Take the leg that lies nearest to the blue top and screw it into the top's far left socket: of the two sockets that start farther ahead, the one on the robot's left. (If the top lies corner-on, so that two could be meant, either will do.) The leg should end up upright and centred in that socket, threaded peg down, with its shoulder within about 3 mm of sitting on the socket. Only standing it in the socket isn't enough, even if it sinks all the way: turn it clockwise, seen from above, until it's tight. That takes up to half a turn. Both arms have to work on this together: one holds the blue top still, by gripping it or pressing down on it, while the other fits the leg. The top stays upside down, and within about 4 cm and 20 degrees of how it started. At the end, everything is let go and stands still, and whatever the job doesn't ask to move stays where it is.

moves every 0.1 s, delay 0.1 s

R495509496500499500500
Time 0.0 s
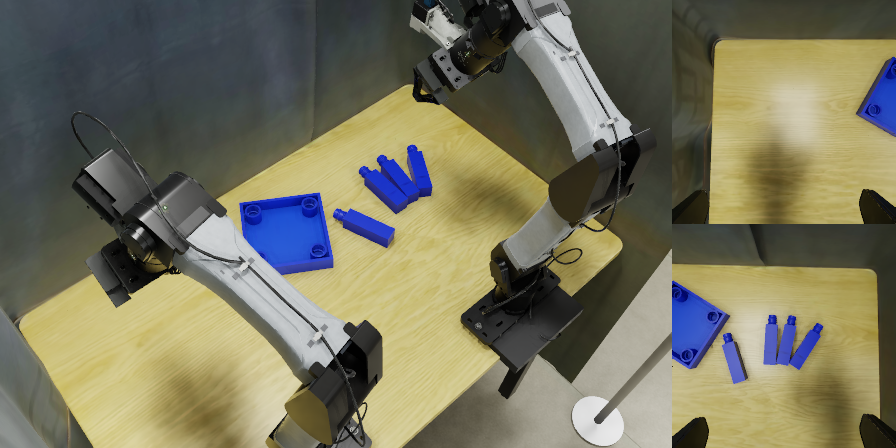C554 R542686457466587536574501567093 L441692370471588537578499563092

R489518492500498499500
R478536483500496499490
R472547476500495499490
R471557472499495498487
R472561473499496498491
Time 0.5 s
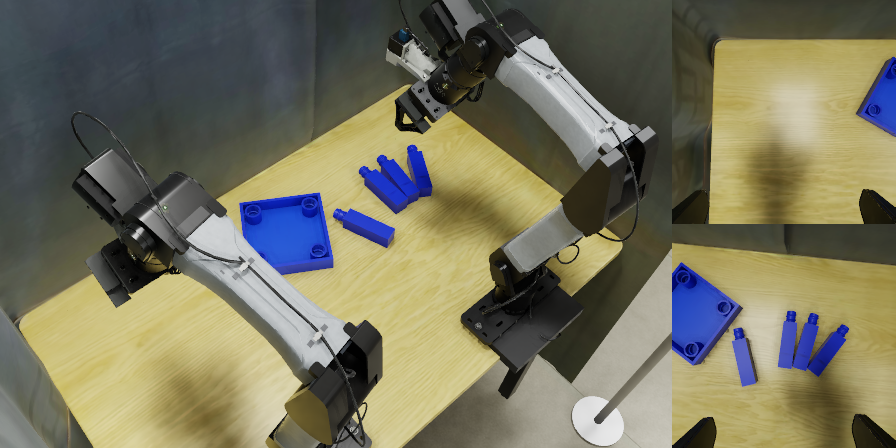C554 R531704449464588530566501575079 L441692370471588537578499563092

R474563476499496498486
R476564477499495497490
R479564480499494497488
R481565482499493497492
R488561487498492496500
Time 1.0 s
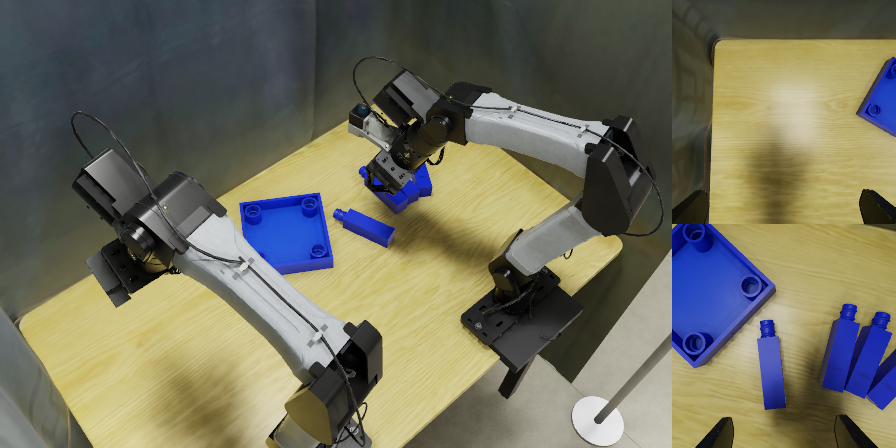C554 R519732440462589525557501583059 L441692370471588537578499563092

R493554490498492495500
R497537494498493496500
R498524495499493497500
R498511497500495499500
R497505498500496500500
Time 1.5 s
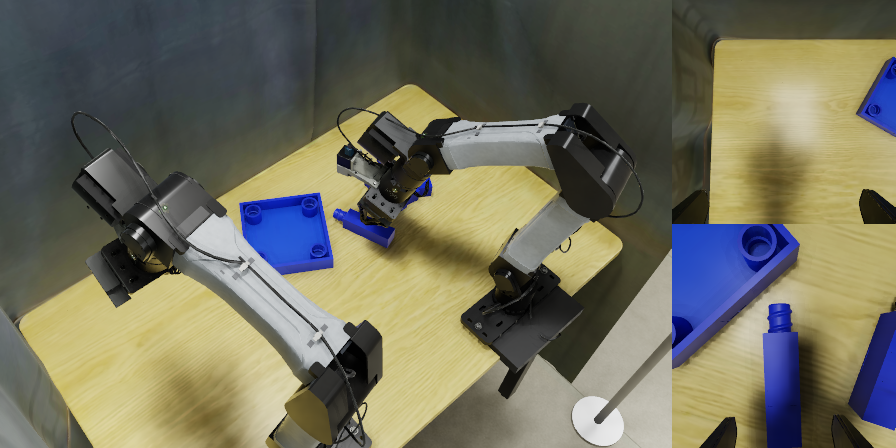C554 R518748437466592521551500586059 L441692370471588537578499563092

R496502498500497501500
R496501498
R497501498
R497501498
R497501498
R497501498
R497501498
R497501498
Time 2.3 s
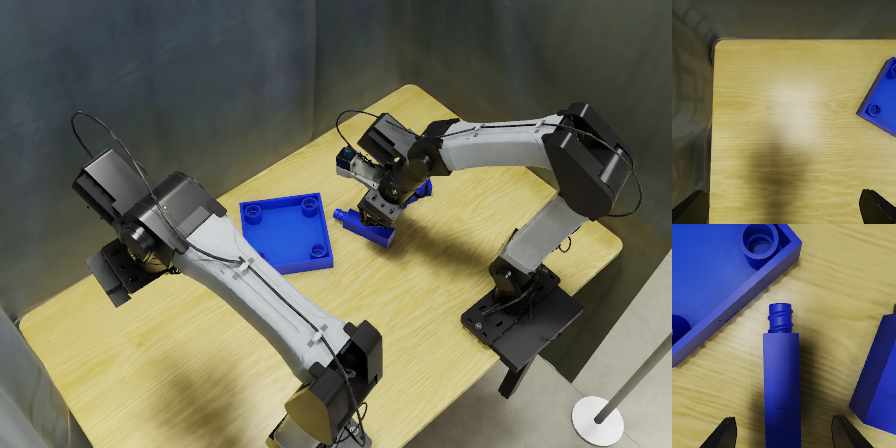C554 R518748438466592521551500586059 L441692370471588537578499563092

R498501498
R499501498
hold
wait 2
R496503501
R493506503
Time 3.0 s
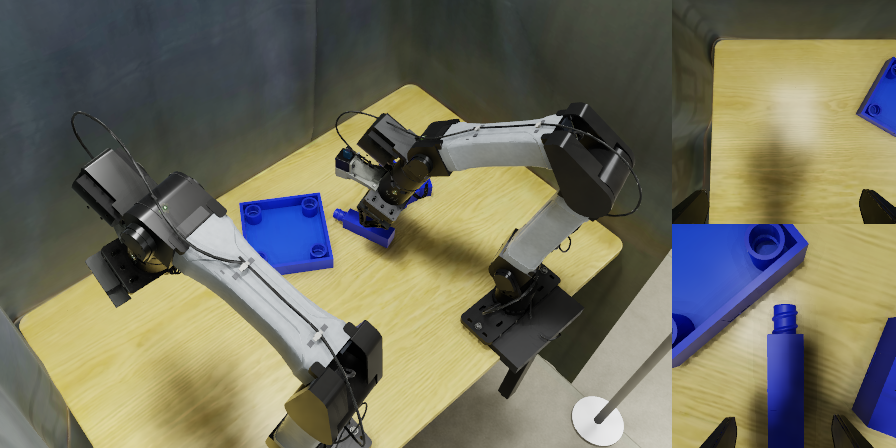C554 R517748437465591520549500587059 L441692370471588537578499563092

R491513505
R488517507
R489521506
R492523505
R495522503
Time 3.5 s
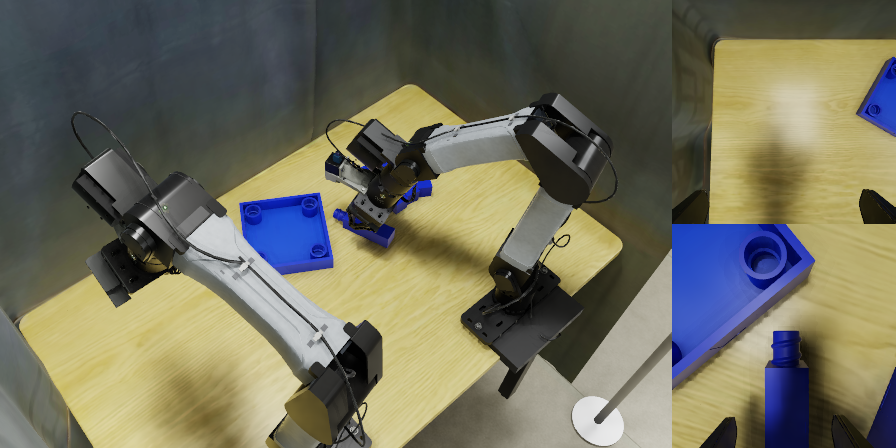C554 R512756440464591520549500587059 L441692370471588537578499563092

R498521502
R500515500
R501511500
R500505500
R500503500
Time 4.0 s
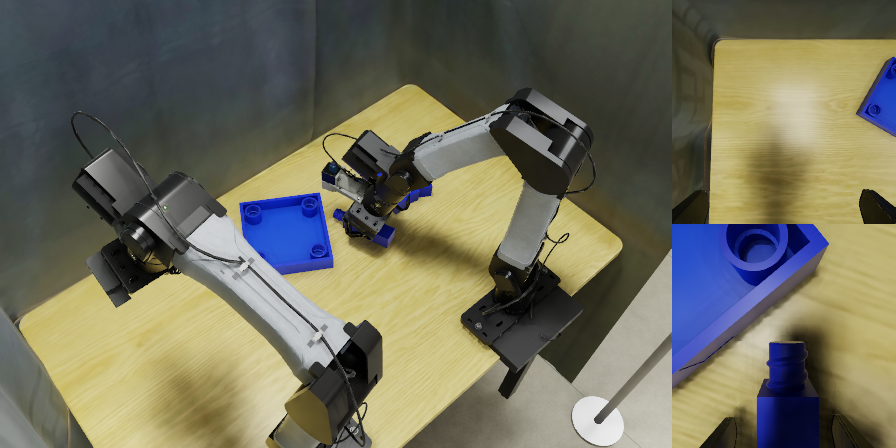C554 R511762441465591520549500587059 L441692370471588537578499563092

R501501500500501500460
R500501500500501500460
R500500500500501500462
R500500500500501500471
R500500500500501500471
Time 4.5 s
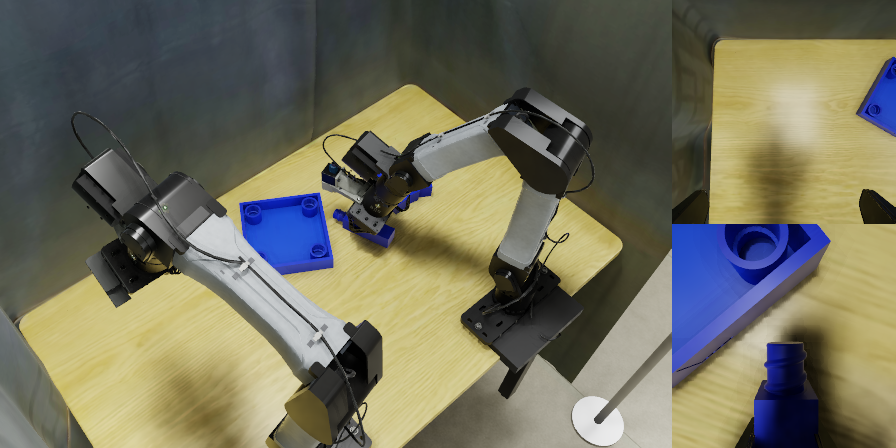C554 R511762441465591520549500587029 L441692370472588537578499563092

R500500500500501500471
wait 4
R498488501 L503500503500501500500
R496476503501501502490 L505500507500503500500
R490458503497504503490 L511501515501507500500
R483442506494508504490 L517502523501510500500
R474437508489514506490 L523504531502513500493
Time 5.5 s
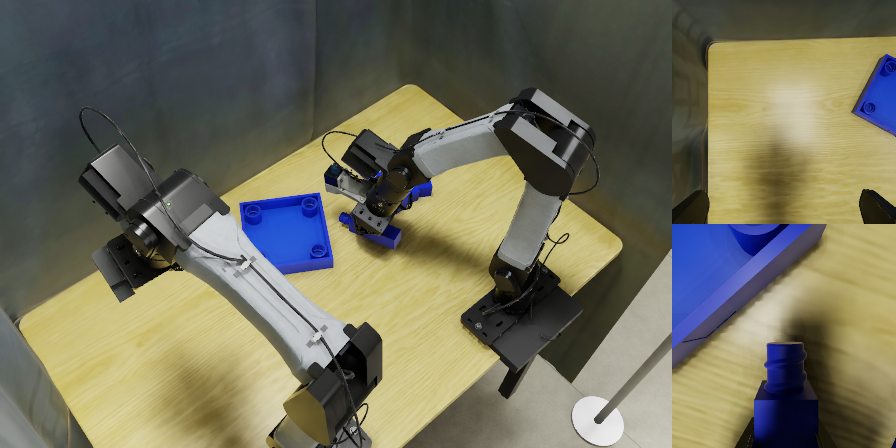C554 R513757438472595514552503586029 L444692374474589539582499557092

R474443506484518506490 L526504537502515500493
R477454501478521503490 L527504538502516500492
R478463499475523501490 L527505539503517499495
R478467499474524500490 L525506538503517499494
R477467499474524501490 L526508537502518499500
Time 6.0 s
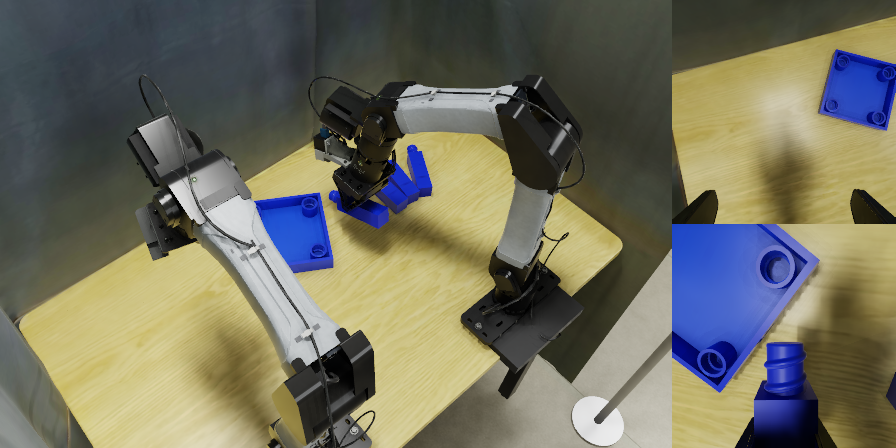C554 R507741438478597493571521567029 L456693389484587546593498536080

R475468498474524501490 L526508535502520499494
R475469497473524500490 L526508534502521499500
R474470496472524500490 L525508532502522500494
R473472496472524500490 L525508532503522500500
R473473496472524500490 L523507530503523500494
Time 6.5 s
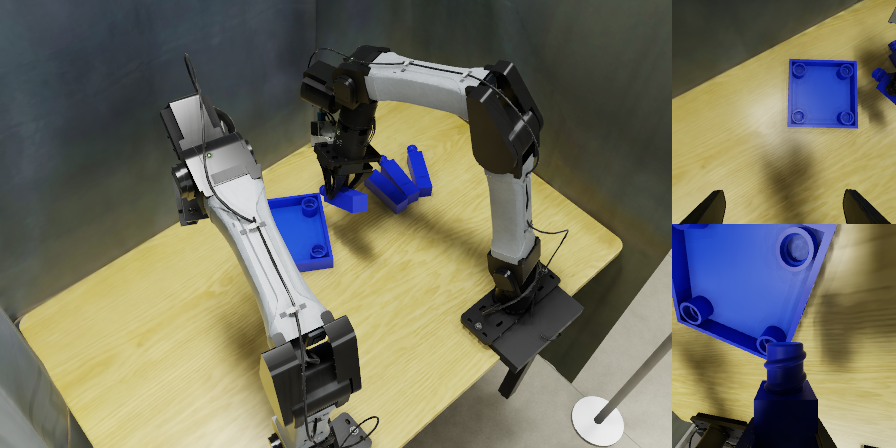C554 R500733436480592466589532533029 L465697402498586551599496511071

R473474495472524499490 L523508528503523500500
R474476495472524499490 L522508527503524500494
R474477495472524499490 L522506527504524500500
R476480494470525498490 L520506525505524500500
R476482494469525497490 L519504525506525500500
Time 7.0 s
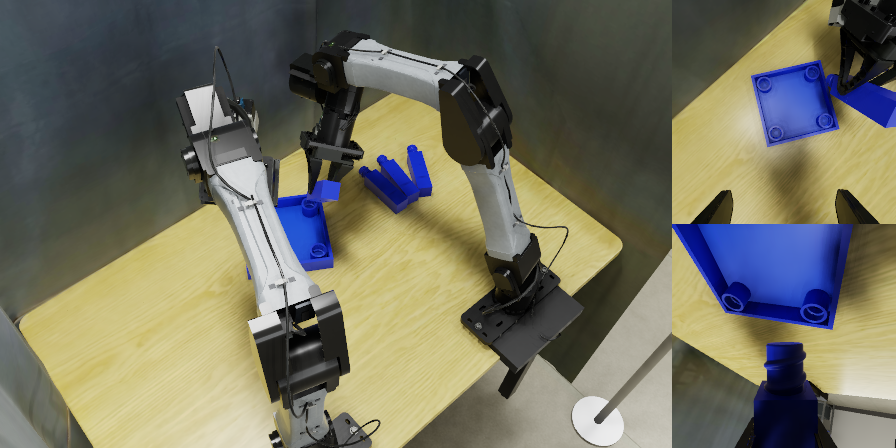C554 R493728433473577443595530496029 L472702411513586550599494485063

R477485494468525496490 L518502522506525500500
R478486495468525495490 L518501522507525501500
R479488495468525495490 L516499521508525501500
R481490496468525494490 L515498520508525501500
R486493496470522494490 L512497517508523501500
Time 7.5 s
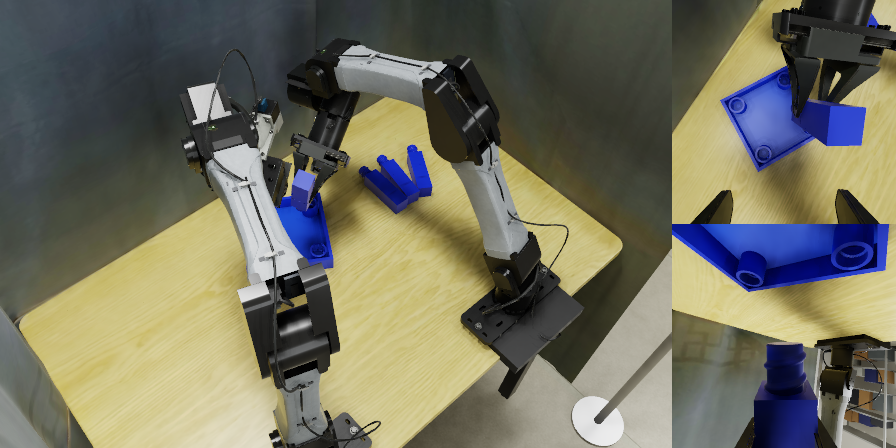C554 R486728429460557428591514460029 L477707416527585546591493459063

R489493497472520494490 L511498514507521500500
R490494498480514496490 L510496510507516500500
R490494498486509498490 L507494508506512500500
R493492499491506500490 L505492506506508500500
R496493500494504500490 L504492506505506500500
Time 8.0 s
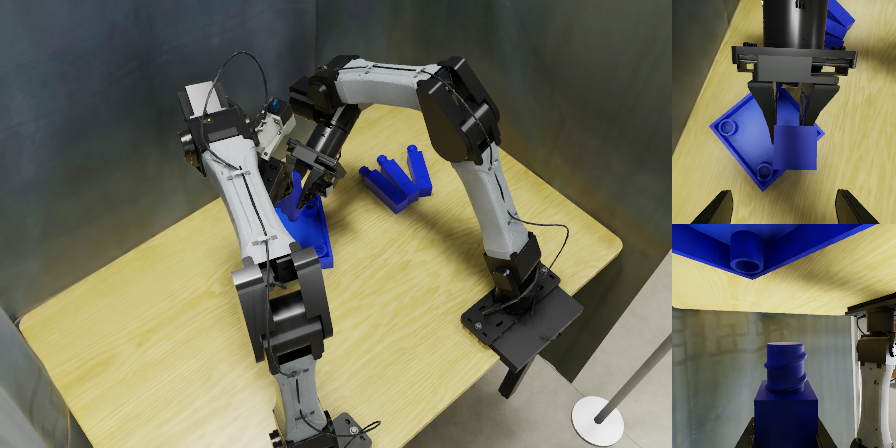C554 R483730428451544425583499445029 L479709418535583543583494444063

R498493500495503501490 L503492506504504500500
R498492501497502502490 L502493506504503500500
R499492500497501502490 L502493506503503500500
R499492500498501502490 L502493505503503500500
R499492501498501503490 L502493505503503500500
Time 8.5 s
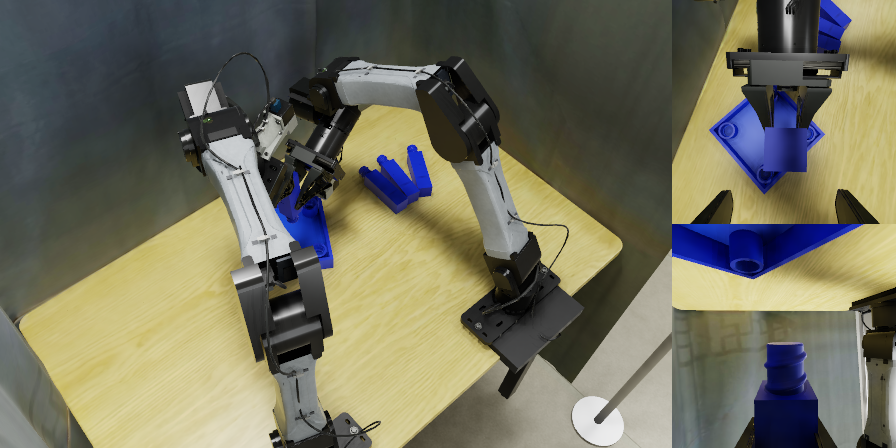C554 R483730428450544425582497443029 L479709419535583543582495443063

R499492501498501503490 L502492505504502499500
R499492501498501503490 L502492505504502499500
R499492501498501503490 L502492505503502499500
R499492501498501503490 L502493505503502500500
R499492501498501503490 L502493505503502500500
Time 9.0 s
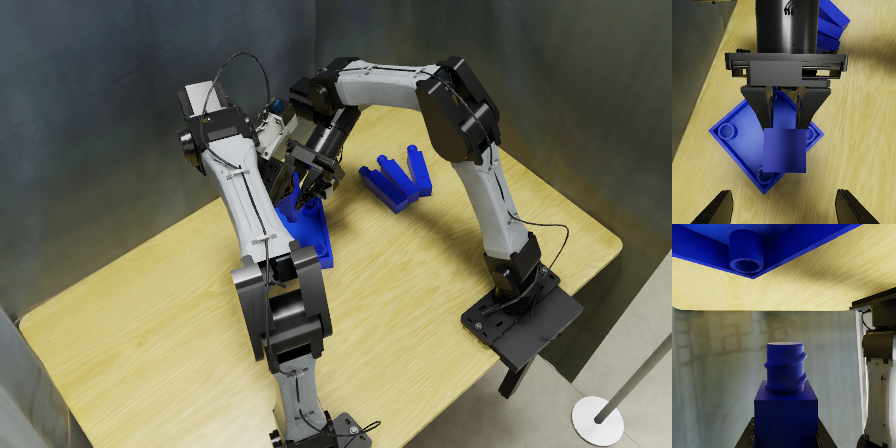C554 R483730428450543425582497443029 L479709419536583543582495443063

R499493501499501503490 L502493505503502500500
R499494501 L502493505503502500500
R500496501 L502493505503502500500
R500496500 L502493505503502500500
R500497500 L502494504503502500500
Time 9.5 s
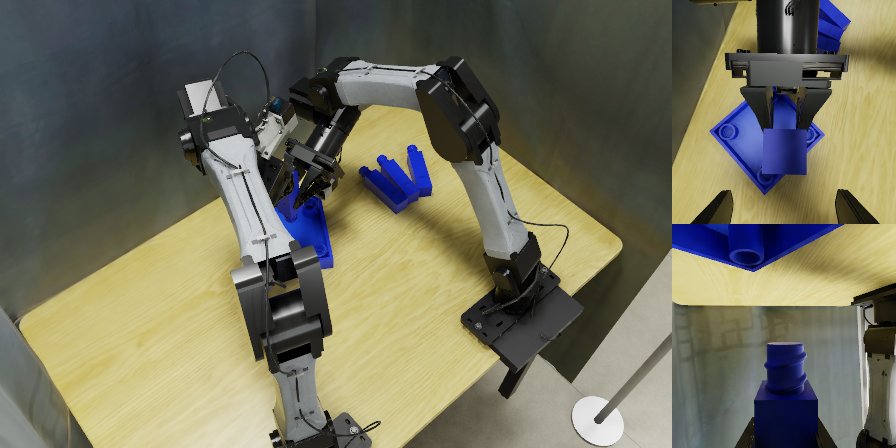C554 R482729428449541425582497443029 L479708419536582544582496442063

R501497500 L502496503
R501497501 L501498502
R501496501 L501498502
R500496501 L501498502
R500496501 L501498502
R500496501 L501498502
R500496501 L501499501
R500496501 L501499501
R500496501 L502506502500501499500
R500496501 L504513503
R500496501 L507524505498501498495
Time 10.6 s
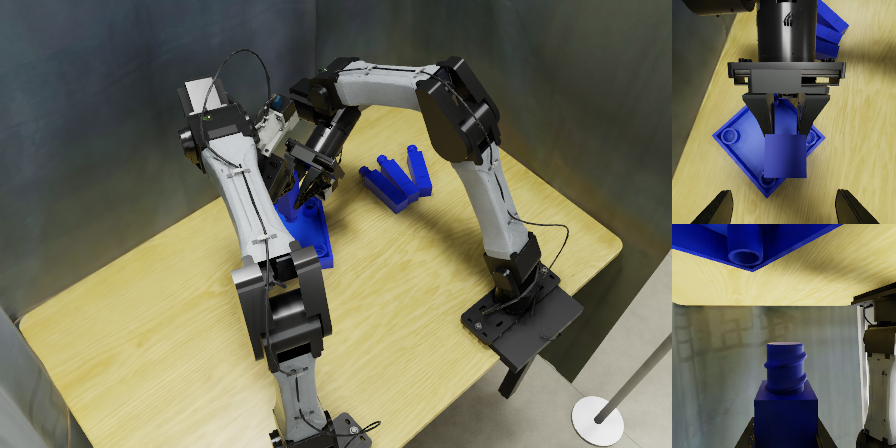C554 R482729428449541424582497443029 L480707421536581546581498441063

R500497500 L511535504496501497495
R500497500 L511534505496500497500
R500497500 L510531505496499497500
R501496500 L508523503496498498500
R501496500 L505518501496498498500
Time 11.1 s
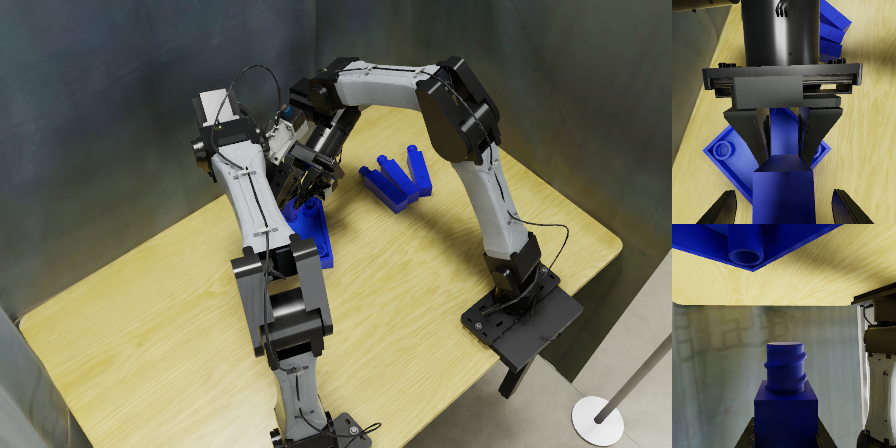C554 R482729428449541424582497443029 L483717424538581544579497439059

R500497500 L503514499496498498500
R500497500 L500512498497498499500
R501497500 L500511498497498499491
R501497500 L500510497497498499491
R501497500 L500510497497498499495
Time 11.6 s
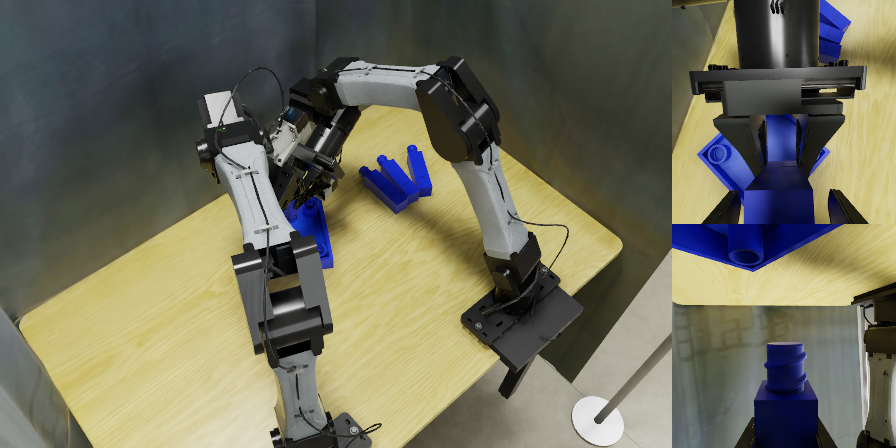C554 R482729428449541424582497443029 L484718424538581544579496439051

R500497500 L500510497497498499500
R500497500 L500510497497498499500
R500497500 L500510497497498499500
R500497500 L499505500499498499460
R501496500 L498496504501498500460
R500497500 L500494503501499500471
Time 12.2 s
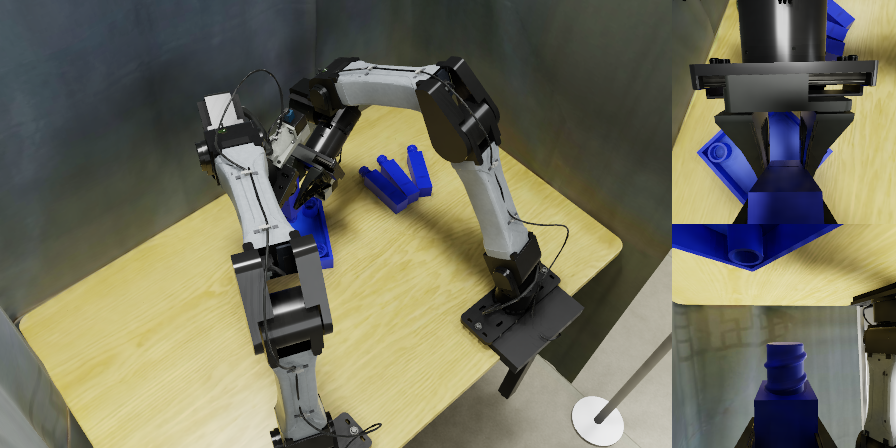C554 R482729427449541424582497443029 L484719424538582544579496439029

R500497500 L501494503501499500472
R500497500 L500495502501499500472
R500497500 L500495502
R500497500 L500495502
R500497500 L501494502
R500497500 L501494502
R500497500 L501495502
R500497500 L500495502
R500497500 L500495502
R500497500 L501495502
R500497500 L501495502
R500497500 L501495502
R500497500 L500495502
R500498500 L500495502
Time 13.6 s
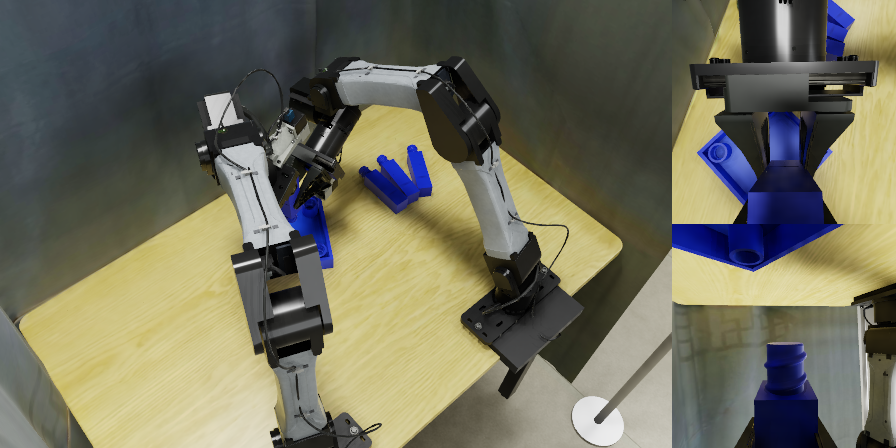C554 R483729428449541425582497443029 L484719425538581544579496439029

L500496502
L500496501
L500496501
L500497501
L500497501
L500497501
L500497501
L500497501
L500497501
L500497501
R500499500499500500531 L500497501
R500500500499500500531 L499497501
R499500501500500500525 L499497501
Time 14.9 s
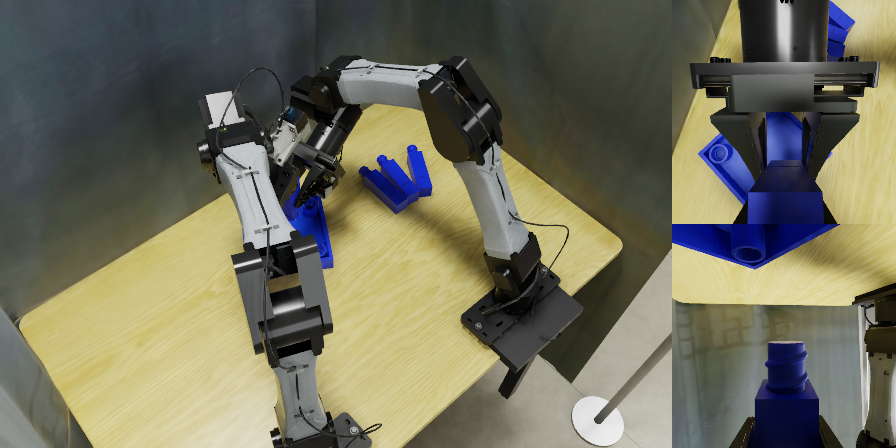C554 R482728428448540425582498442058 L484718425538581544580495441029

R500504501 L498498500
R501505501 L498498500
R501506501 L498499500
R501506501 L498499500
R509506510 L498499500
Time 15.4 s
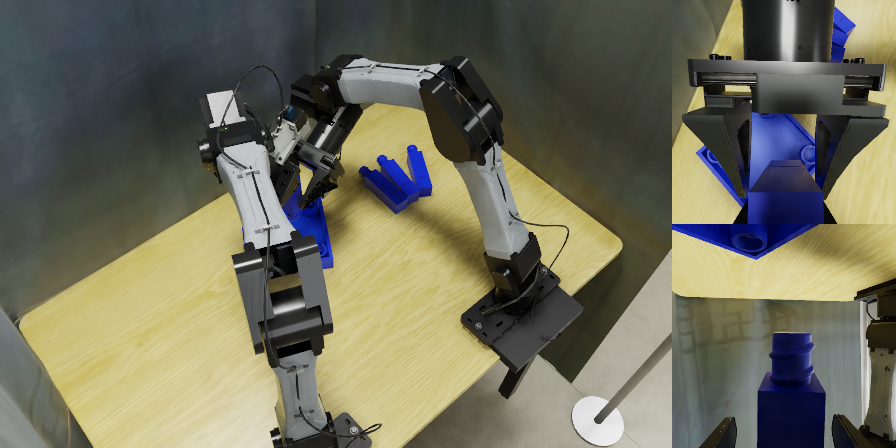C554 R482727428447539425582499442059 L484718425538581545581495442029

R517506518501499497500 L498499500
R528507527507497500500 L498499500
R535513534515494503500 L498499500
R533522527527488503500 L495499502501499501490
R528525518537482503500 L492499504501496501490
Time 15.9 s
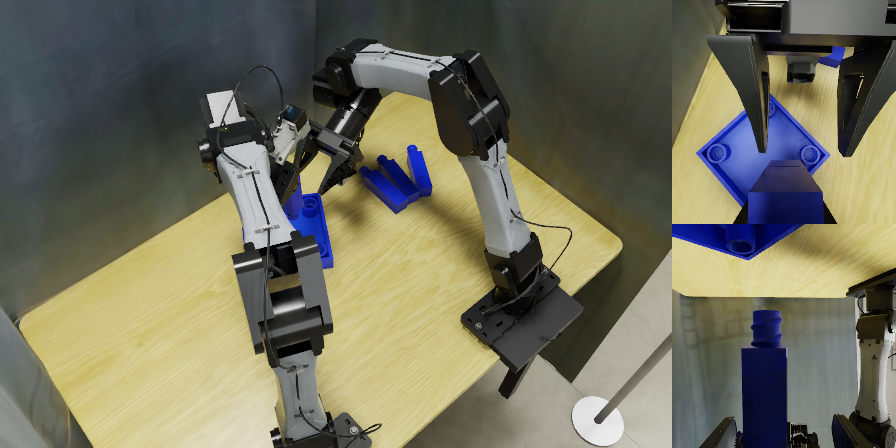C554 R493724435447542427581501442059 L484718425537581545581495441029

R525522511543479501500 L488500508500485501490
R527519506545479499500 L485501511500474500490
R528523503545479497500 L482505509497464499490
R528528503544480494500 L483509503495458497490
R527530504544481493500 L481509503495455497490
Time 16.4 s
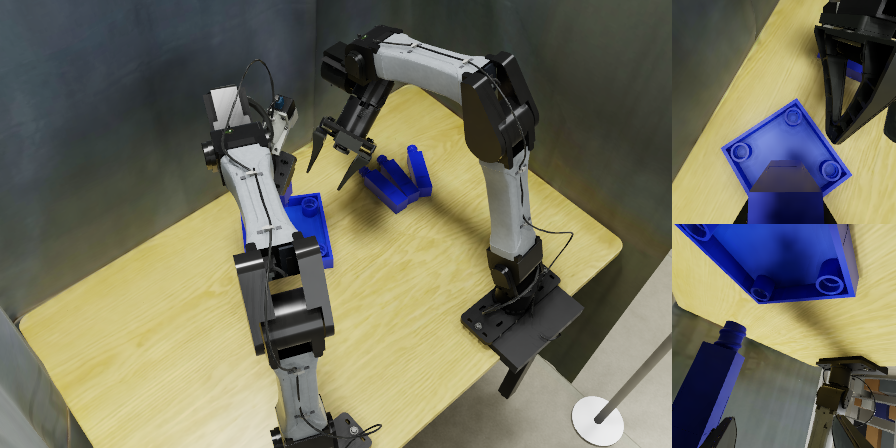C554 R498724437455573449589536472059 L479718432522581555594499465029

R526530506544482493500 L478509503496453497490
R524529507544482493494 L476510504496452498490
R522529508544483492494 L475512505497451499490
R519529509545484492494 L473515507497451499490
R518529511545485492500 L471516510498451500490
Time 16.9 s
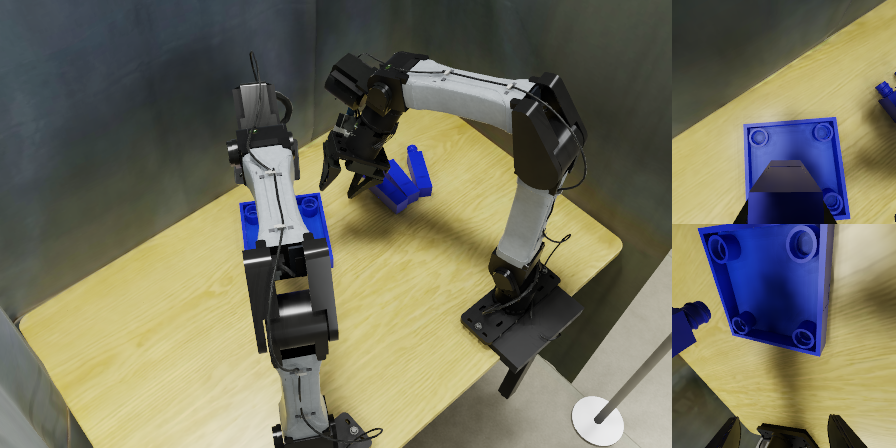C554 R502728433457589484588546516053 L475721437493583556599497517029

R516529513546486493495 L471513510499450501490
R515528515546487493500 L473510508499450501490
R512528516547488492500 L475508508501450502490
R509527518547489492500 L475508509502451503490
R507526520547490492500 L477509507502452504490
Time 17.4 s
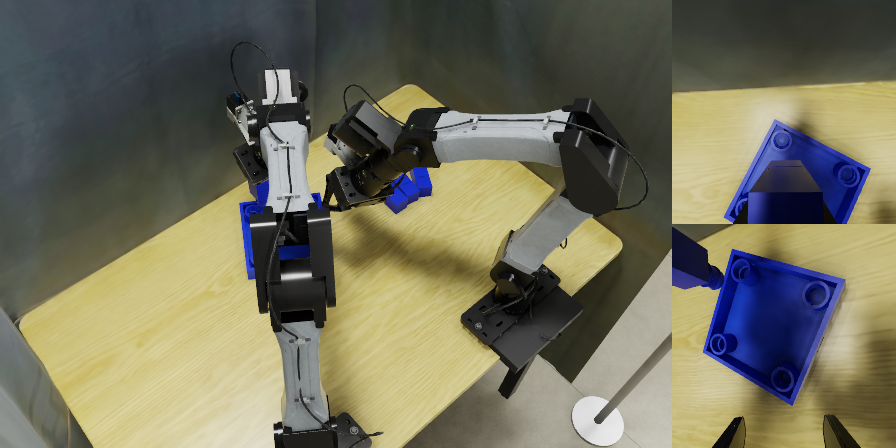C554 R501733430448582523576532557048 L468726442466586538575500567029

R506526522547491492500 L479508506503452504490
R500528524536496490500 L482507505504457505490
R496532525525500488500 L484505505506462505490
R496531523515503488500 L487506504506474505490
R501530517509504487500 L489508503506483505490
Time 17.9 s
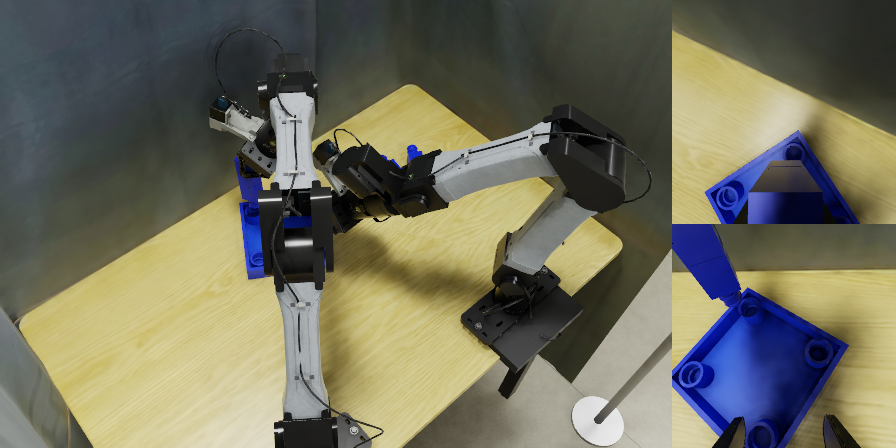C554 R495740434442568545568510573048 L464730446451586516536503593029

R505522513507504490500 L492506499503491505490
R505515512507504492500 L493505499501494505490
R505511512506504493500 L494506496498496504490
R506512511506505493500 L495506496498497504490
R506512511505505493500 L495506496497498504490
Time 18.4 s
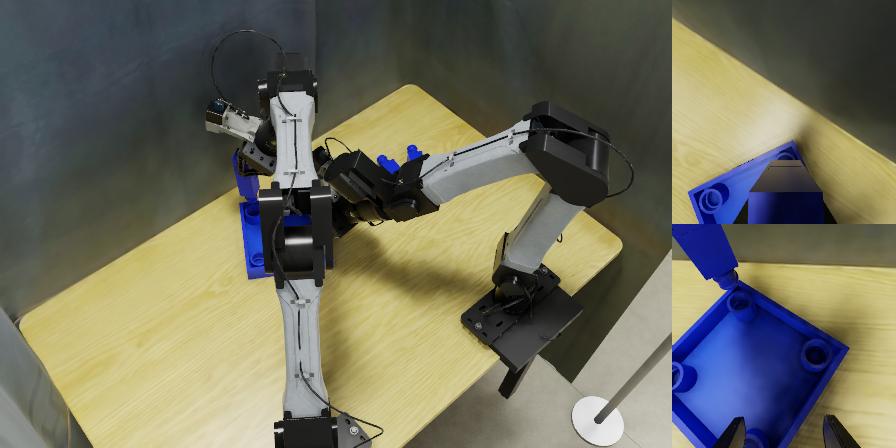C554 R494742434444569545568507573048 L463729446450585517530499595029

R506511511505505493500 L495506496497498504490
R505511510505504494500 L495506496497498504490
R505511510505504494500 L495507496497498504490
R505511510505505494500 L495506496497498504490
R506511510505505494500 L495507496497498504490
R506511510505505494500 L495507496497498504490
R506511510505505494500 L495507496497498504490
R506511510505505494500 L495506496497498504490
R505511510505505494500 L495507496497498504490
R505509509505504495500 L496507496497498503490
R503504507504503497500 L497508496497498502490
R502502506503502497500 L497508497497499502490
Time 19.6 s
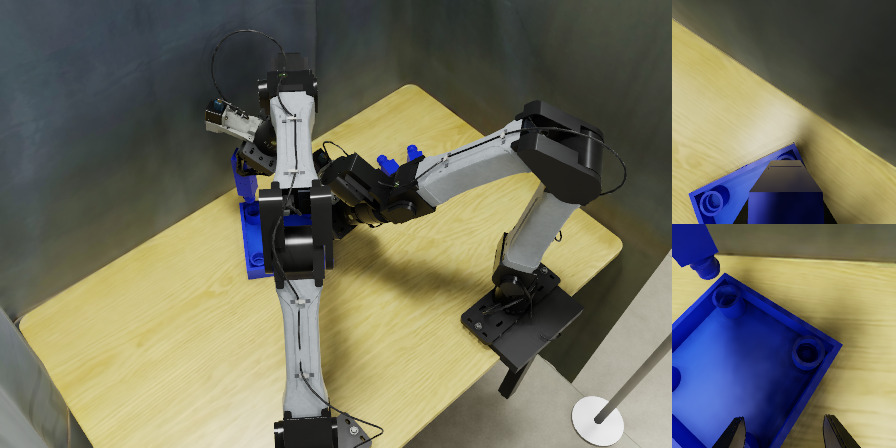C554 R495745436447570548570503572048 L462729446448584517529499596029

R502503505503502497500 L497507497497499502490
R502502505503502497500 L497507497497499502490
R502502505503502497500 L497507497497499502490
R502502505503502497500 L497507497497499502490
R502502504503501498500 L497506497497499502490
R502502504503501498500 L498505497498499502490
R502502504503501497500 L498503497
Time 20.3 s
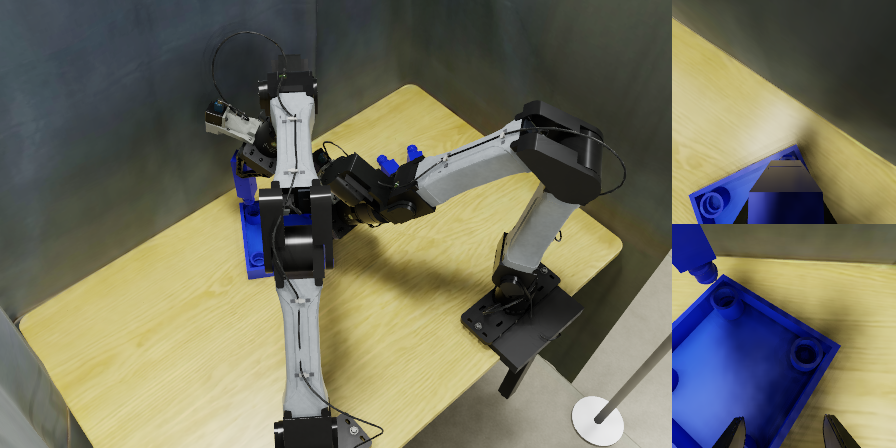C554 R495745436447570549570503572048 L462731446448584515529501596029

R502503504502502497500 L499502497
R502502504502502498500 L499502497
R502502504502502498500 L499501498
R502502504502502498500 L499501498
R502502504502502498500 L499501498
R499500505501507499500 L500502499
R496498506500512501500 L501503500
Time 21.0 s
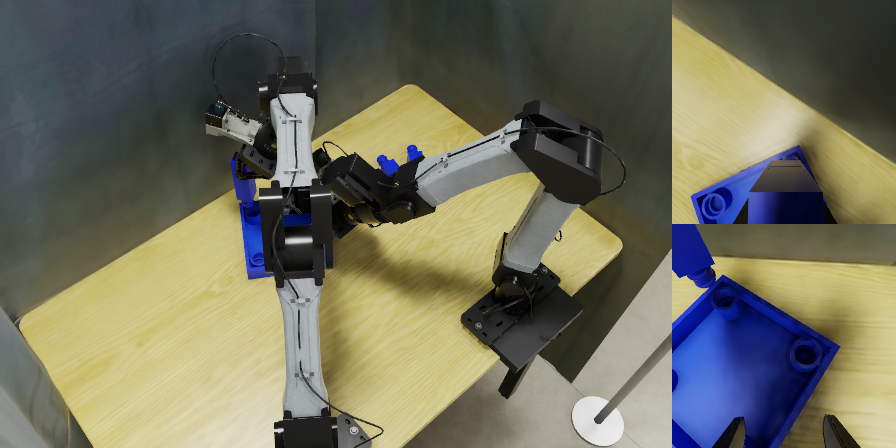C554 R496745436449570550570501571048 L462731446447584514529502596029

R491494507498522505500 L502506501
R488489509497530509500 L503510502
R490491509498536511500 L503513501
R493494509500539513500 L502515500499498501490
R497503508503538512500 L501513499
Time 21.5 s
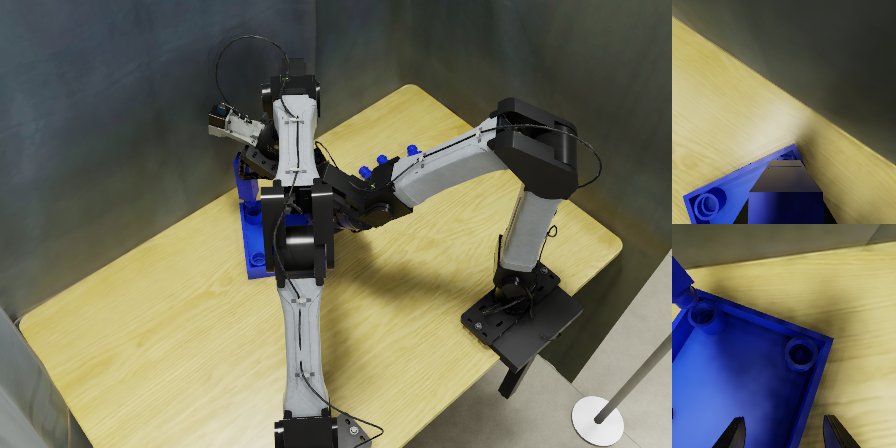C554 R492746437465572560588505547048 L463733447447583515528500596029

R499509508506537510500 L500512499
R504515508506527505500 L500509499
R506517507505517502500 L500506498
R508516506504510499500 L500505498
R509517504503506496500 L500505498
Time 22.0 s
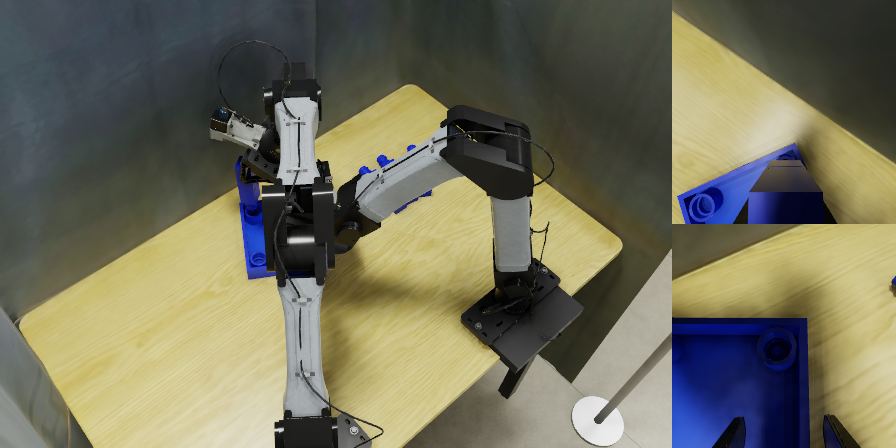C554 R494754438483569570598505520048 L463735447447583514527501596029

R509515503502504495500 L499504498
R509512502502502495500 L499504499
R507507502502502497500 L499503499
R506504502502501497500 L500503499
R506503502502501498500 L499503499
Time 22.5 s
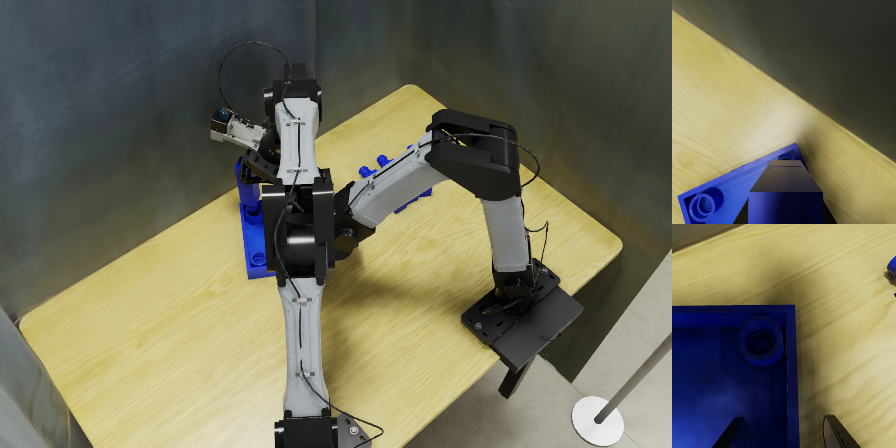C554 R495758438486570570598501518048 L463735447447583514527501596029

R506503502502501498500 L499503499
R506503502502501498500 L499503499
R506503502502501498500 L500503499
R506503502502501498500 L500503499
R505503502502501498500 L500503499
R504502501 L500503499
R503502501 L500503499
R502501500 L500502499
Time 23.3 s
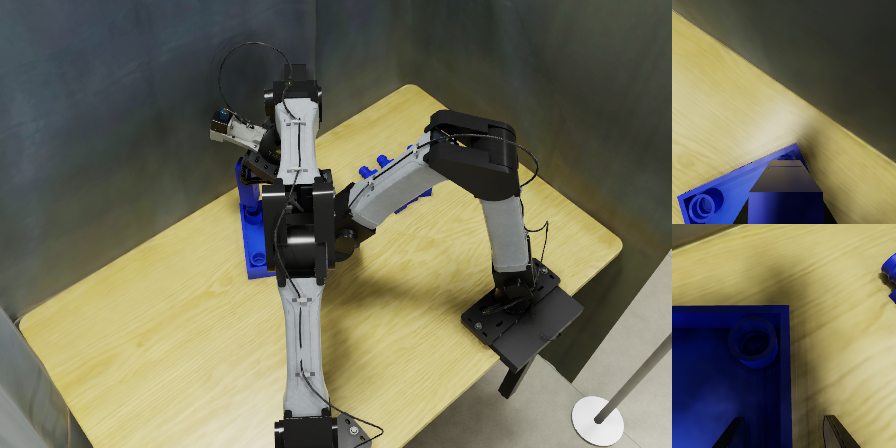C554 R496759438488569571599500517048 L463736447446583514527501596029

hold
hold
hold
hold
R501501500500501499460
R501501500500500499460
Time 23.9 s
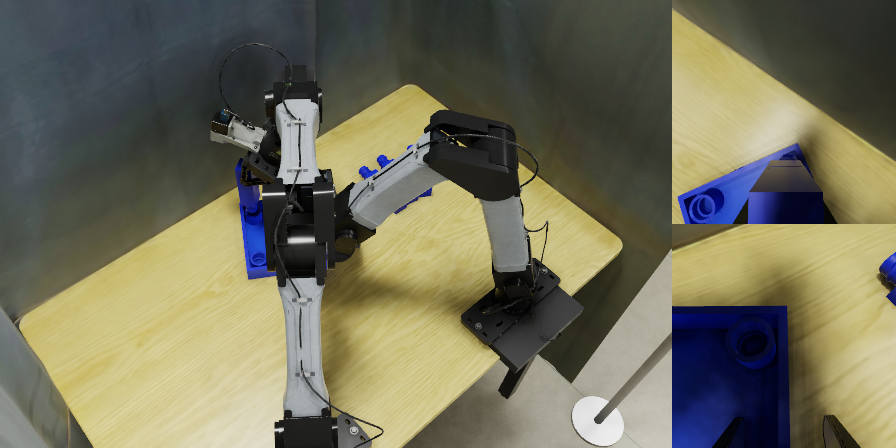C554 R497759438488569572599499517027 L463736446446583514527502596029

R500500500500500500473
R499499500500500500492
R500499500500500500494
R499499500500500500494
R499499500500500500494
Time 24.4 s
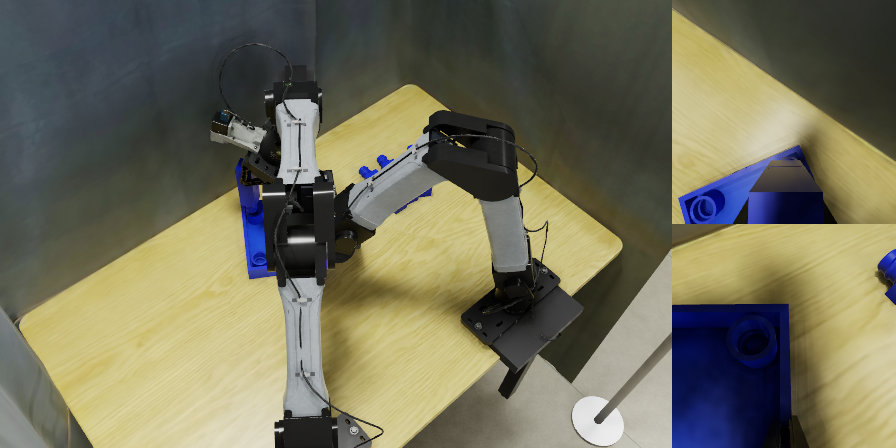C554 R497759438489569572599500516006 L463736446446583514527502596029

R499499500
R500499501
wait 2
L501502500
L503505500
L503504500
L502504500
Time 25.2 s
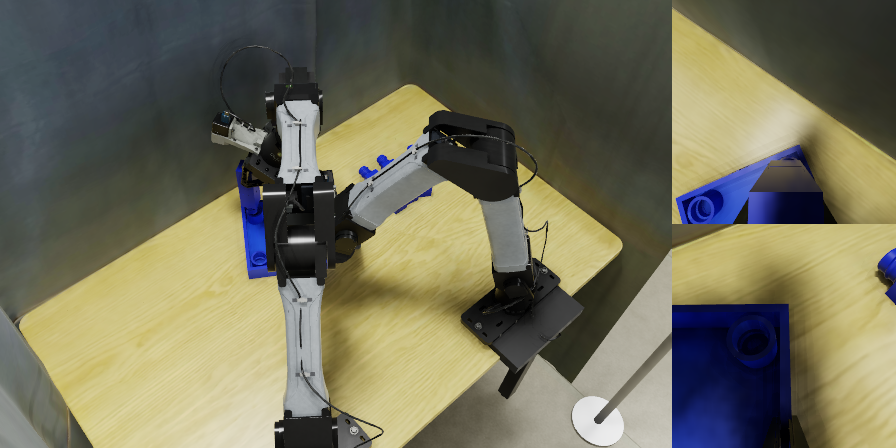C554 R497759438489569572599500516006 L464738446446583513527502596029

L501505500
L500505499
L500504499
L500504498
L499503498
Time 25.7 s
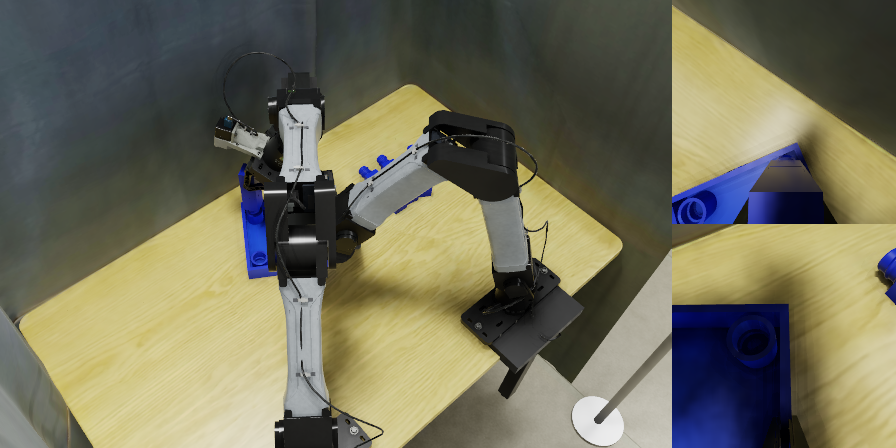C554 R497759438489569572599500516006 L464741447446583514527501596029

L499503498
L499503498
L499502498
L499503498
L499505497
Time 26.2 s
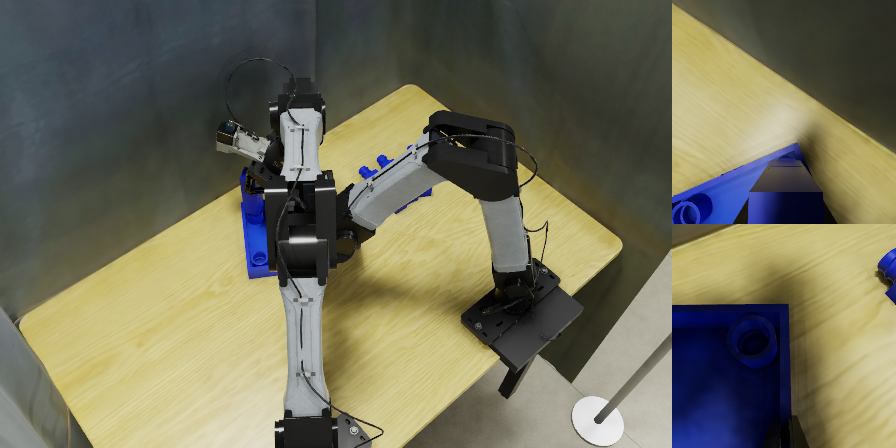C554 R497759438489569572599500516006 L464743447445582514527502596029

L499506497
L500506498
L501506498
L500506498
L500506498
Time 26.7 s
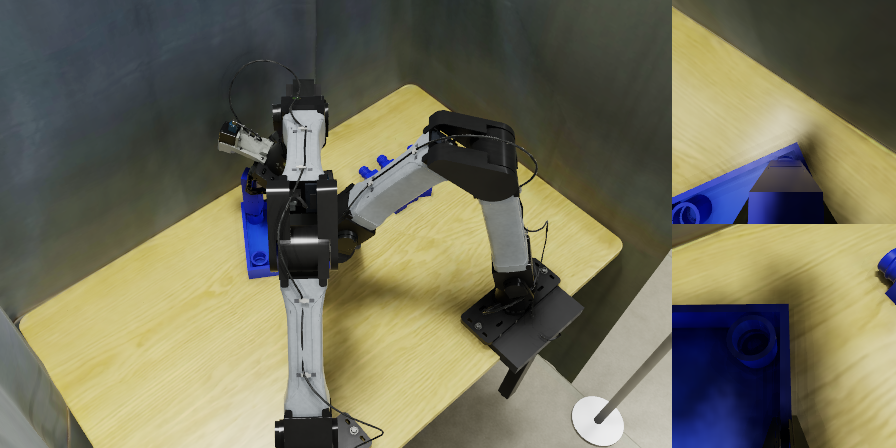C554 R497759438489569572599500516006 L465743447444581515528502596029

L501506498499500497490
L501506498499500497490
L500506498499500497490
L500506499499500497490
L500504499499508497490
L500502500499516497490
L501503500498523497490
L500504501497526497490
L500504501496527496490
L500505501496528496490
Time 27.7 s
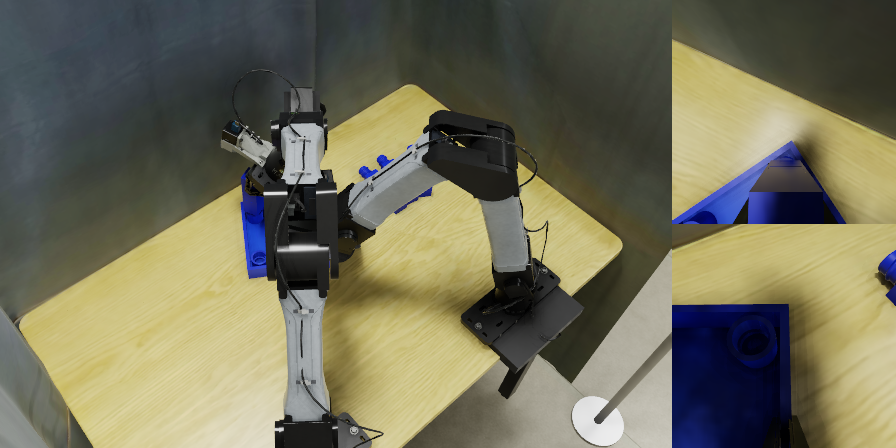C554 R497759438488569572599500516006 L465743447448580528549501587029

L500505501496529496490
L501506501496530496490
L501506501496530496490
L502507501496531496490
L502507501497531497490
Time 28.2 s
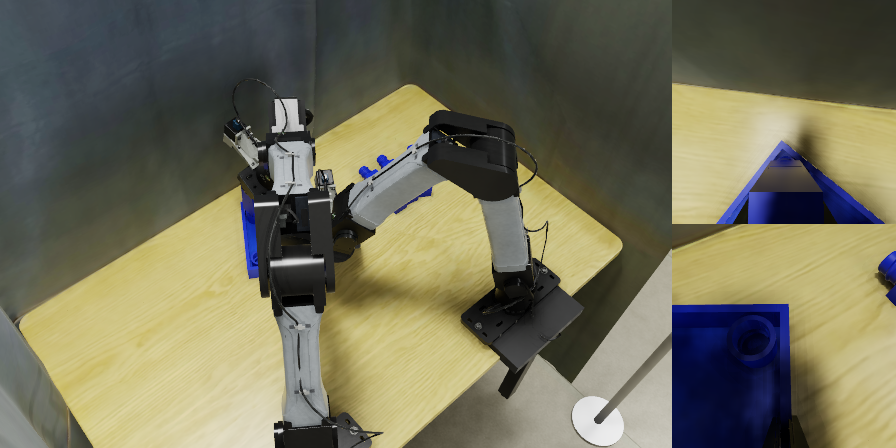C554 R497759438488569572599500516006 L465743446461582542574501567029

L503508501497531497490
L503508501497532497490
L503508501497532498490
L504508501497532498490
L504508501497532498490
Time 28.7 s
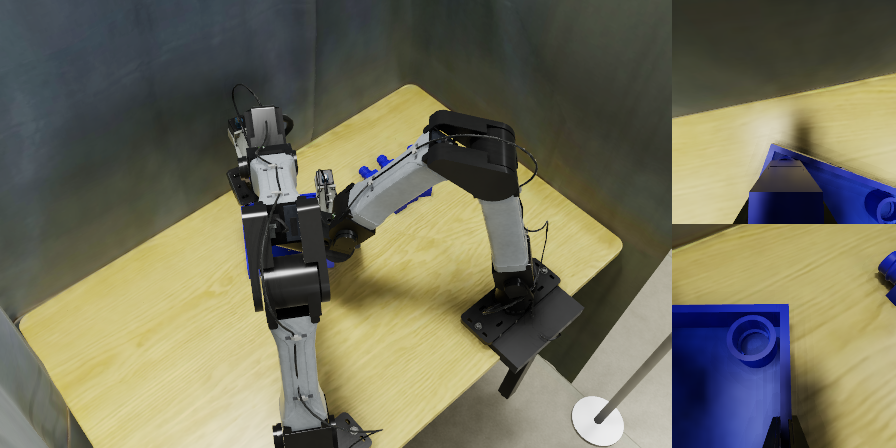C554 R497759438488569572599500516006 L465743446478583552592500539029

L504509500498532498490
L505509500499533498490
L505509500499533499490
L506509500499533499490
L506509500499533499490
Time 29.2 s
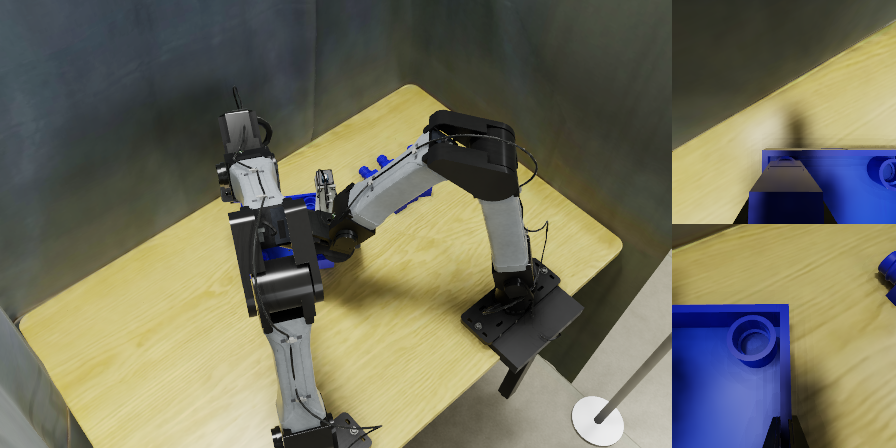C554 R497759438488569572599500516006 L465743445497583556600500506029

L505509501499532499490
L504509501499532498490
L504509501499532498490
L504509500500532498490
L505509500500532498490
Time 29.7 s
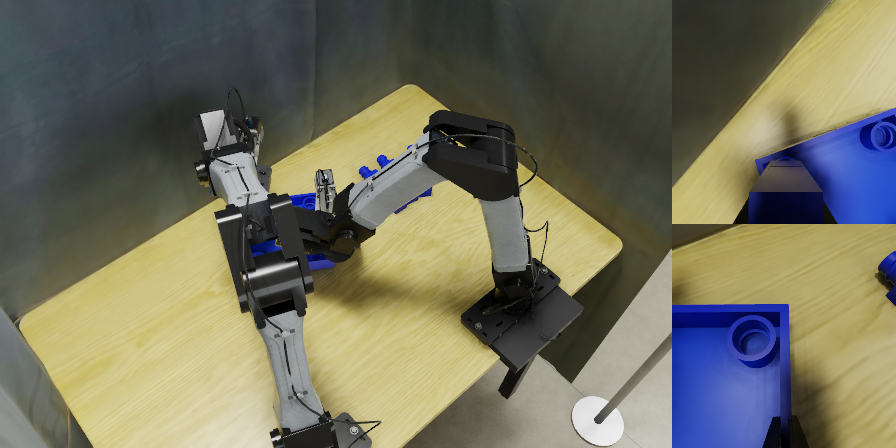C554 R497759438488569572599500516006 L465744445516584552596499471029

L505509500501532498490
L504510500501531498490
L504510499501524498490
L504510500502516498490
L504511500501510497490
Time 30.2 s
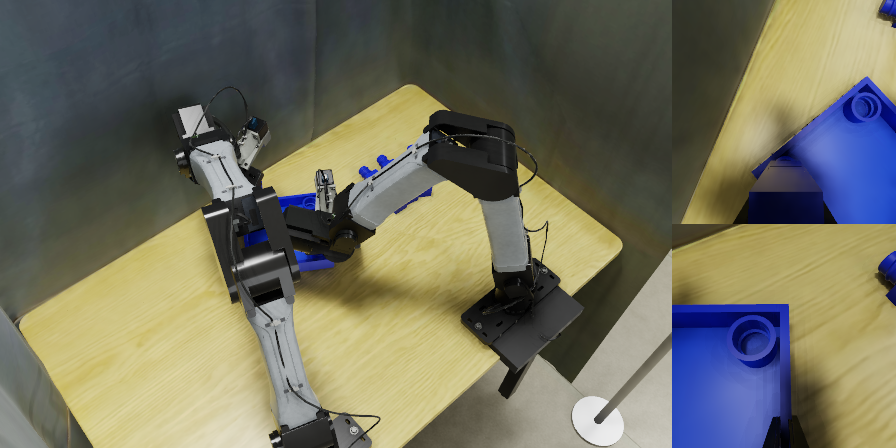C554 R497759438488569572599500516006 L465744445530584545584499445029

L504512500500506497490
L500500500500500500490
hold
hold
hold
L498500499
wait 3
L500500500500500500540
L500500500500501500540
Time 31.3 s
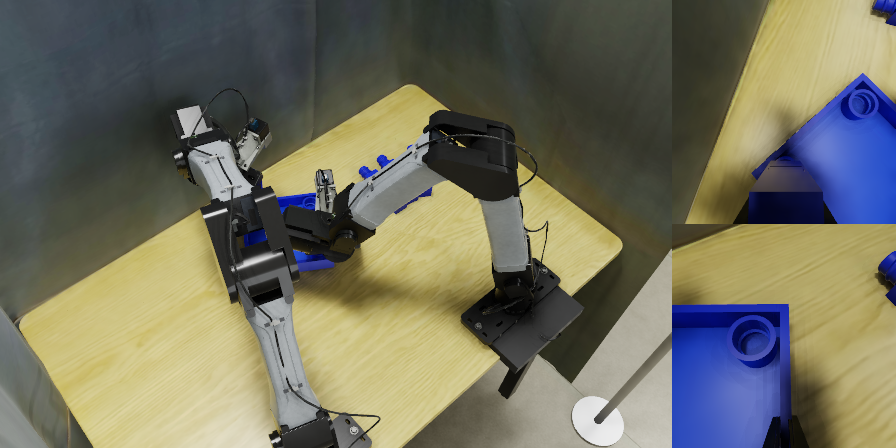C554 R497759438488569572599500516006 L465744444530584545583500445037

L500500500500501499534
L503499501501501498505
L504499501
L504499501501502498500
L504499501501502497500
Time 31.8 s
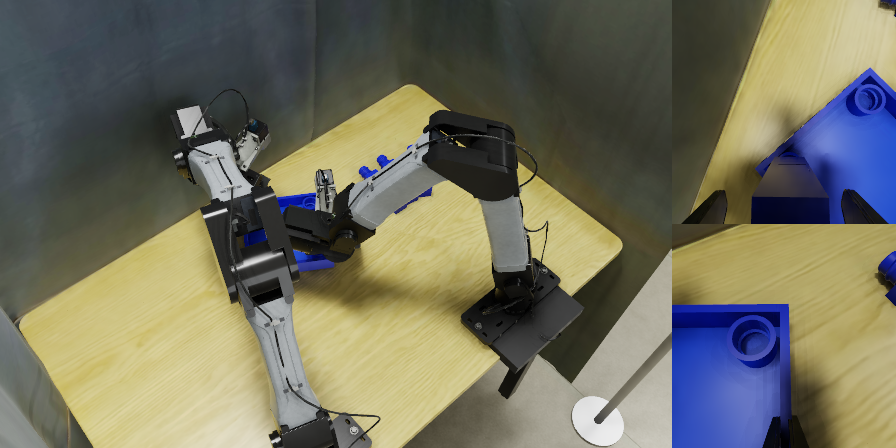C554 R497759438488569572599500516006 L464745444528585545584501445071

L504498501501502497500
L504498501501497497500
L504498502502492497500
L504496501502480496500
L503487500502469496500
L505476501504461496500
L503470503505456496500
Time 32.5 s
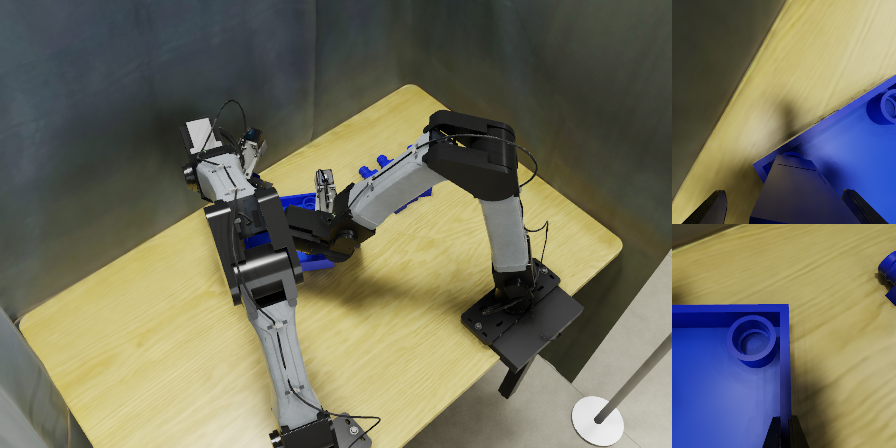C554 R497759438488569572599500516006 L464749445516585550595501468071

L500474501505452496500
L496480500504450495500
L494484499504449496500
L492484499505448498500
L491483499506448500500
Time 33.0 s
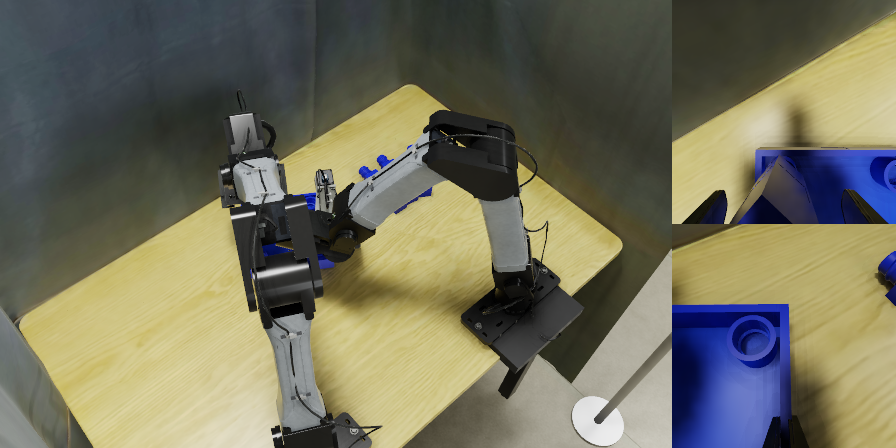C554 R497759438488569572599500516006 L466747446487585551597500525071

L491482499506448500500
L489481503507451501500
L488484507508455502500
L490488506507465502500
L492489506508474502500
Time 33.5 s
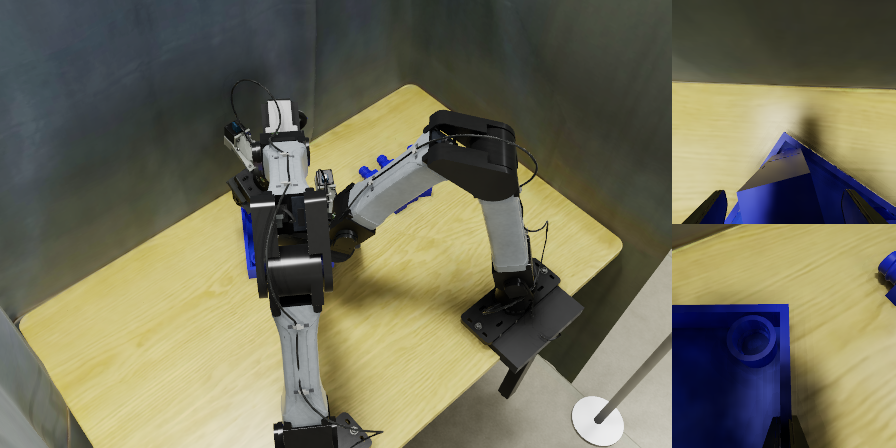C554 R497759438488569572599500516006 L465745445459585534569504572071

L494488507507484501500
L497488507506491501500
L499491507504495500500
L500492506503498500500
L501493506
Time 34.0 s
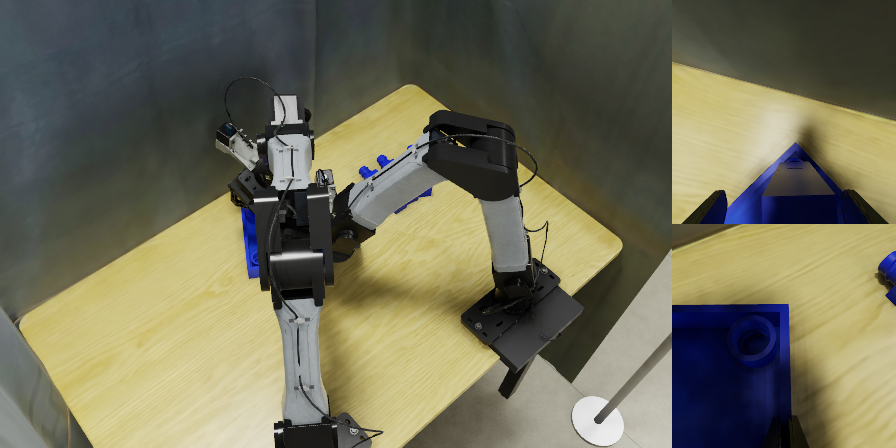C554 R497759438488569572599500516006 L463744445453583532558502581071

L501493506
L501493506
L501493506
L501493506
L501494506
L501494505
L501494505
L502495505
L501495505
L501495505
L501495505
L501495505
L501495505
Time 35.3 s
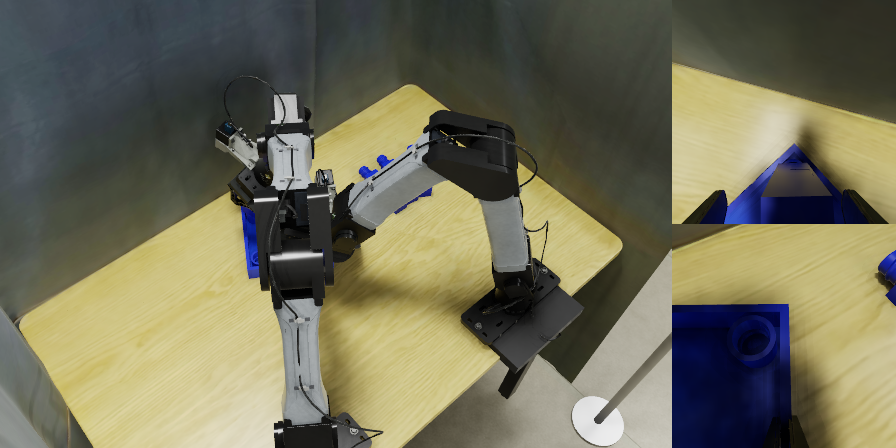C554 R497759438488569572599500516006 L463743446453582532558501582071

L502496503
L501498501
hold
hold
hold
L500500500500500500460
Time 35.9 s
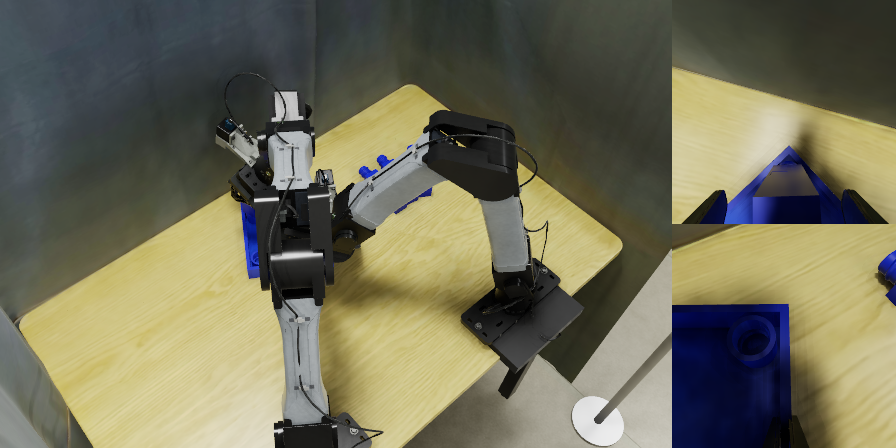C554 R497759438488569572599500516006 L463742447453582533558500581071

L500501500500500500460
L500501500500500500460
L500501500500500500468
L500502500500500500471
L500501500500500500471
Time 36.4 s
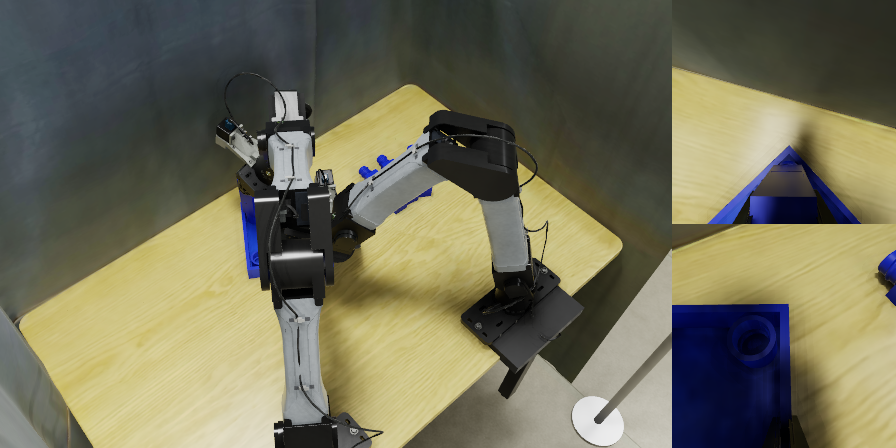C554 R497759438488569572599500516006 L463742447453582533558500581029

L500501500500500500471
L501506501500507500490
L501508501500515500490
L501509499499522500490
L504510497497526499490
L503510496496528498490
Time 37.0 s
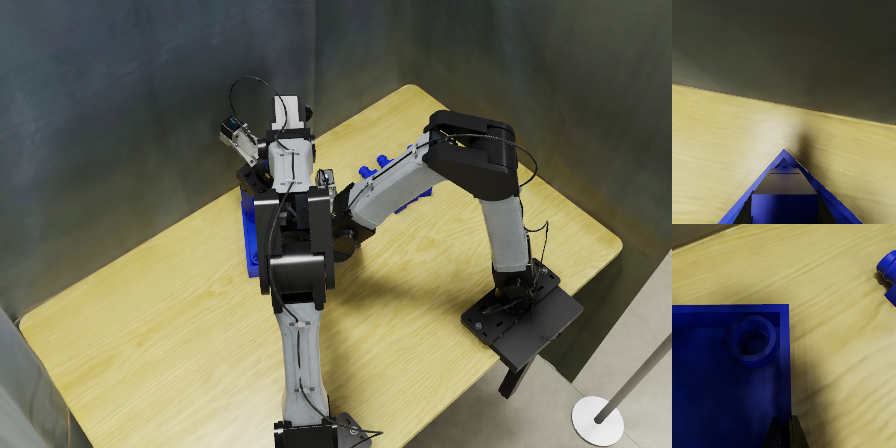C554 R497759438489569572599500516006 L464742448457580542569500572029

L503511496496529497490
L503511496496530498490
L504511496496530498490
L504512496496531498490
L504511495497531499490
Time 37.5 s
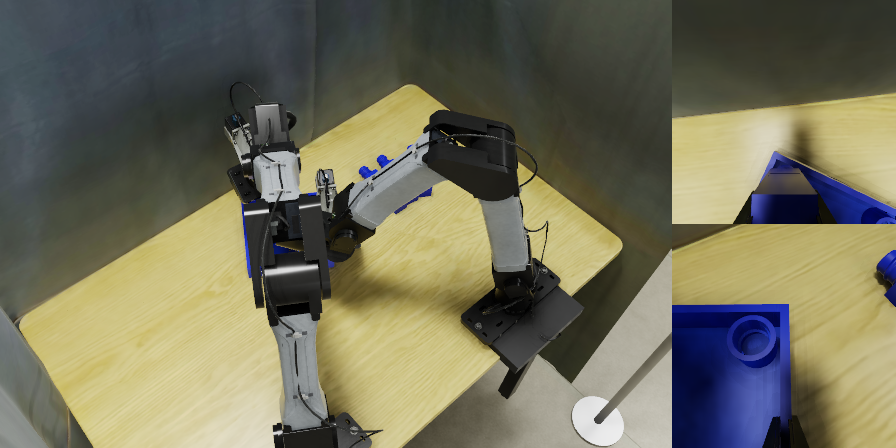C554 R497759438489569572599500516006 L464742448473581553588499547029

L505512495497531499490
L505513495497532500490
L505514494497533500490
L506514494498534501490
L506514494498534501490
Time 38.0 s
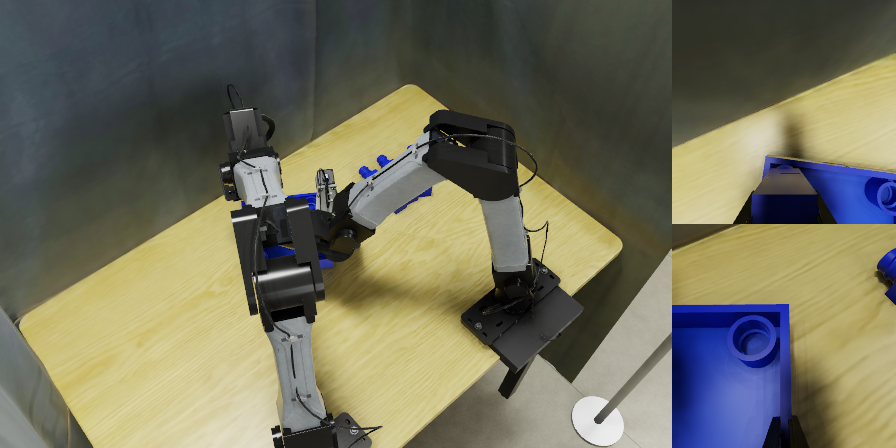C554 R497759438489569571599501515006 L464742448492581558598496518029

L505516493498534501490
L505517494498533501490
L506518495498534501490
R502501501 L500500500500500500490
R504503502501499497493 L500500500500500500490
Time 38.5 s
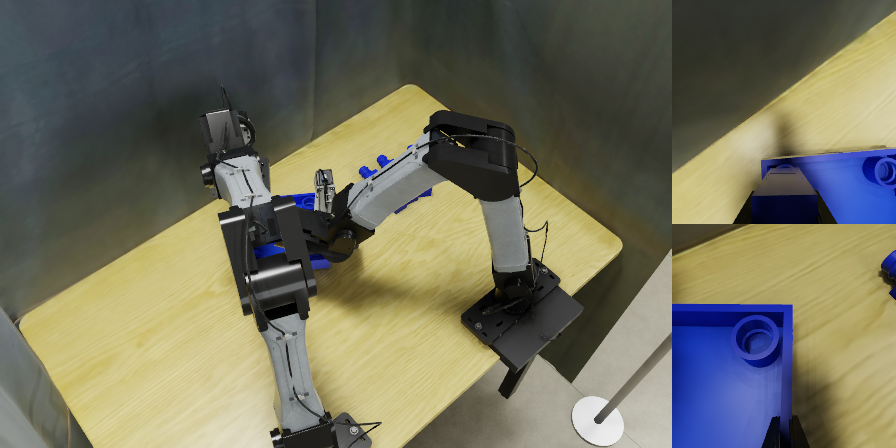C554 R496758438488569572599502515007 L464742448505581559600493500029

R504503502 L499501498
R504503501 L498501498
R504504500
R504504500
R500499501500500500523 L499501499500501500540
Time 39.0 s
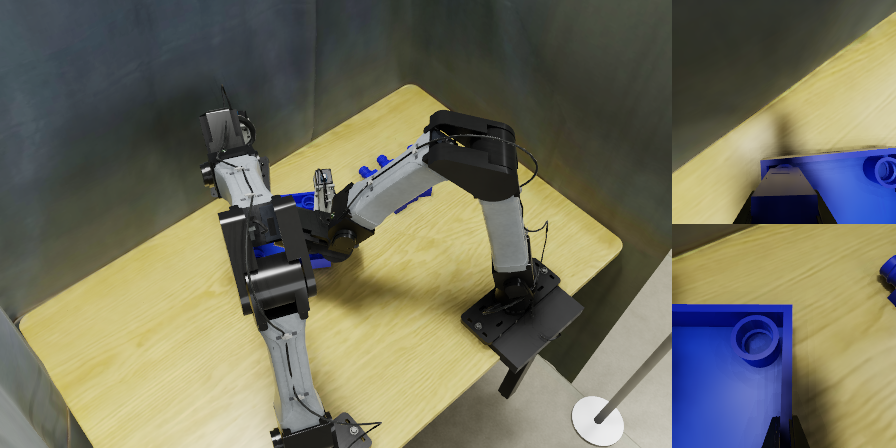C554 R496758438488568572599501516007 L464742448505581559600494501029

R495495501500500502523 L500501499500501500540
R493492501500501504517 L500501499500501500540
R491490503499502507500 L500501499500501500513
R491484504499503508500 L500488501503501500507
R491480504499504508500 L499475503505502500500
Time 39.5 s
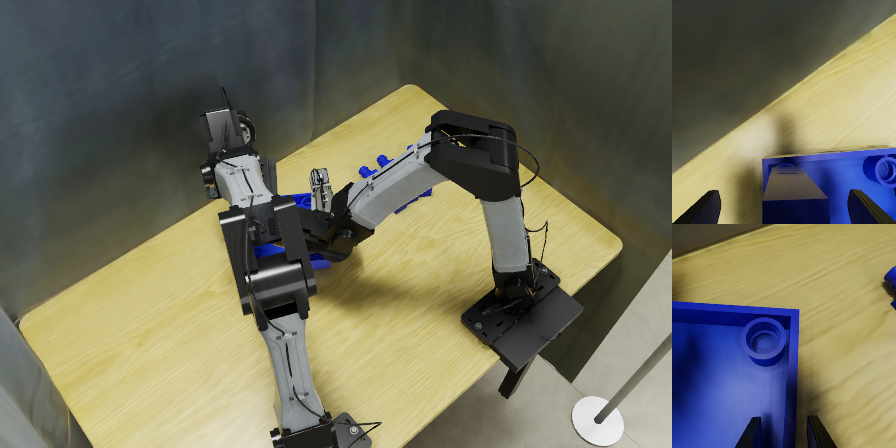C554 R495756438486568572598499520029 L463742448504581558600495501079

R494472503499502507500 L500464500505502500500
R496467502499499507500 L501454497505502501500
R497469500499485506500 L503449490505497501500
R496474499500472504500 L503442487507493501500
R504488495501463498500 L504442482508489501500
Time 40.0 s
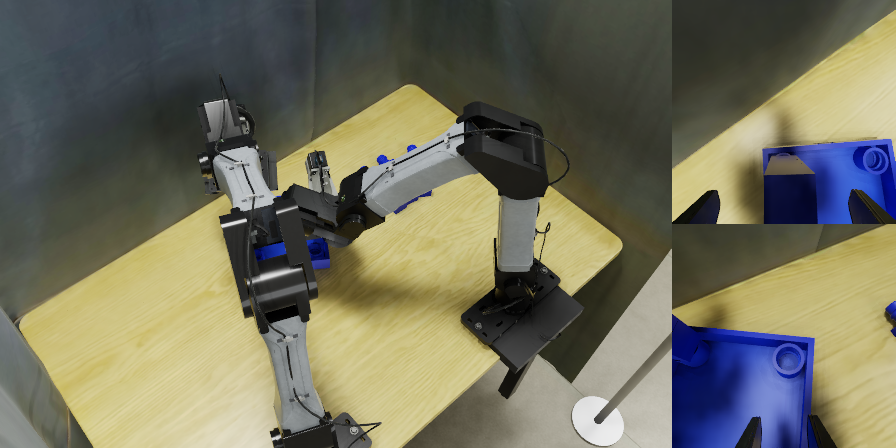C554 R491741437468563570594510534029 L463734445502582556600494504079

R509501494501459491500 L505447479508487501500
R507509493500465490500 L507460480506488500500
R504511492499471492500 L506476481503490499500
R502512492498482495500 L504492485500494498500
R502512495497491497500 L503500488499497498500
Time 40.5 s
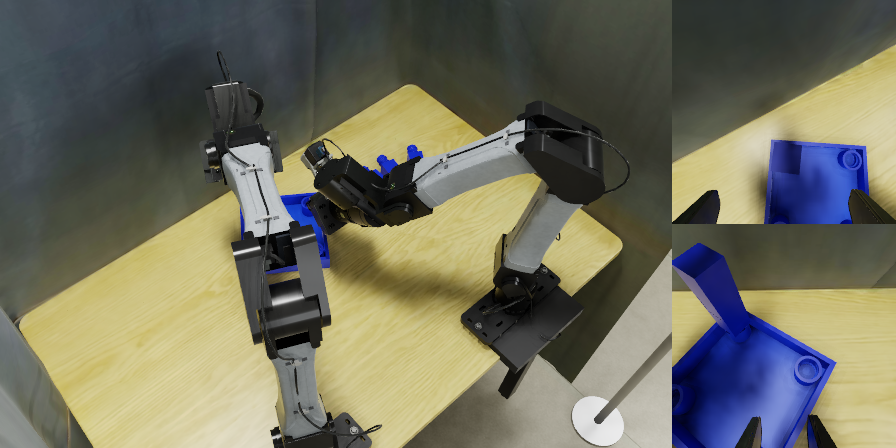C554 R492738435446564556572500569029 L464720441492579561598496517079

R502511498496497499500 L503500491
R503510500495500501500 L504499492
R503509501495502502500 L504498492
R504509502495502502500 L504498492
R505509502495503502500 L504498492
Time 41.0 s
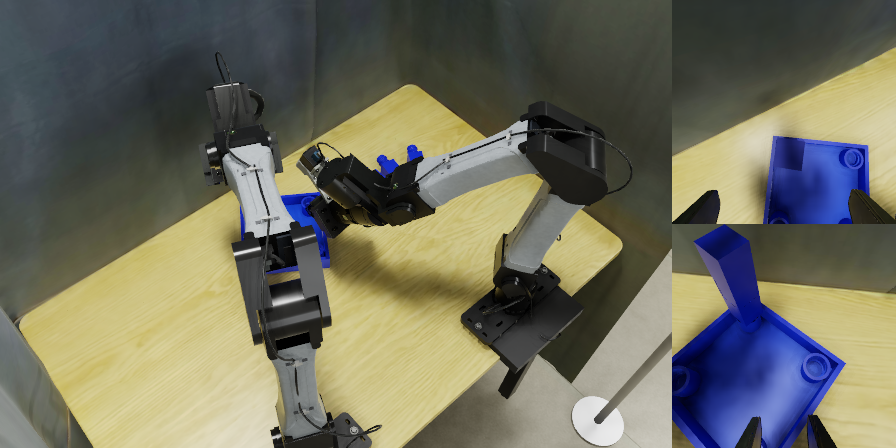C554 R492738434445564553568499573029 L464720440492579561598496519079

R505509502495503502500 L504498492
R505509502495503502500 L504498492
R505509503495503502500 L504496494
R505508503495504502500 L503495497
R505508503495504502500 L502497498
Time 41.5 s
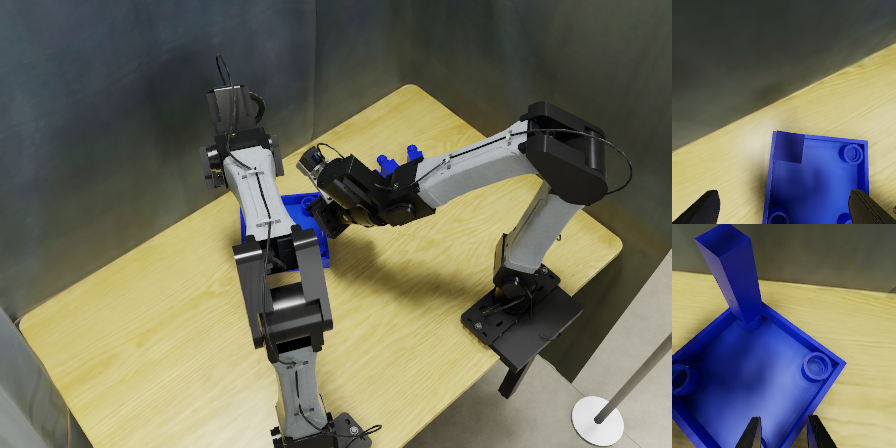C554 R492739434445565553568498573029 L464720439492579561598496519079

R504508503495504502500 L502500498
R504508503495504502500 L502500499
R504508503495504502500
R504508503495504502500 L501499499
R504508503495504502500
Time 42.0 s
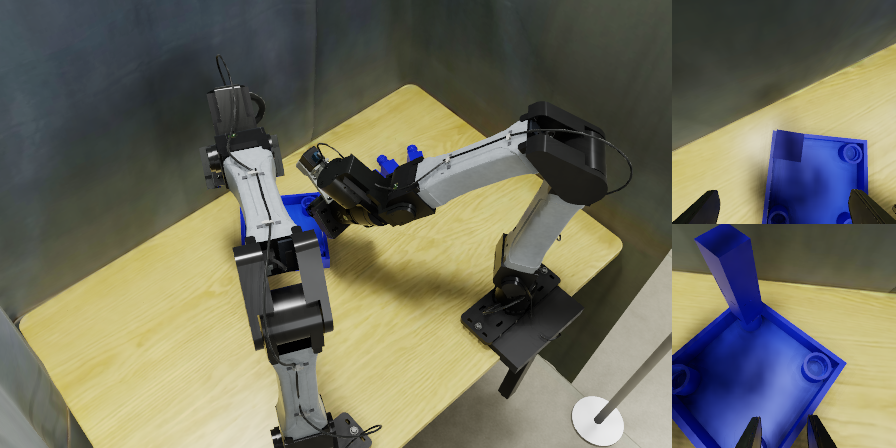C554 R492739434445565553568499573029 L465720439492579561598495519079

R504508502495503502500
R503506500496502501500 L501499499
R501504499 L501499499
R501502500 L501498500
R501502500 L502498501
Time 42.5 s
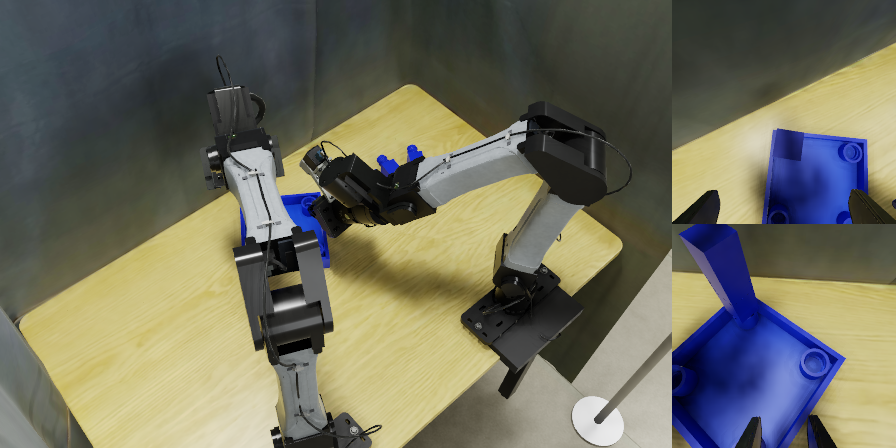C554 R493740434445566552569502572029 L465720438492579561598495519079

R501502500 L501499501
R501502500
R501502500
R501502500
R501502500
R501502500
R501502500
R501502500
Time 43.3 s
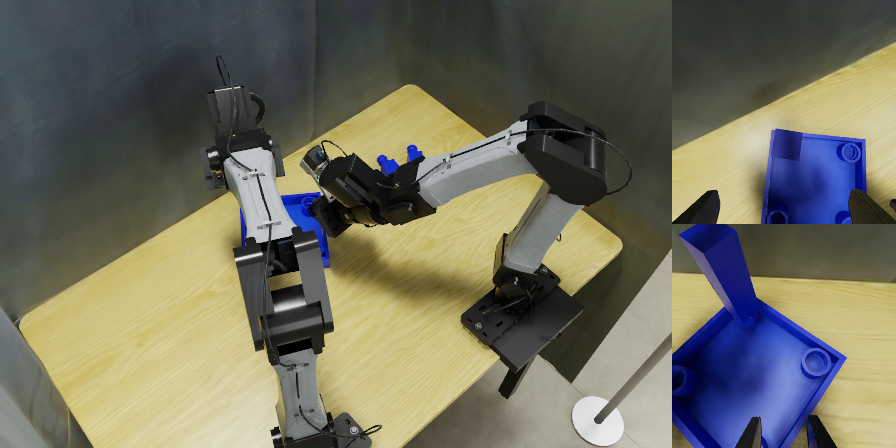C554 R493740434445566551570503571029 L465720438493579561598495519079

R501502500
R501502500
hold
hold
hold
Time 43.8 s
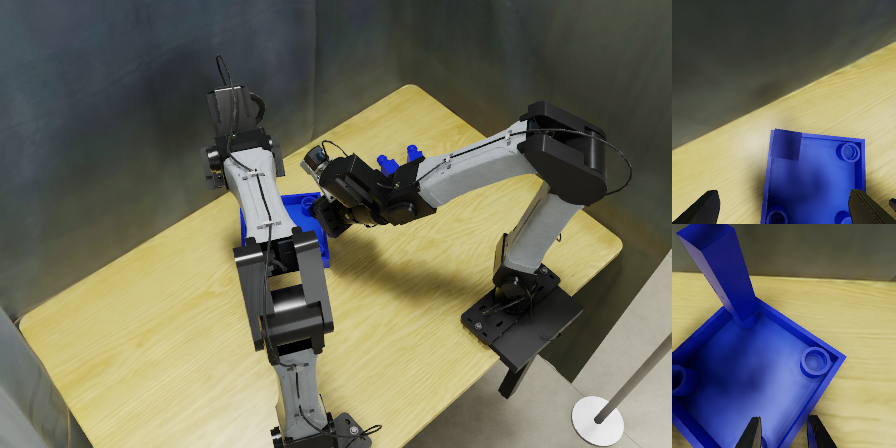C554 R493740434445566551570503571029 L465720438493579561598495519079

done
